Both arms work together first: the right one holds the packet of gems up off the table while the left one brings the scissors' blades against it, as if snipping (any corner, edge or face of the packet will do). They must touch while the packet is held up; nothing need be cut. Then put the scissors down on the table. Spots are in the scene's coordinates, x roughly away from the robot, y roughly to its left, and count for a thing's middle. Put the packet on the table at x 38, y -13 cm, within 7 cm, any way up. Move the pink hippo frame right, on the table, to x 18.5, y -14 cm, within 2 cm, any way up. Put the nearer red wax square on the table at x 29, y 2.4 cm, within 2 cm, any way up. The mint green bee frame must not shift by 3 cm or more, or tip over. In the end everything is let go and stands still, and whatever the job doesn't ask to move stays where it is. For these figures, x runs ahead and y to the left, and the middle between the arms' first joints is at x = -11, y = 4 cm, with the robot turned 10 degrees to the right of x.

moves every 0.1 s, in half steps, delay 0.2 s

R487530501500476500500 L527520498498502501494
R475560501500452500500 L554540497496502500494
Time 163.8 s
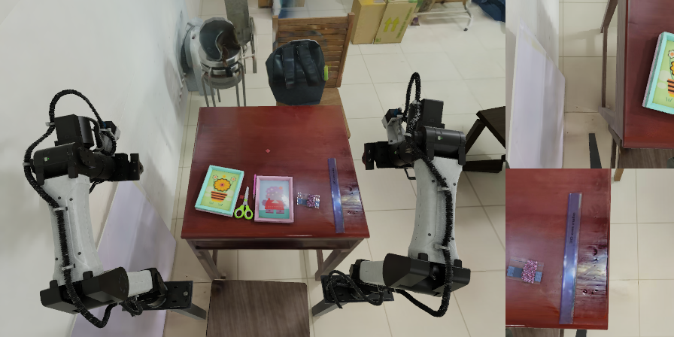C558 R587661353499588547600501501094 L410660348500587549600498503094

R459588501501426502493 L591562493496502500487
R452588505509410504493 L604564493501498502490
R448582510516400504492 L608564495505494504486
R443582513522394506495 L605566502506490503491
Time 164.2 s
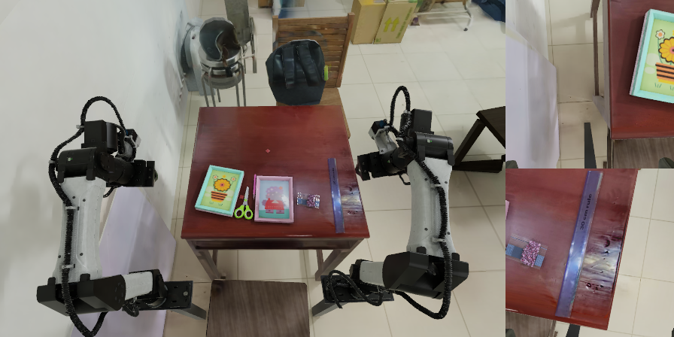C558 R583677352486591538596504527088 L424672345505591541600498494079

R441584514522392506494 L604568509506486503486
R443592513518390508500 L604568511507484500490
R443596513514390508494 L608570514507484500485
R441596509512390509495 L611578516504484500490
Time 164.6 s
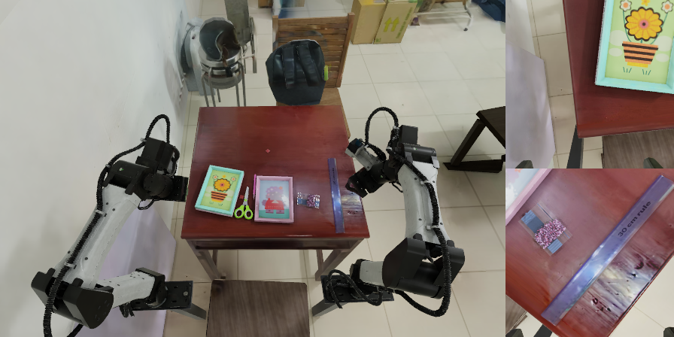C558 R576692353467590529572504569081 L444685342504593537599500488061

R434592506512404509495 L613582515503486501486
R430590503510420510500 L615582514504486500490
R431582501508448509500 L616580513503488498485
R433574504508470509500 L620582511503488498490
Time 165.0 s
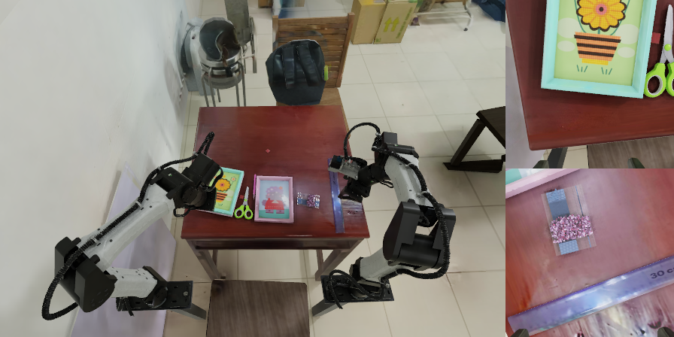C558 R569709355456589512532503595074 L464700341502594533599502488043

R451544503505486509500 L607572512503490498489
R470520504503494510500 L595558512505490497494
R483504503501498509500 L562522519509490495500
R485502495496498509500 L537494525512490493500
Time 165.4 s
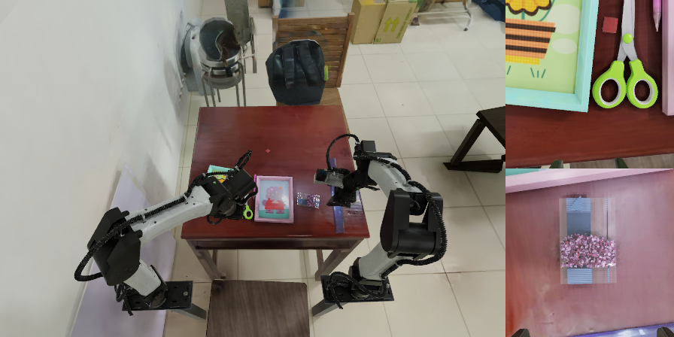C558 R562718356454588510519498598074 L481716339500596529599504487027

R484502488493498508500 L516482523511492496500
R485502486492498509500 L508482518511494498500
R487502485492500509500 L506484515509496499500
R489502485492500507500 L504486514507496500500
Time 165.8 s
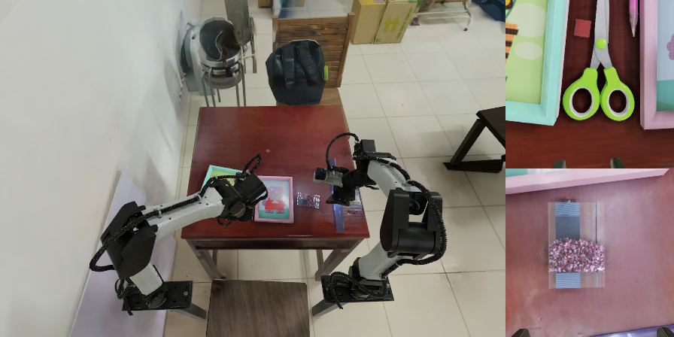C558 R562718357453588512519497598074 L485717340502595530599502490027

R492502486493500504500 L504488511505496501500
R496502489494500501500 L501494506
R498502489
R499502491 L495506496
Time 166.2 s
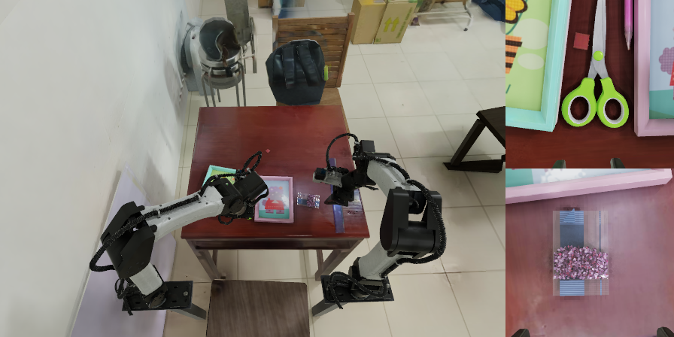C558 R560718357451586511519499598074 L486714342502594534600501492027

R501502495 L496506493
L496504493
L497502495
L496502498
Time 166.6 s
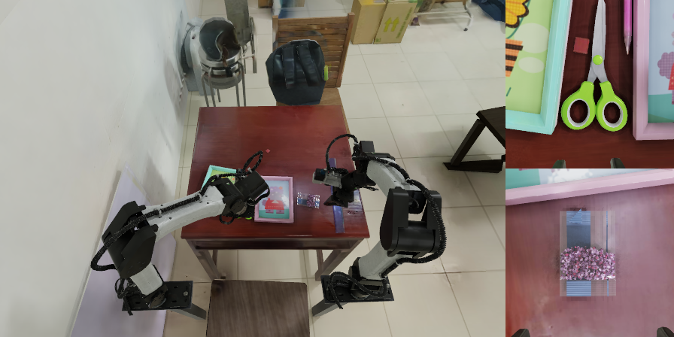C558 R560718356451586509519501598074 L486715342501594535600502492027

L496502498
L496502498
L496502498
hold
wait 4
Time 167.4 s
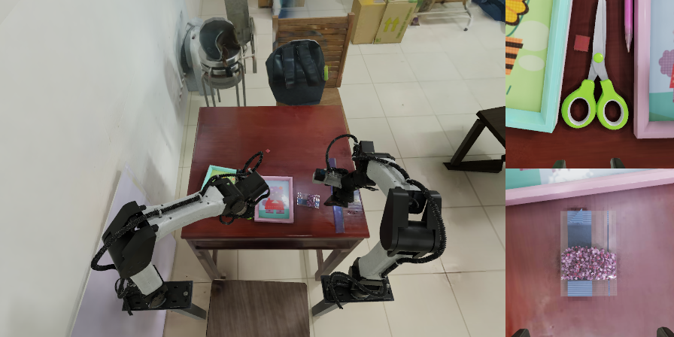C558 R560718356451586509519501598074 L486715342501594534600502492027

R480512502 L502520503499504498500
R463524503 L506538506499506498500
R445536509 L508556509499508498500
R443542521506500499500 L510568510501510497500
R460540530511504498500 L515558514501510495500
R473538534512504497500 L516546516503508494500
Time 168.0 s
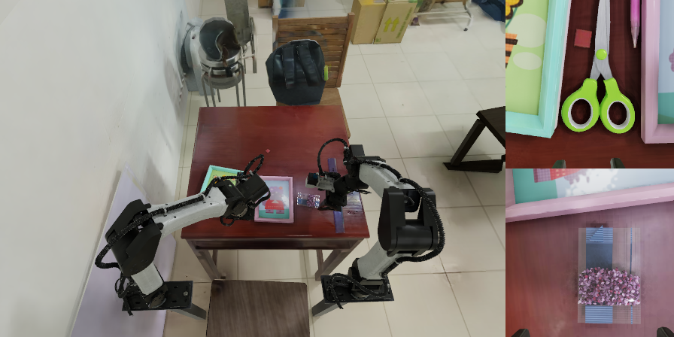C558 R552724352450586503517506598074 L485722341499595532599505490027

R491522536512506497500 L517536518504506491500
R497508534514504496500 L513536518502504492500
R501498530514502496500 L508528514502502492500
R502498524512502497500 L506518510500502493500
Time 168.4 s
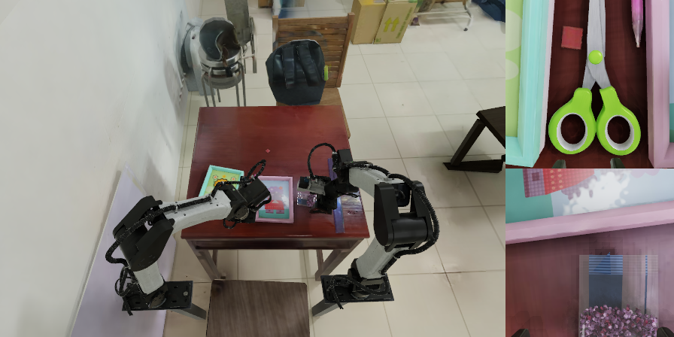C558 R549729354450586504518506598074 L486727343499594533599505488027

R503508521512500497500 L506510506500502493500
R503518521510500497500 L506508506500502493500
R503526517510500497500 L505508504500502493500
R503532517508500498500 L505508504499502494500
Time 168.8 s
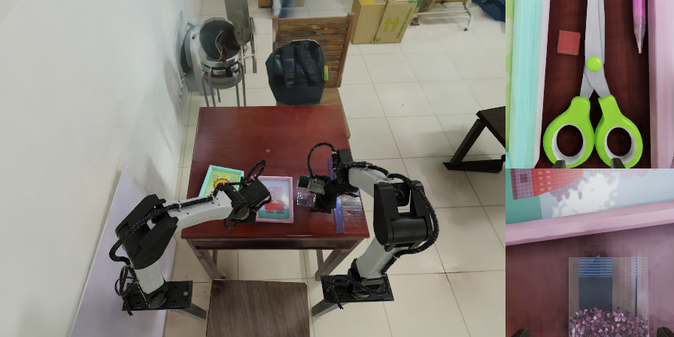C558 R548730355450586506519504598074 L487729343500594534599504488027

R504522514508500498500 L503514505
R503512517508500498500 L505516504
R503512510 L504522502
R504510507 L503526501
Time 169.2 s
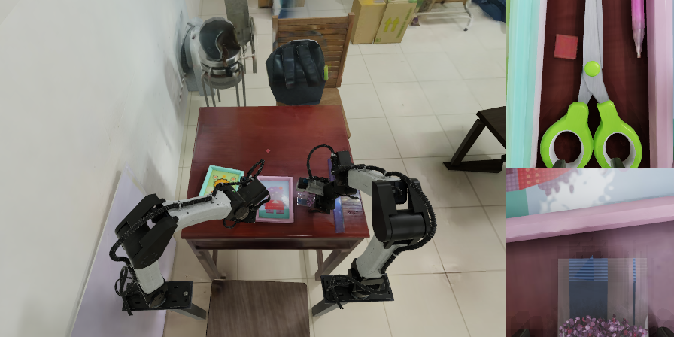C558 R548732356449586508519502598074 L487730344502594534599502488027

R505510504 L501518502
R504510502 L501512502
R504510500500500496495 L500508500
R503510498498500497495 L500506500
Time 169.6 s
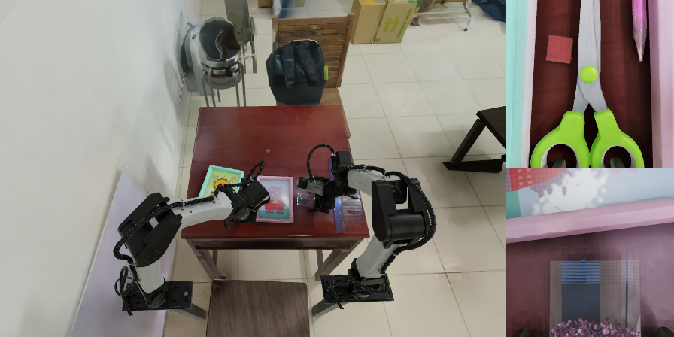C558 R548732357449586509519501598074 L487733345503594533599502487027

R505510497498500497493 L499504498
R505508497498500497493 L499504498
R505508497498500497493 L499504498
R505508497498500497493 L499504498
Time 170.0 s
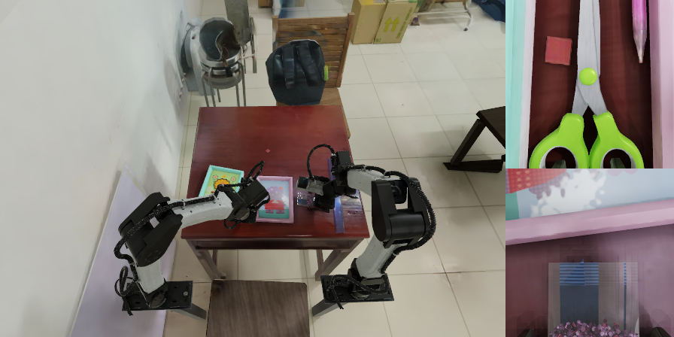C558 R548732357449585509519501598065 L487733345503594533599501487027

R505508497498500497493
R505508497500500496493
R505508497499500494493
R507508496499500494493
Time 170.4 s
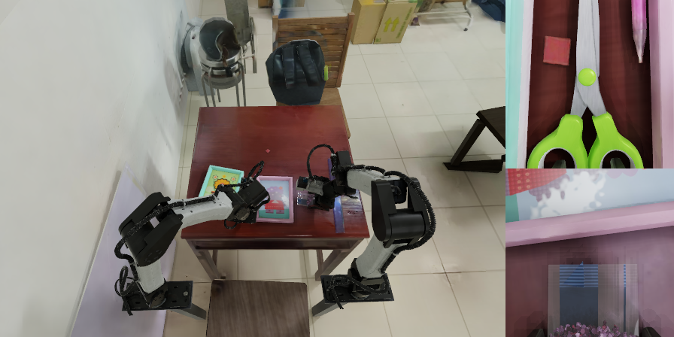C558 R548732357448585509519501598056 L488733345503594533599501487027

R507508496499500494493
R508508498499500494493
R507508496499500494493
R507508496499500494495
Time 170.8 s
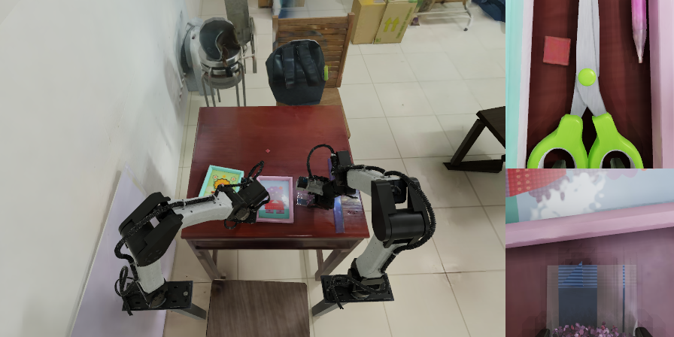C558 R548732357448585509519501598049 L488733345503594533599501487027

R508508498499500494495
R508476498508500498506
R511446498519500501500
R511398498534500506500
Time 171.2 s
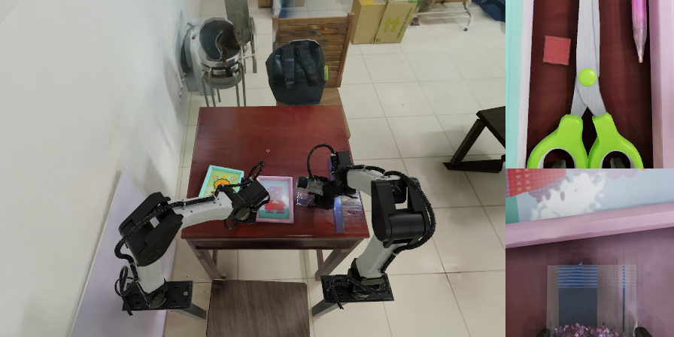C558 R548732357448585509519501598049 L488733345503594533599501487027

R509350504549500513500
R478346529543498519500
R448370542529496522500
R413412553505494525500
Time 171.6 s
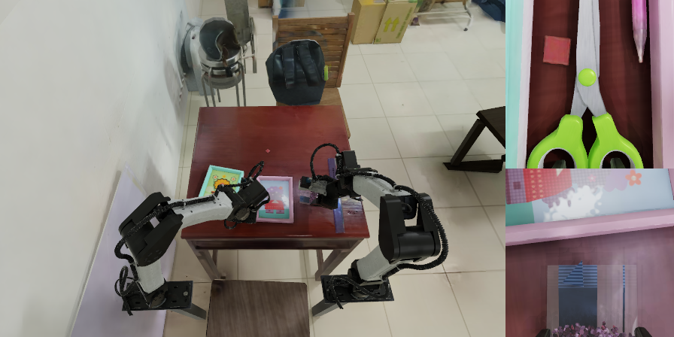C558 R549722357449583521520487597049 L488733345503594533599501487027

R391426563494496526500
R384434567490498527500
R387434568487500526500
R389432567487500526500
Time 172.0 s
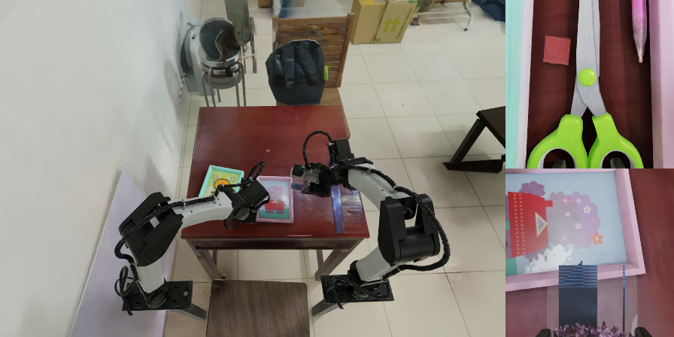C558 R537714366444580521518487598049 L488733345503594533599501487027

R389430567486500527500
R394432557486500527500
R401434548486500527500
R432440526490500522500
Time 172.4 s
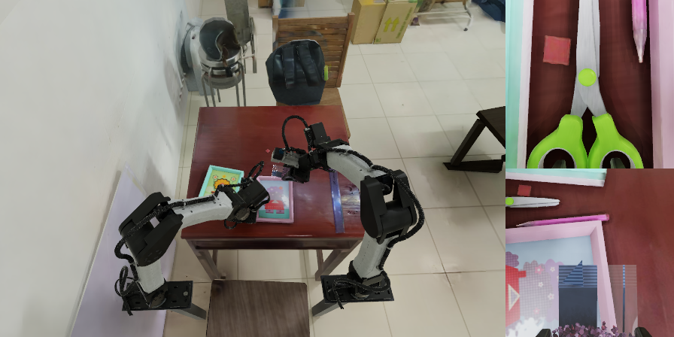C558 R521711377439578515519495598049 L488733345503594533599501487027

R459444510493498520500
R478448499496498516500
R482446501500498516500
R481446504502496515500
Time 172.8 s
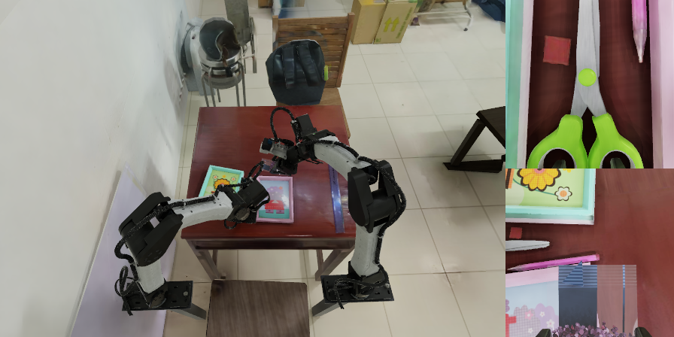C558 R514711380437577512520502598049 L488733345503594533599501487027

R482446506505496516500
R484452505505496513500
R490470499503498510500
R496478498501498506500
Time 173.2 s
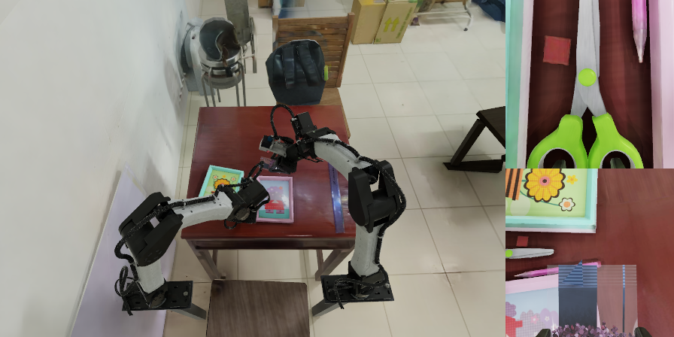C558 R513707381434574511519502598049 L488733345503594533599501487027

R498482501
R501484502
R501488502
R503492501
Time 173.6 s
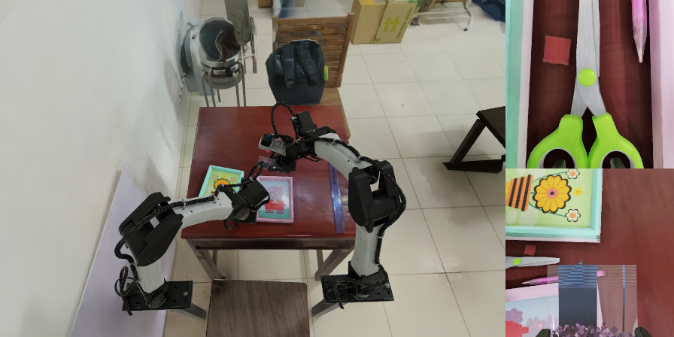C558 R512705380432572510518504598049 L488733345503594533599501487027

R503492501
R502492499
R500492500
R500494500
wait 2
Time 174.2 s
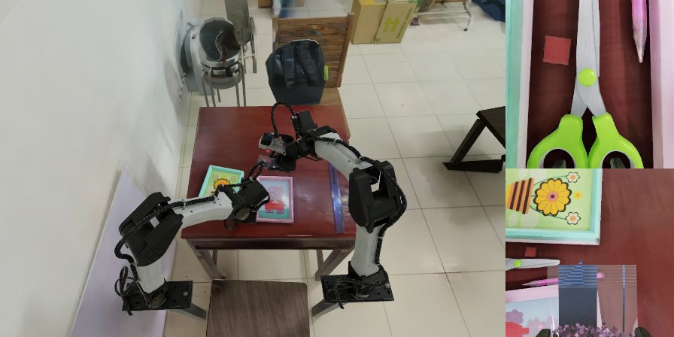C558 R512704380431572510518503598049 L488733345503594533599501487027

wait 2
L498500501501500502495
L500500500500500500495
L500500500502500499490
L500498500502500499490
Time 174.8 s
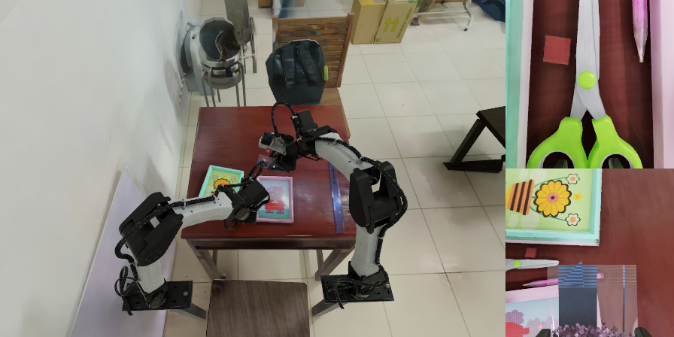C558 R512704380431572511518503598049 L487733345503594533599502487023

L500498500502500499490
L497498499500500500490
L497498499500500500495
L497498499500500500495
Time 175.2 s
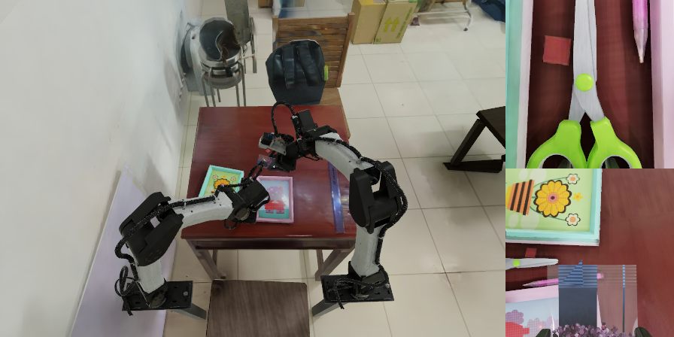C558 R512704380431572511518503598049 L487733345503594533599501487021

L499468498500500500495
L502438499500500500505
L503400501
L509366504
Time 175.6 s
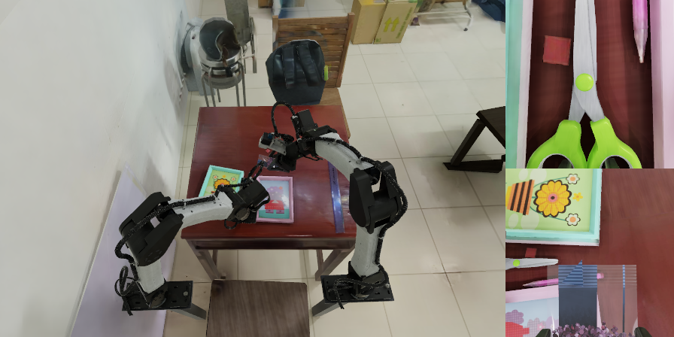C558 R512704380431572511518503598049 L487733344502595532599503487021

L515368521515512489500
L511386531521526485500
L504428544529544483500
L505456557537558481500
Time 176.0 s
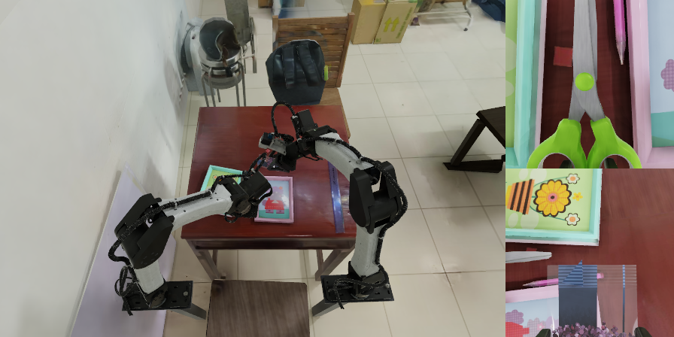C558 R512704380431572511518503598049 L488720346504594534599502483019

L515470570545568474500
L535464584553576467505
L552444594560580460500
L562430598564584456500
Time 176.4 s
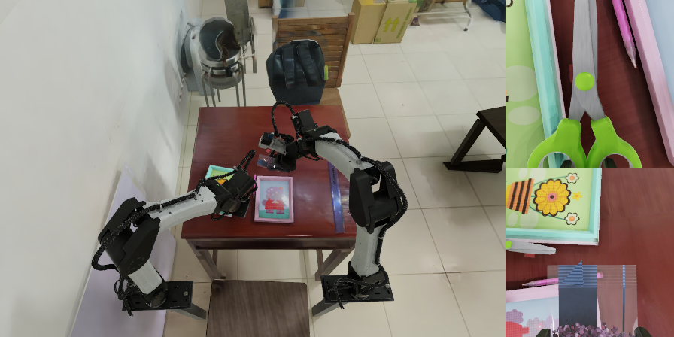C558 R512704381432572511518503598049 L482725350516592536591500458018

L557418578555564463500
L554408557544546472500
L553396539534530478500
L545390529527520479500
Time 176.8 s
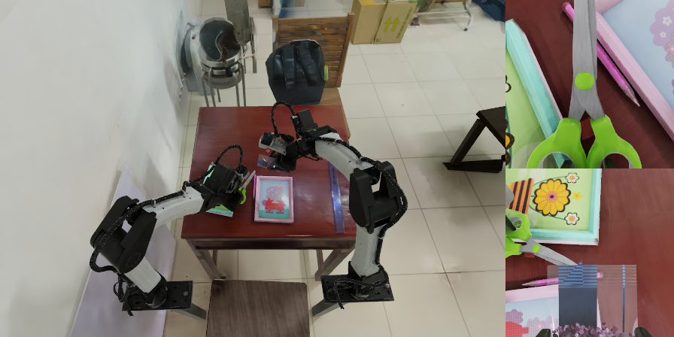C558 R512704381432572511518503598049 L483724359537583542577498436018

L540394530526512480500
L536404526522508482500
L528416521519506484500
L527422519519506484500
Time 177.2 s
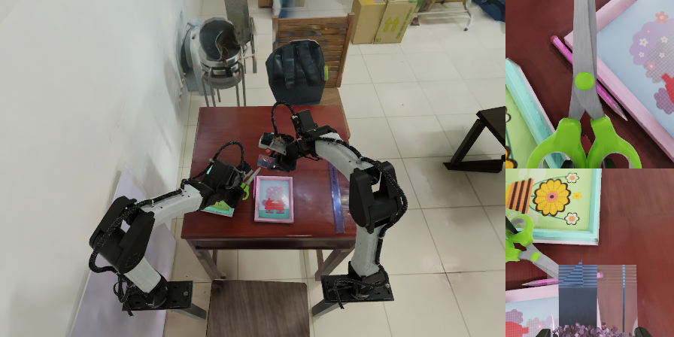C558 R512704381432572511518503598049 L486720361543579543571499430018

L527422519519506484500
L528422521519506484500
L525428520517504486500
L517452513513504490500
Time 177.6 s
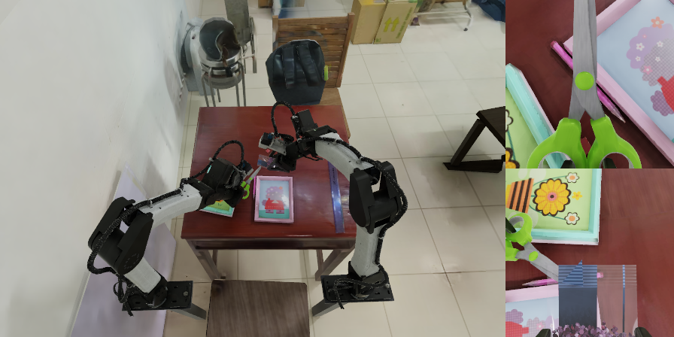C558 R512704380432572511518503598049 L487717362545577544571499429018

L513468511509502492500
L511474512508502493500
L509484511506500494505
L508488509504500495500
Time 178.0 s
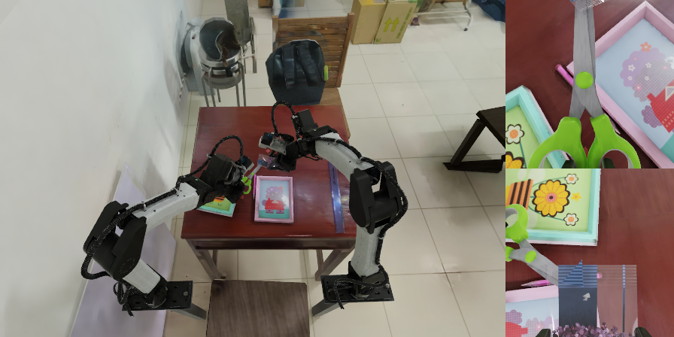C558 R512704381432572511518502598049 L488712363547575546570500429017

L508490507504502495500
L508490507504502495500
L508492507505502497500
L508492507
L508492507
L506494506
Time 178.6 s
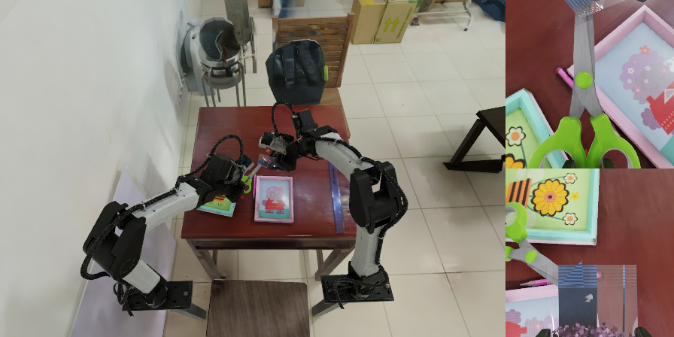C558 R512704381432572512519502598049 L488712363548574547570500429016

L505494504
L505496504
R498502497
R497500495
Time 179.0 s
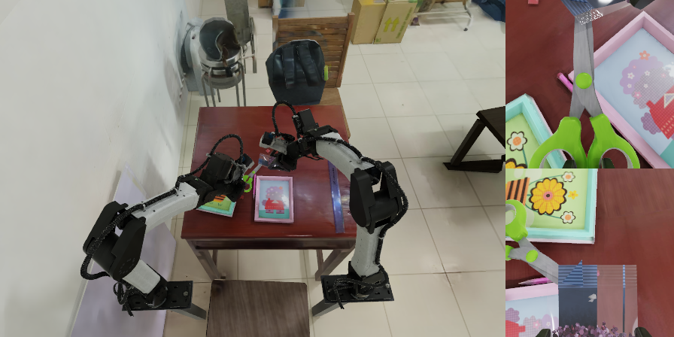C558 R512704381432572512519501598049 L489711364549573548570500428016

R497500495
R497500495 L499504498
R497500495 L499506498
R497500495 L498506497
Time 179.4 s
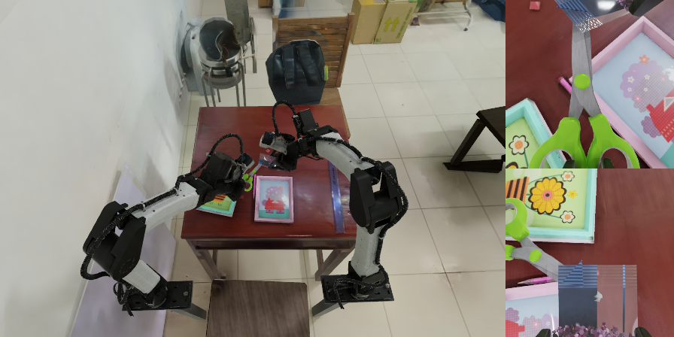C558 R512704381432572512519501598049 L489710364549572548570501428016

R497500495 L499504498
R498500497 L499504498
R498500497 L498504497
R498500497 L485522490498498501500
R498500497 L471540487
R519502510 L455544526491486505500
R539502524 L443544561483476510500
R560522555500508493500 L431544600475466517500
R577542585498520485500 L424558611467460524500
R569570608496530472500 L416578598456458528500
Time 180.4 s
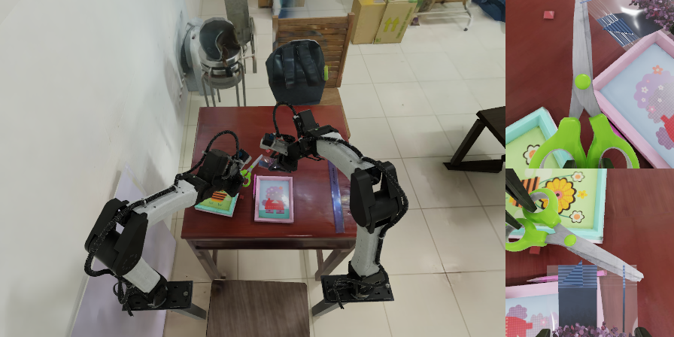C558 R514704381431572509516504599049 L487708376549569554574501433016

R560592615494536462500 L409594583449456532500
R552596609495538459500 L410608564447456533500
R553592599495542459500 L411616547447456533500
R548576574497534467500 L424630512452466528500
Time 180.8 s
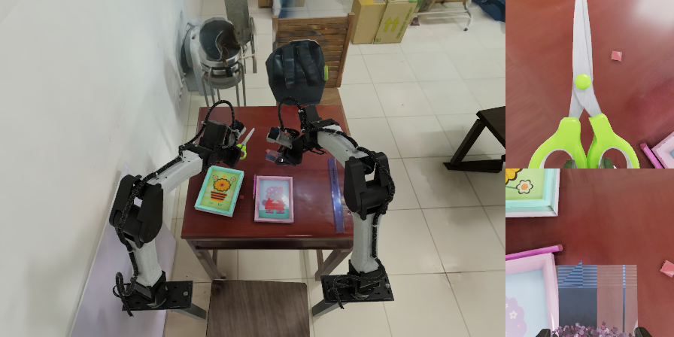C558 R520716395440579513527505596049 L482707400539573556583499444016

R540562558500526477500 L434638490457474525500
R533552541503520485500 L443644470460480523500
R528548537505516488500 L452640473466482522500
R526544536507514489500 L454616473472482519500
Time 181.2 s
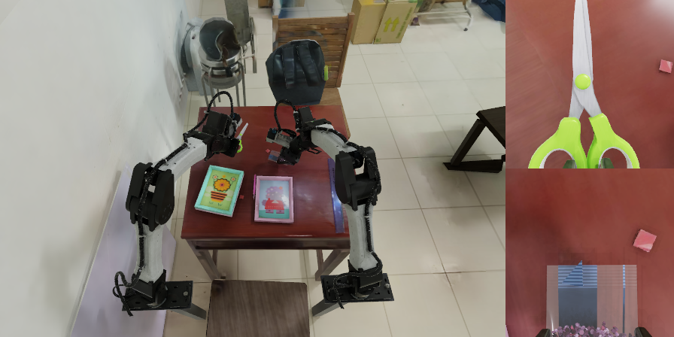C558 R523726400449585514536506593049 L479716407532579552586498450016

R526546533506512490500 L455590475476482519500
R526542529506512490500 L454574473478482518500
R526536529506512490500 L454570473478484518500
R526528529506512490500 L456570472478484518500
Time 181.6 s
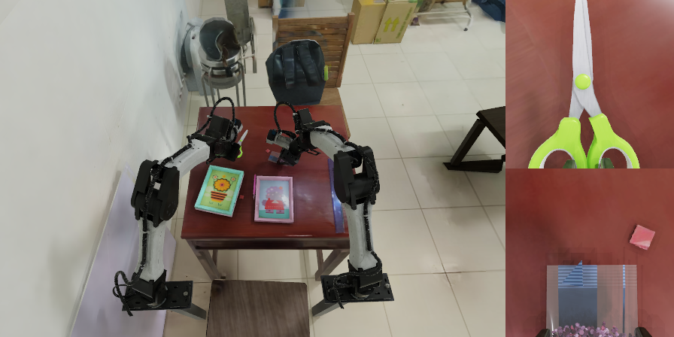C558 R523728401450585515536505593049 L479722407531581550587498450016

R524524530506512490500 L456570472478484518500
R526524529506512490500 L458576471480486517500
R526524529504512491500 L464574470480488514500
R521522525504510491524 L472558472483492510514
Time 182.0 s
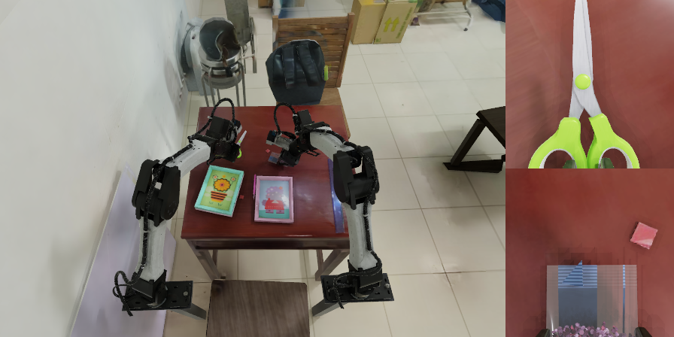C558 R524729401450585515537505593049 L477725407528582550588499453016

R516514519503508494524 L481538479488496507512
R511500515503506498514 L484526481491498505507
R508498509 L484524481491498505500
R506498506 L486522480491498505500
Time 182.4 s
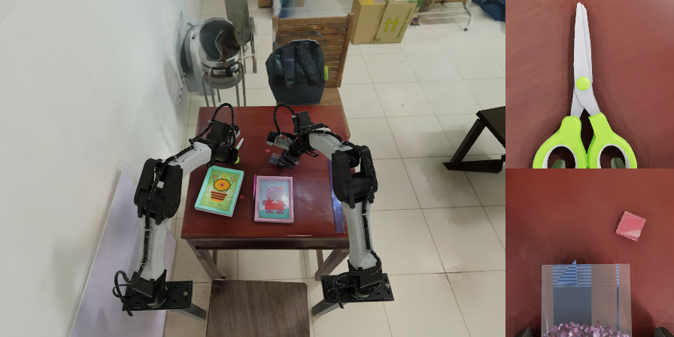C558 R525732403454587518540502592072 L475730406524585547590499456028

R504498502 L488520484491498505500
R503470501505500501500 L487494478493498504500
R502444499512500505500 L484468472493498504500
R504402495521498509500 L481432463495500503500
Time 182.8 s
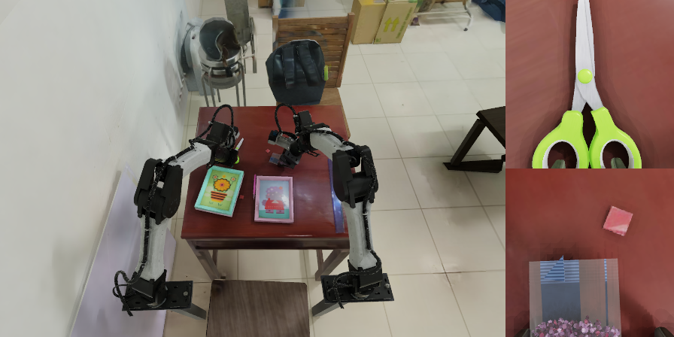C558 R526732404454587519541501591072 L474732405523586546590500456028

R507360492528498512500 L477396456
R504348475523516508500 L468352445498498501500
R498358460515534505500 L461326437
R494402430497554499495 L435336420503490501511
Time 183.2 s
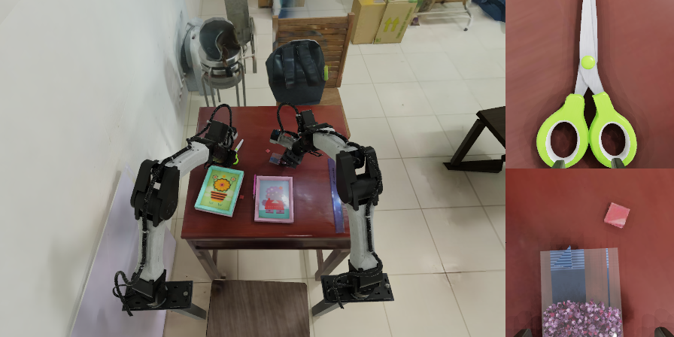C558 R528723403454585525544497590072 L471724400521588543590499457028

R490442411483568494495 L412356408500484500511
R486462400476578491493 L393382396497478502516
R493466396473584490493 L387400390494476501511
R506462390472590488493 L389408389494476501515
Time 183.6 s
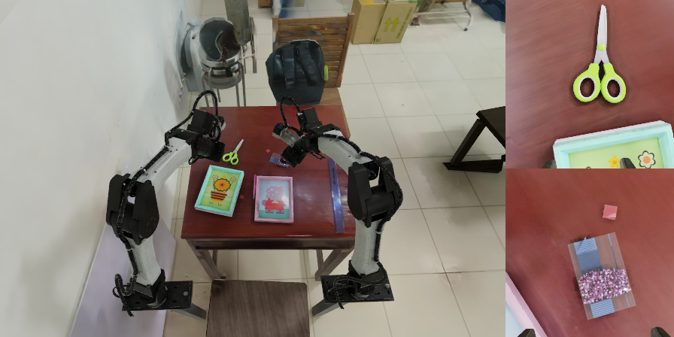C558 R528714393462587532564499577067 L462703392520586548593500462041

R514462388471592489493 L393408387494476501510
R520464382470592488493 L393404387494476501515
R521470377467592487493 L393408384493476500511
R523474376468588484493 L396412380493478500515
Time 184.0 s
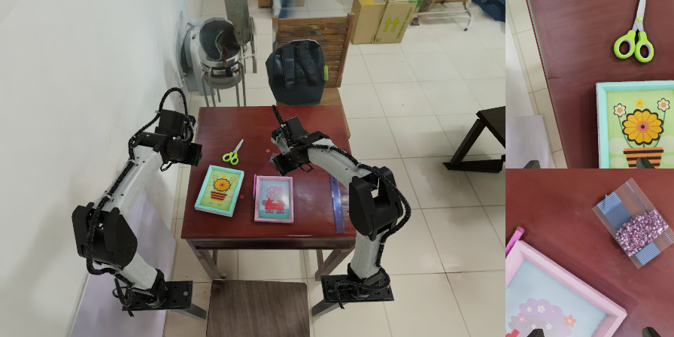C558 R525711379479593530589505546056 L444688379513586550597499476060

R524470382469584483493 L400410380493480500510
R523464415481560488494 L406404381495482499515
R521460449493538492500 L408396382497484499511
R521462472500520496500 L426408388496490498512
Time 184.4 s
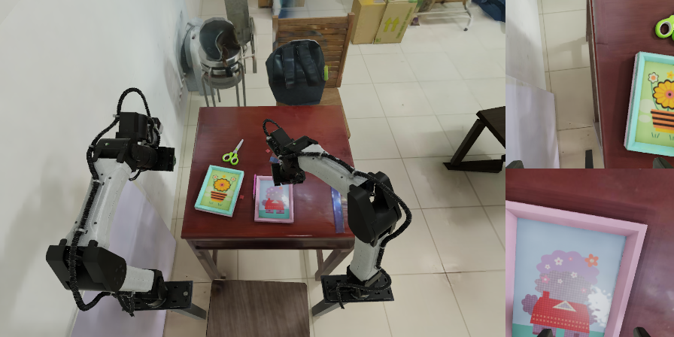C558 R525712362497599517600503503045 L422674364502587550600500496082

R516462479502510496500 L444422396495496496507
R512460481505504497500 L483452422495506496500
R512460484505500497500 L511474447495512496500
R508464486 L527484463497514495500
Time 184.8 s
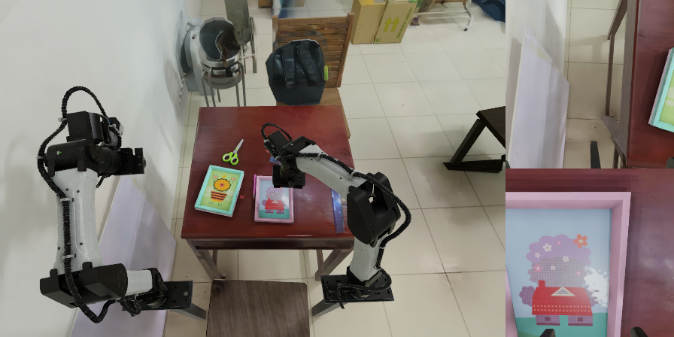C558 R526711360500599515600501493044 L406662352495587550600501509094

R504476491 L528480472501514495500
R501492495 L525478479504512495500
L524476481505512497500
R497504499 L519478484505510497500
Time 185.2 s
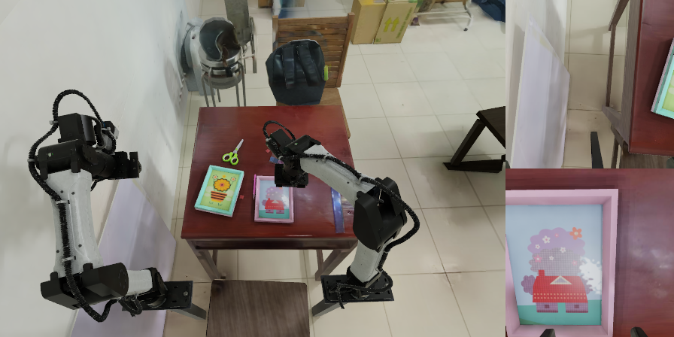C558 R528706359500598517600501493044 L407663350497588547600500507094

R498504501 L514484488503506498500
R498504501 L510492494
R498504501 L504500500
R498504501 L502502503
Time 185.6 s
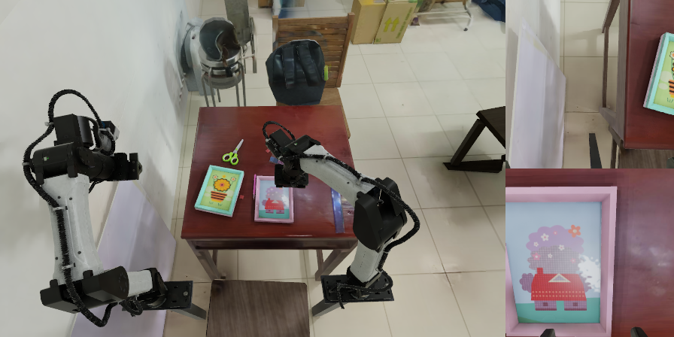C558 R528706358500599517600501494044 L409660347500587549600498503094

R498504501 L499502503
R499504503 L499502503
R498504501 L499502503
R499504503 L498502504
R499504503 L498502504
R498504501 L498502504
R498504501 L498502504
R498504501 L498502504
R505526501494500501500 L498502504
R512548500488500500500 L498502504
R524586498479500500500 L498502504
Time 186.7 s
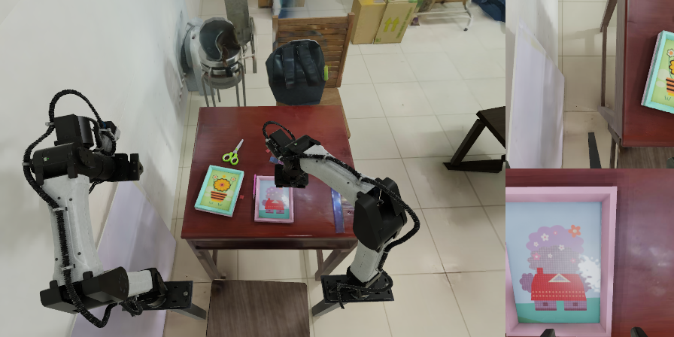C558 R528706358500599517600501494044 L410660347500587549600498503094

R534620494470502501500
R531622494469502502500
R520604495473500506500
R505578497483498507500
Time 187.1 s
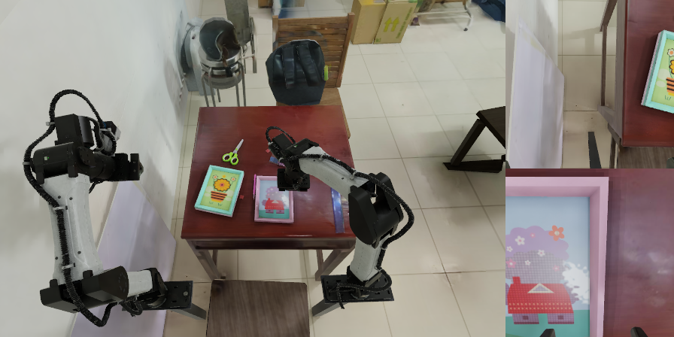C558 R532719358503600507600497493044 L410660348501588548600498503094

R501566495491500508500
R502548492492500507500
R502534492491502505500
R503524494493502504500
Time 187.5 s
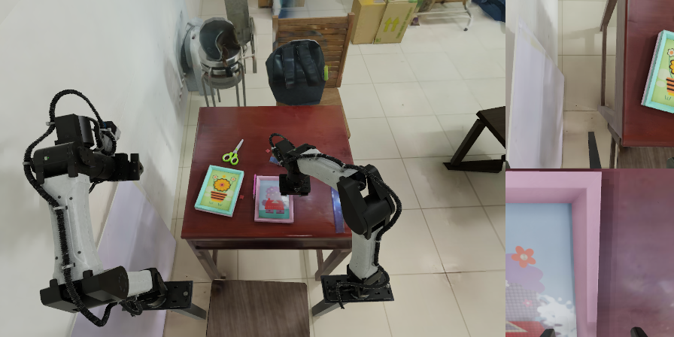C558 R533728359502600503600498495044 L410660348501588548600498503094

R505520493493502504500
R507520492492504502500
R507520489492504502500
R507518489492504502460
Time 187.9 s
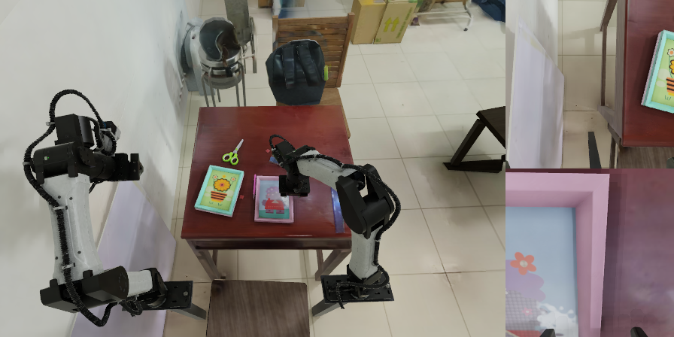C558 R532729360501600504600500496044 L410660348501588548600498503094

R503512489494502501460
R500506496497500502478
R502504496497500499491
R504504495499500498491
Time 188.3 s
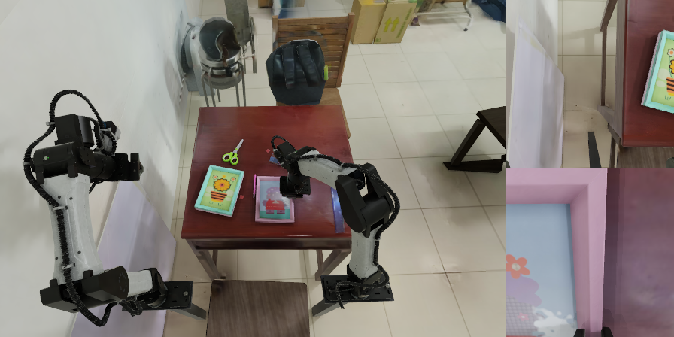C558 R533731359499600501600501494009 L410660348500588548600498503094

R504504495499500498491
R520488498
R535472501
R562472503
R586472505
R579488500
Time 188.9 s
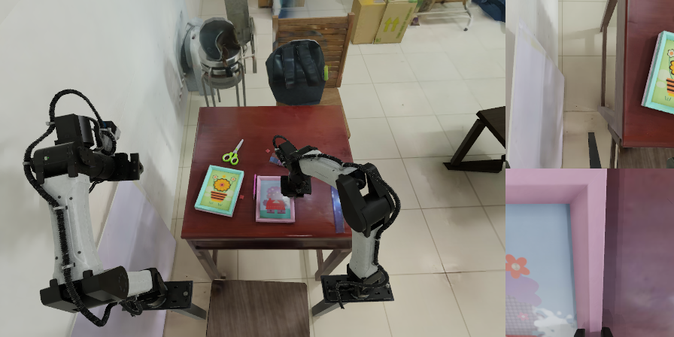C558 R535730360497600500600503494009 L410660348500587549600498503094

R561504497501496495492
R533504497503494494492
R523502496502494492492
R521502497501496490527
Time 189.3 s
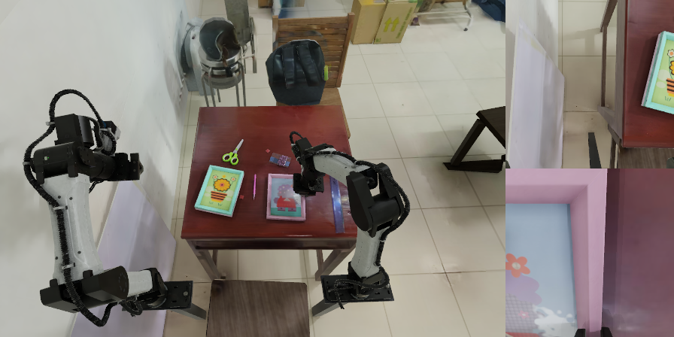C558 R544730360495600499600505492009 L410660348500587549600498503094

R521502497501496490527
R521502497501498490520
R513494506505498493500
R508492507504498495500
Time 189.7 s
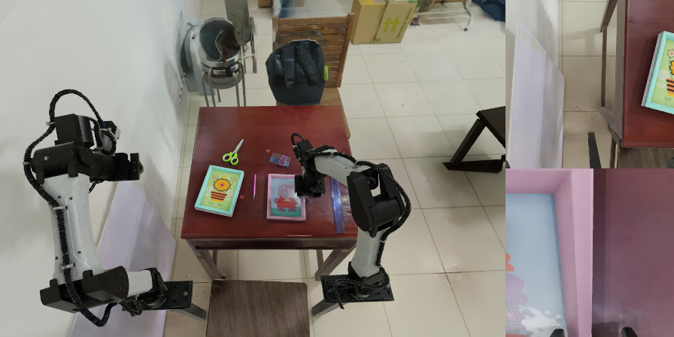C558 R545732359497600498600503493034 L410660348500587549600498503094

R508492507504500495500
R507466505504500495500
R507442505504500495500
R494416506505494497500
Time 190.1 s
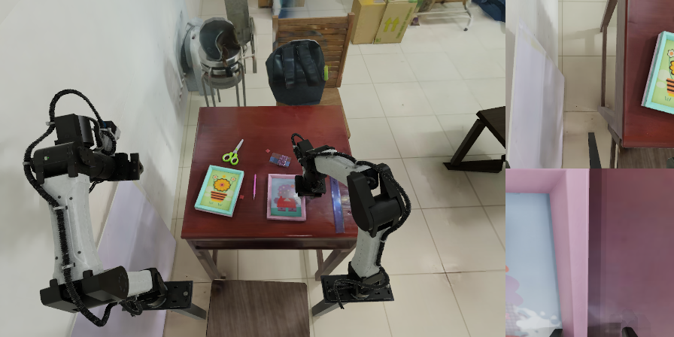C558 R546732359498600498600502494034 L410660348500587549600498503094

R475394505506486503500
R437408502511460512500
R406432494513438515500
R381460486514420517500
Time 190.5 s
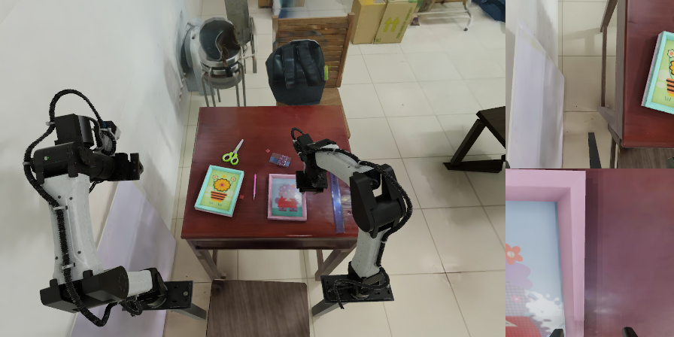C558 R546724362501600500600499497034 L410660348500587549600498503094

R372470491516414519500
R368470503519414524500
R360472514519414528500
R354478515520412530500
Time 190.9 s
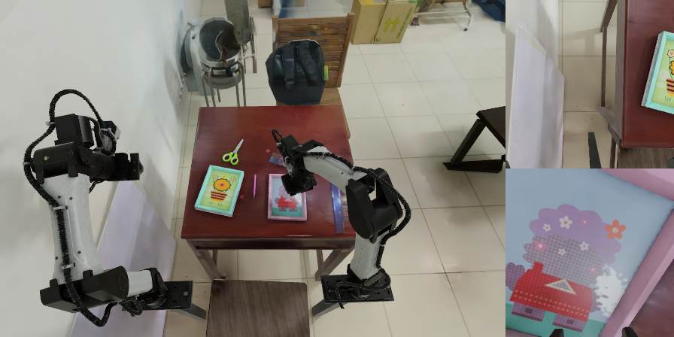C558 R532720359498600505592499539034 L410660348500587549600498503094

R351488510517410529500
R348492505514408529500
R345488504514406529500
R351484503514410531500
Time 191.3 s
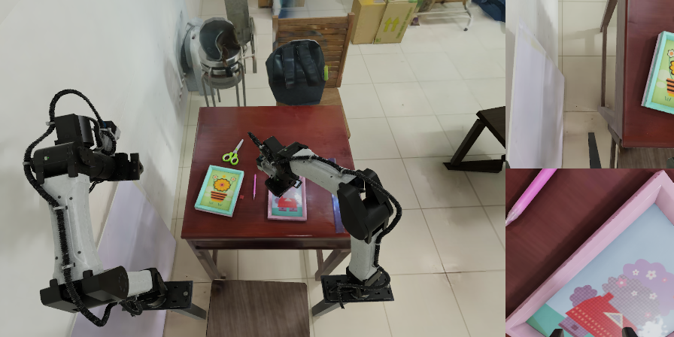C558 R515720360489599510568500573034 L410660348500587549600498503094

R360484498513416530500
R396484496508440526500
R423484494504462523500
R445484493500478521500
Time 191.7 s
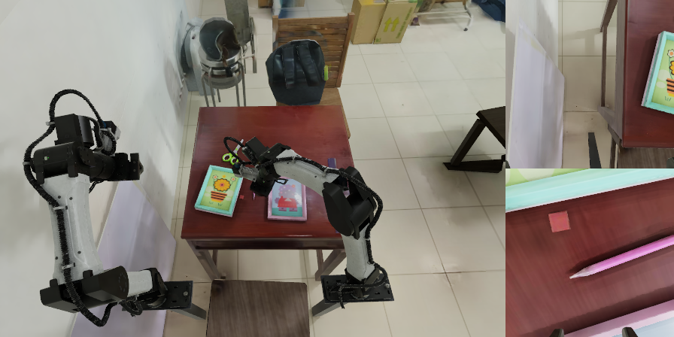C558 R500720362480597510535498594034 L410660348500587549600498503094

R450482494498486520500
R452482493498490520500
R453484495497492518500
R459486494497494515500
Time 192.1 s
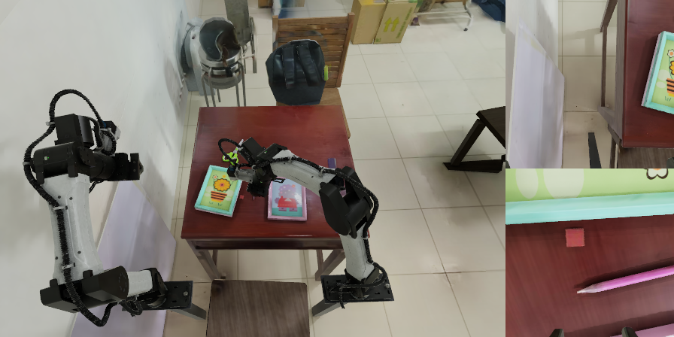C558 R498720362478597509529498596034 L410660348500587549600498503094

R468492493498496513500
R483496494497498506500
R494500497
hold
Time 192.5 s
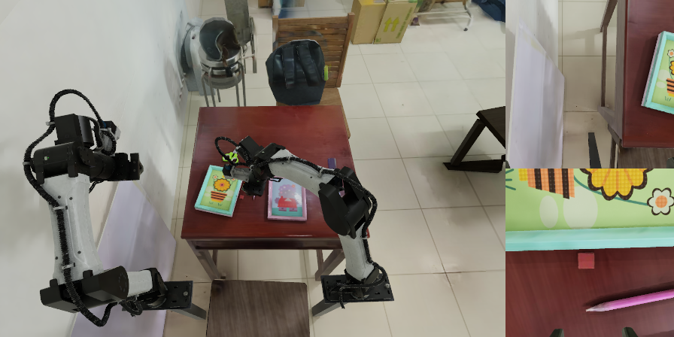C558 R493718361471595508526500597034 L410660348500587549600498503094

hold
hold
hold
R489522504
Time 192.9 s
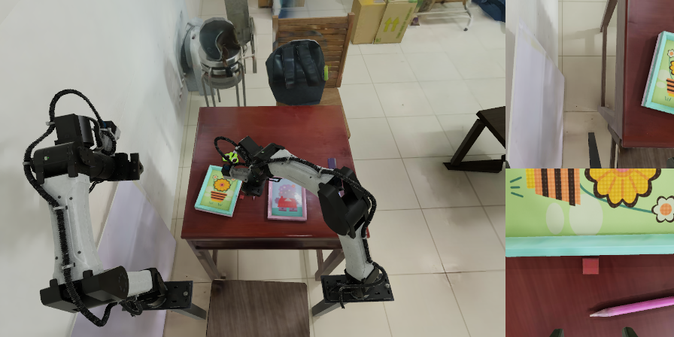C558 R493718361470595507526501597034 L410660348500587549600498503094

R473544506500500500500
R463564508
R457572509
R467560510
R476548514
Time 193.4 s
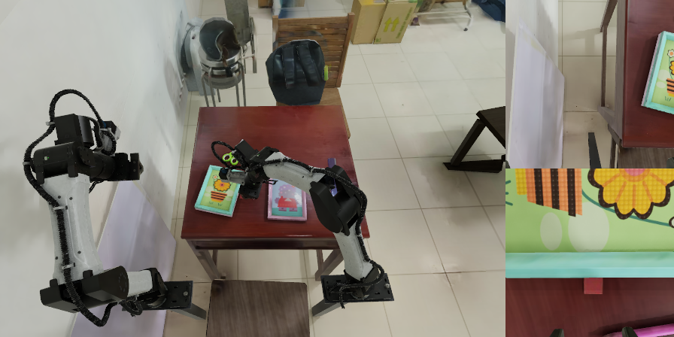C558 R489727361472596505524502597034 L410660348500587549600498503094

R486522512505502504500
R494510510
R499506505
R501508502
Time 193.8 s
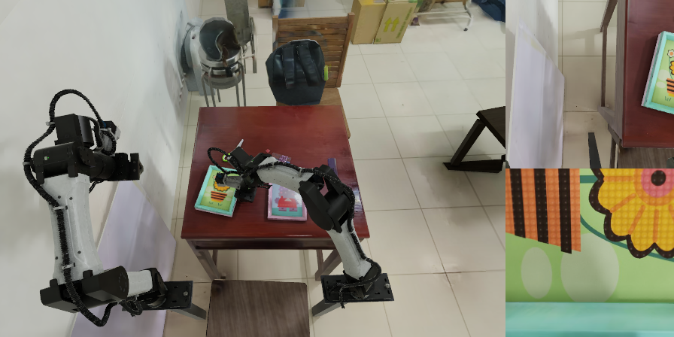C558 R485732362470595506524501597034 L410660348500587549600498503094

R503508501
R503508501
R504508500499502498465
R503508498499502498465
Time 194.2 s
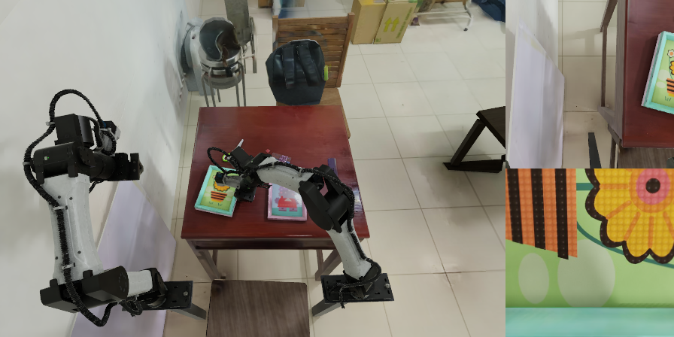C558 R485732362470595507524501597034 L410660348500587549600498503094

R505506497499502498487
R505506497499502498487
R505506497499502498487
R510480497504500502490
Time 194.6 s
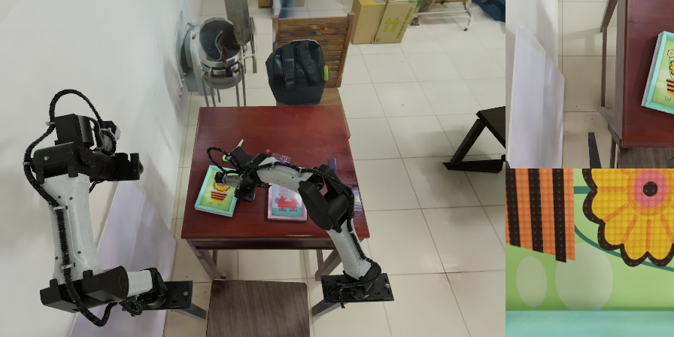C558 R485733363469595507525501597013 L410660348500587549600498503094

R513452495507500505490
R523426503509500508490
R530400515511500512490
R531408545508500507490
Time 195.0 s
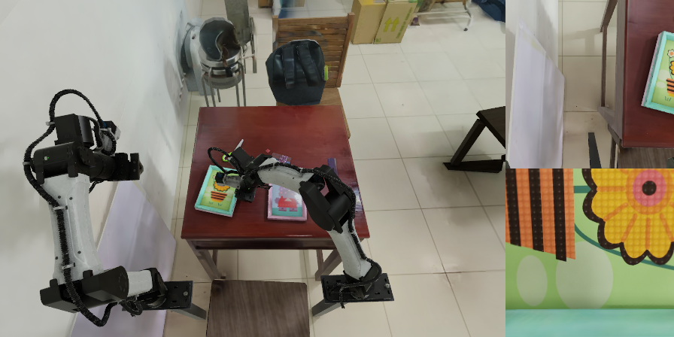C558 R485732362469595508525501597013 L410660348500587549600498503094

R538428570503500501490
R538452582497498495490
R537482576491496492490
R532506532487492489490
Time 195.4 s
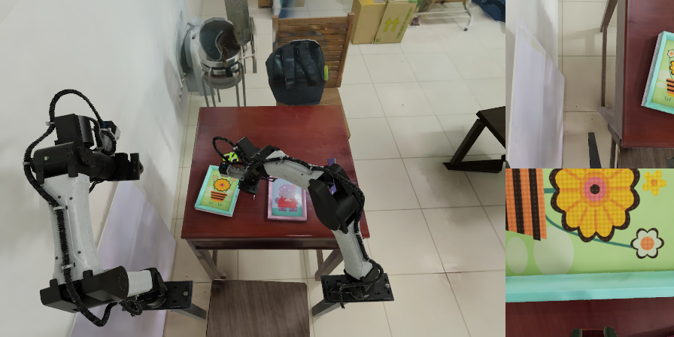C558 R489721372466593513528497596013 L410660348500587549600498503094

R527508498487492489490
R518494483490492494490
R508482491495492499490
R502480496498494501490
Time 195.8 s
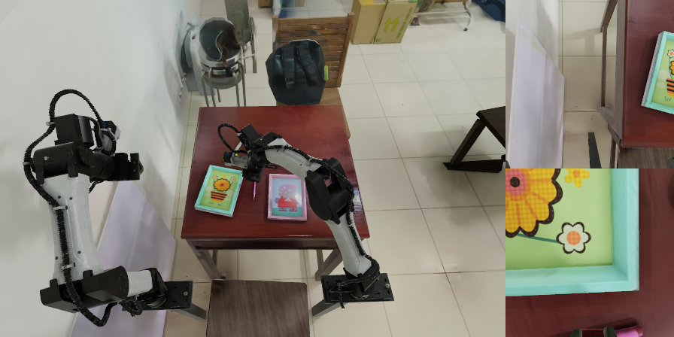C558 R493725377471595508528500596013 L410660348500587549600498503094

R501478497498494501490
R501484497
R501488497
R503496498
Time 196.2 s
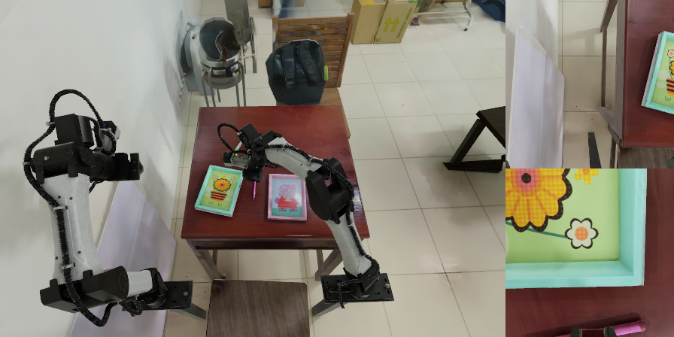C558 R492723377470595507526501597013 L410660348500587549600498503094

hold
hold
R502498503
R502498503
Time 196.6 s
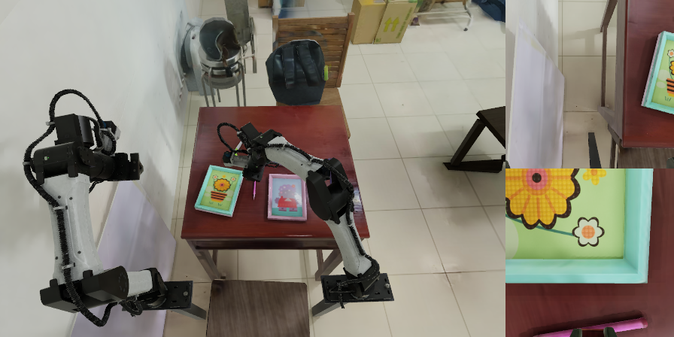C558 R492722376471595506524501597013 L410660348500587549600498503094

R502498503
R502498503
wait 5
R490516503503500510490
R481532507506500518490
R478544506507500519490
R472536512508500521490
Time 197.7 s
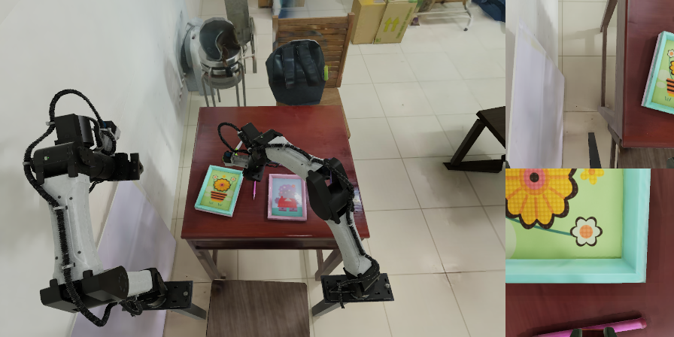C558 R492725376469595505525503597013 L410660348500587549600498503094

R465516520510500517490
R465512520508500514490
R470512515505500509490
R471516510503502505490
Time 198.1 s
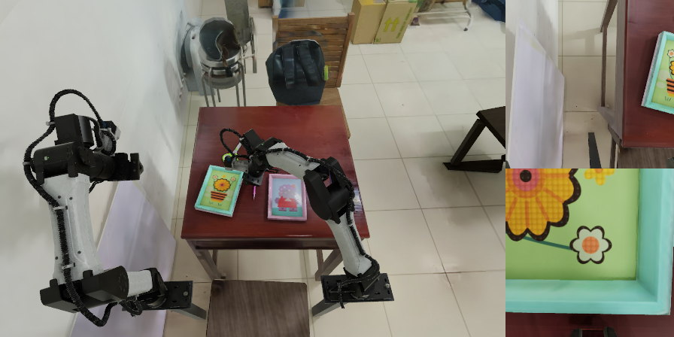C558 R490729377463593507524502597013 L410660348500587549600498503094

R473516506
R478510506
R481506507
R481506507
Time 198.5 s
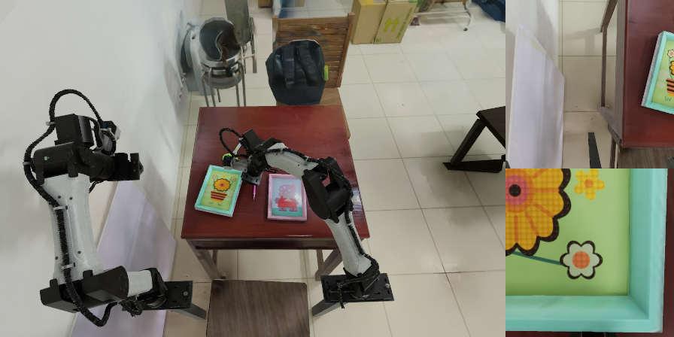C558 R489731378463592507524502597013 L410660348500587549600498503094

R481508504
R483510503
R485510502501500502515
R487506498501500502515
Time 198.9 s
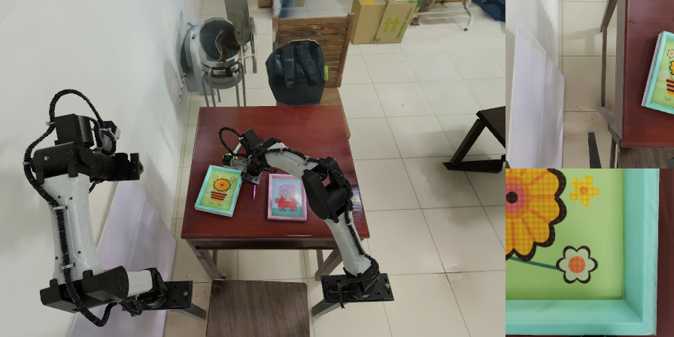C558 R488731379462592508525502597013 L410660348500587549600498503094

R490500499501498502513
R493496500
R497496499
hold
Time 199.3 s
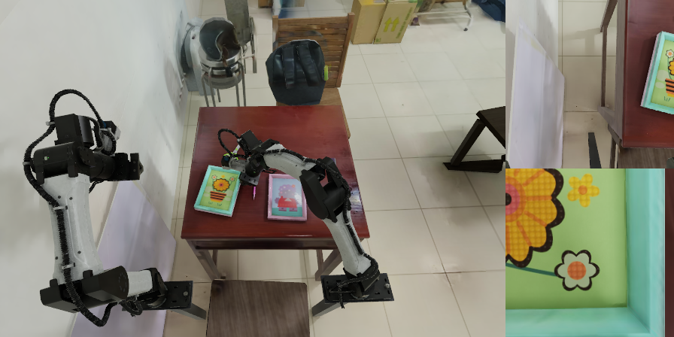C558 R487732378462592508525502597027 L410660348500587549600498503094

R504470500506500506500
R511442498510500510500
R527400494516500516500
R541354490523500519500
R570330489514500513528
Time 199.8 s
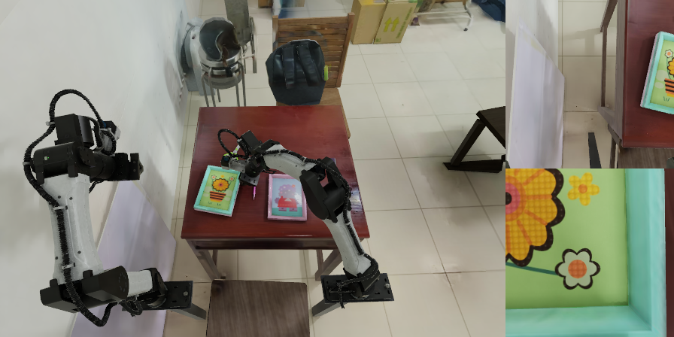C558 R488731377460591509525501597027 L410660348500587549600498503094

R600336488503500501528
R618382480490500490529
R617420467481498483515
R586454457482496485508
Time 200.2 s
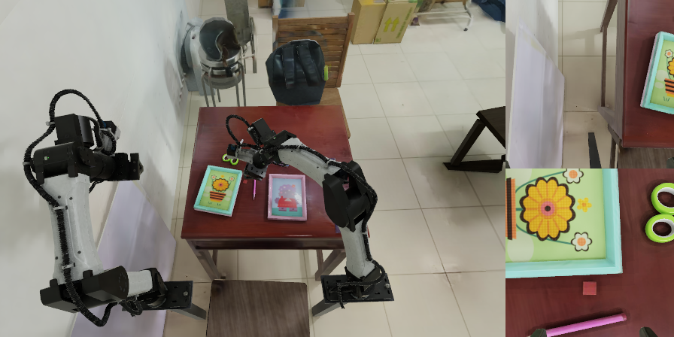C558 R496707379455588516526496596062 L410660348500587549600498503094

R554468457487494489500
R534468467494494494500
R525464476
R522462482
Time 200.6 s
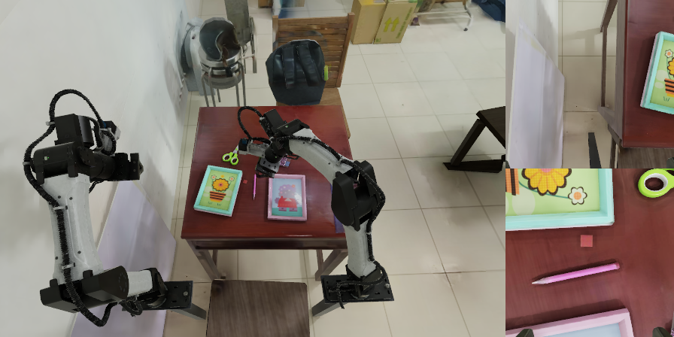C558 R504706376461592509526502597070 L410660348500587549600498503094

R521462485
R519464489
R513476495
R508494498
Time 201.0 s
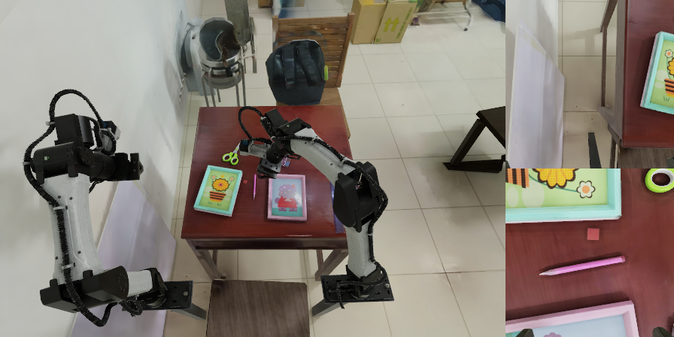C558 R505702374461591509524501597070 L410660348500587549600498503094

R503506501
R501508502
R501508502
R501508502
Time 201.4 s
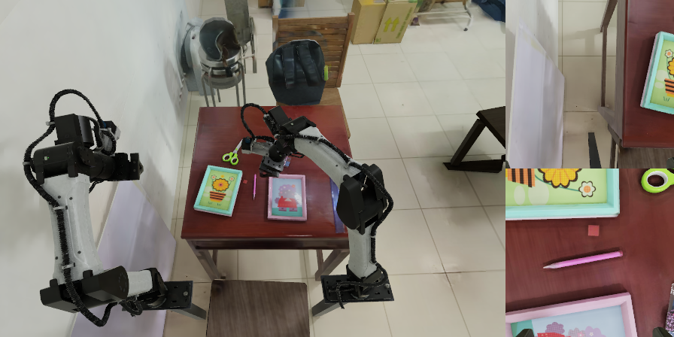C558 R507700373461591509524500597070 L410660348500587549600498503094

R498508501
R498508501
R498508501
R498508501
R498508501
R498508501
R484530505498500497491
R468552509497500495491
R449582516496500493482
R432602523498502492487
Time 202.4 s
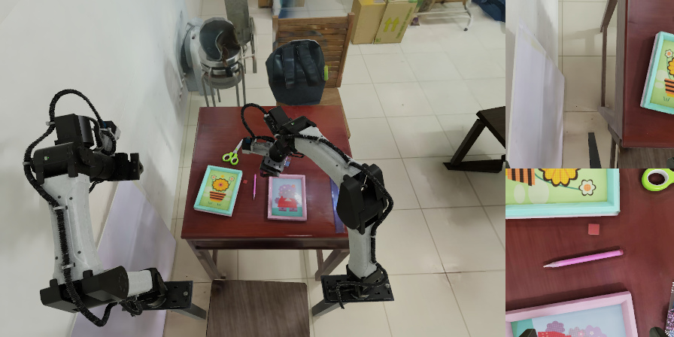C558 R507702374461592509524501597061 L410660348500587549600498503094

R423604526502502492481
R424596532507504492487
R438574533509506492491
R454560532509506495500
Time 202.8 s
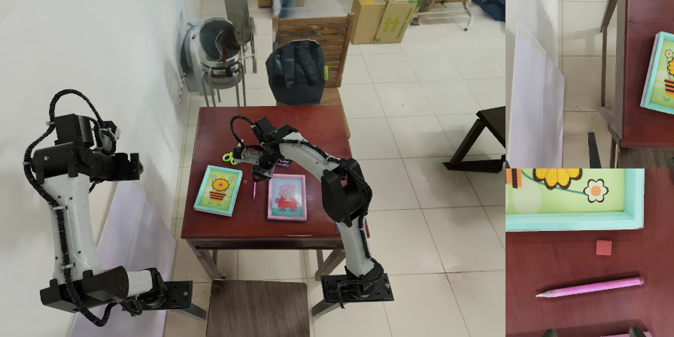C558 R497719374465594502522506597037 L410660348500587549600498503094

R467550526510506497500
R470548524508506498500
R476538519508504498500
R479528512507504496500
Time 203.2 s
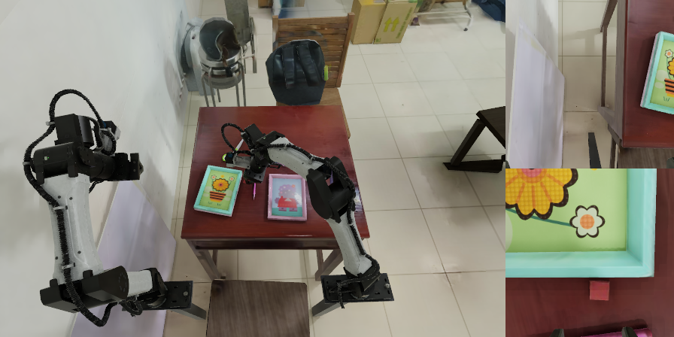C558 R492726377465594504524504597034 L410660348500587549600498503094

R484518509507502496500
R487512510507502496500
R489512509507502496500
R489512509507502496500
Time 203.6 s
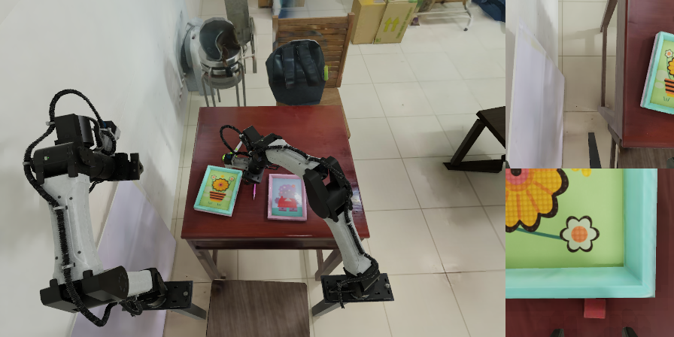C558 R491728378465594505524504597034 L410660348500587549600498503094

R490524506504502495500
R493534504
R498528504
R502516503
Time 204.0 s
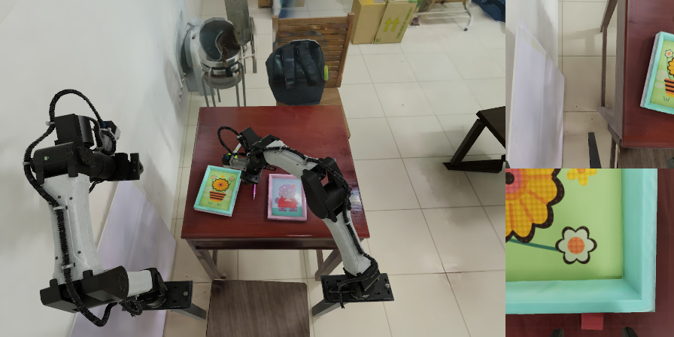C558 R489731378467594507524502597034 L410660348500587549600498503094

R503508501500502500466
R503506498500502500466
R505508497499502498487
R507508496499500498487
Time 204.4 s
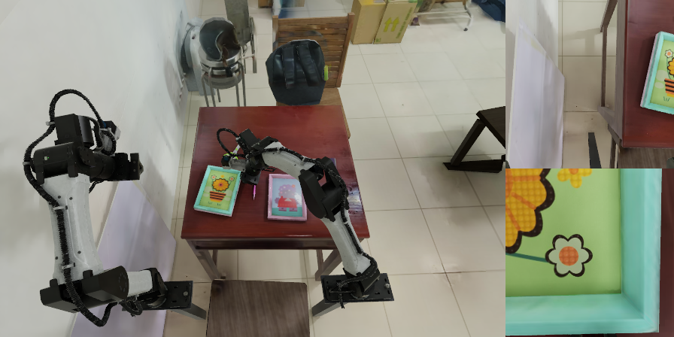C558 R489732379467594508525501597013 L410660348500587549600498503094

R508508493497500499487
R508508493
R506506494
R506506494
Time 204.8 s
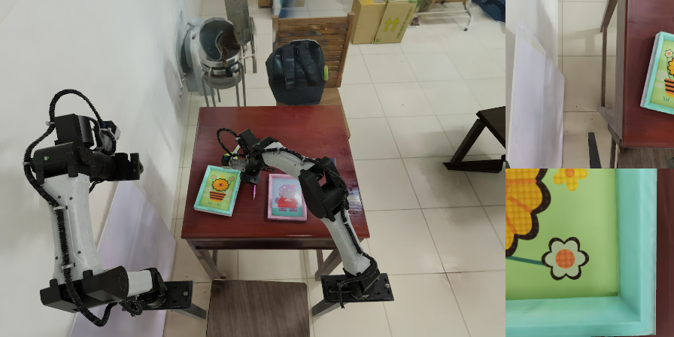C558 R489732380466594508525500597013 L410660348500587549600498503094

R506506494
R506506494
R506506494
R506506494
R506506494
R506506494
R506506494
R506506494
R506506494
R506506494
R501496497
R493488500
R487492501
R482496501
R484498500
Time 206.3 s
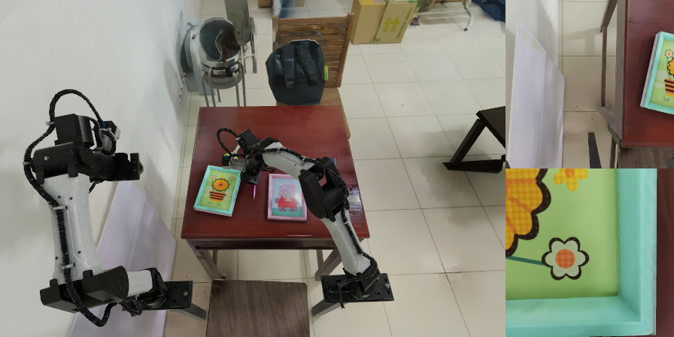C558 R488732380466594508525500597013 L410660348500587549600498503094

R486496496
R491496496
R492496498
R494496497
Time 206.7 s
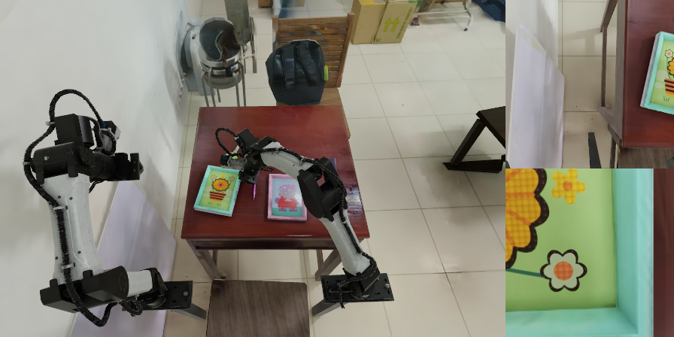C558 R487732380466594509525500597013 L410660348500587549600498503094

R494496497
R494496497
R496496498
R496498498
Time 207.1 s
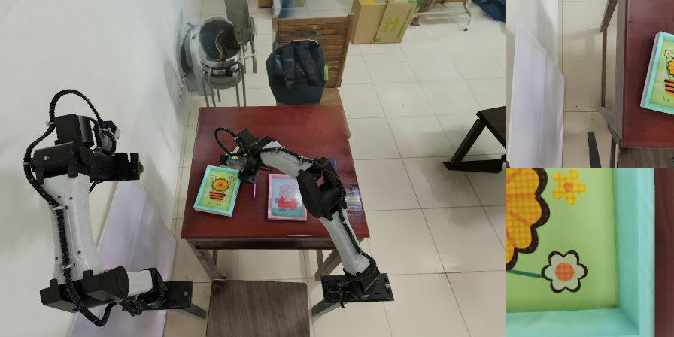C558 R487732380467594508525501597013 L410660348500587549600498503094

hold
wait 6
R500498500500500500515
R500498500500500500515
R500498500500500500513
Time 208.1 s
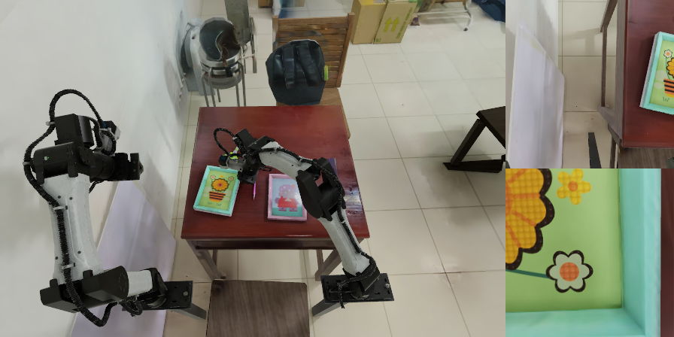C558 R486732380467594507525501597015 L410660348500587549600498503094

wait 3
R507470500505500504500
R513442499509500508500
R528400496517500513500
R539356496524500521500
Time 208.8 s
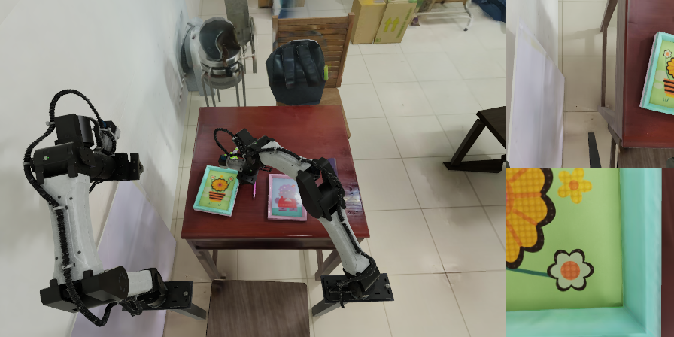C558 R487732379467594507525502597027 L410660348500587549600498503094

R565332497518500515528
R590334499508500507528
R603376491495500496529
R603412478487498489516
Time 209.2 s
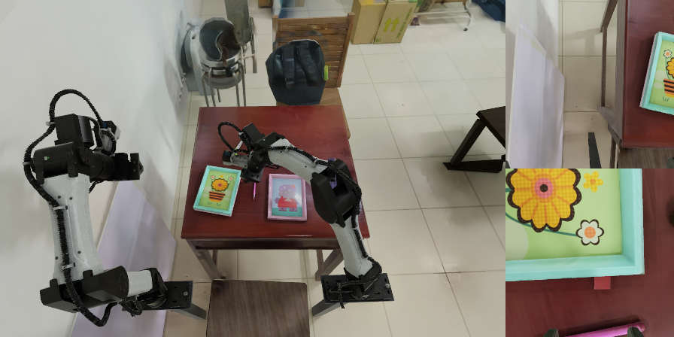C558 R493713377463592514526496596054 L410660348500587549600498503094

R571446471488494491508
R541460471492492498500
R520462479498492501500
R515460489503494505500
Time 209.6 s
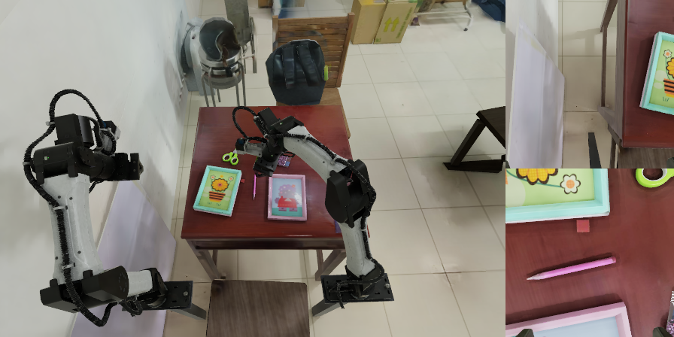C558 R504707376469595507527501596070 L410660348500587549600498503094

R511460496504496507500
R510460497504498507500
R508464498506498506500
R505472501505498504500
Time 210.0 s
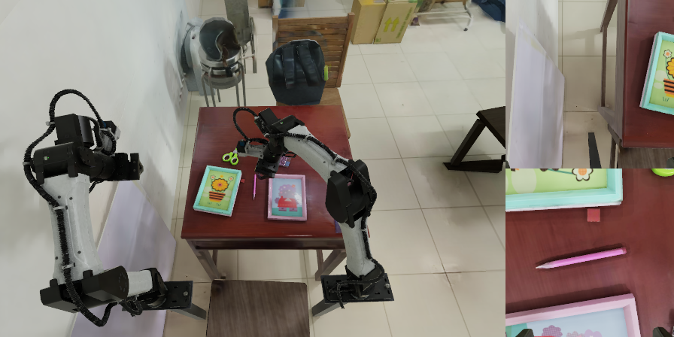C558 R505705375469595506525503597070 L410660348500587549600498503094

R501486502
hold
R500508500
R500508500
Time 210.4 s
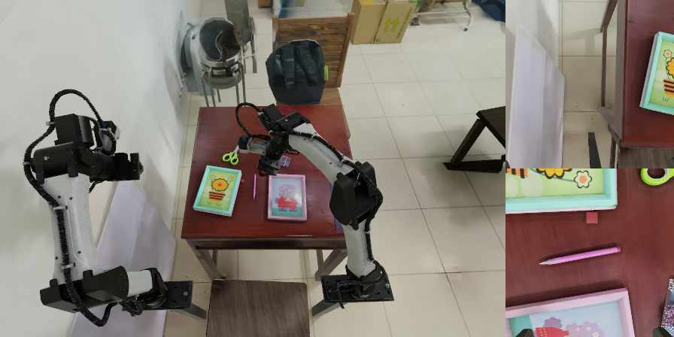C558 R506701375467594508524500597070 L410660348500587549600498503094

R501508502
R500508500
R500508500
R501508502
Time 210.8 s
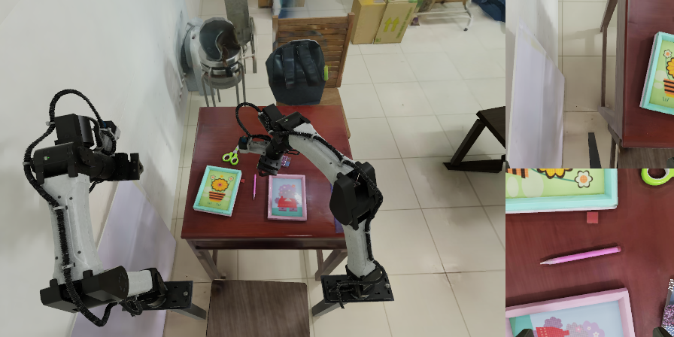C558 R506701375467594508524500597070 L410660348500587549600498503094

R501508502
R501508502
R500508500
R500508500
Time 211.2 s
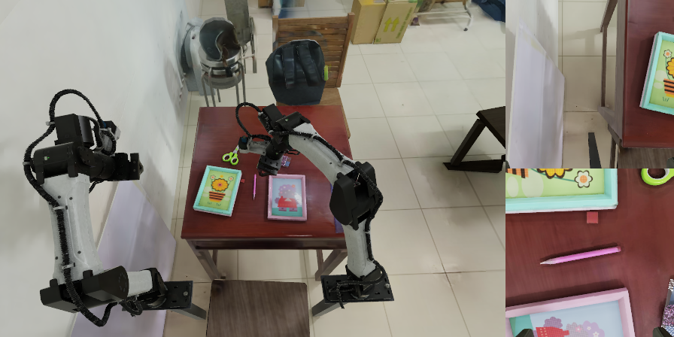C558 R506701375467594508524500597070 L410660348500587549600498503094

R500508500
R500508500
R500508500
R502508499
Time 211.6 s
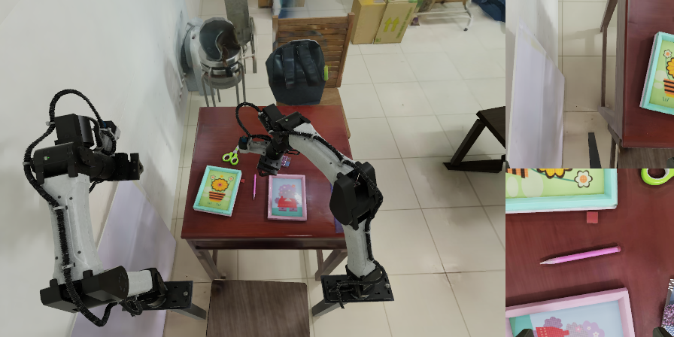C558 R506701375467594508524500597070 L410660348500587549600498503094

R500508500
R502508499
R502506499
R502506499
R502506499
done
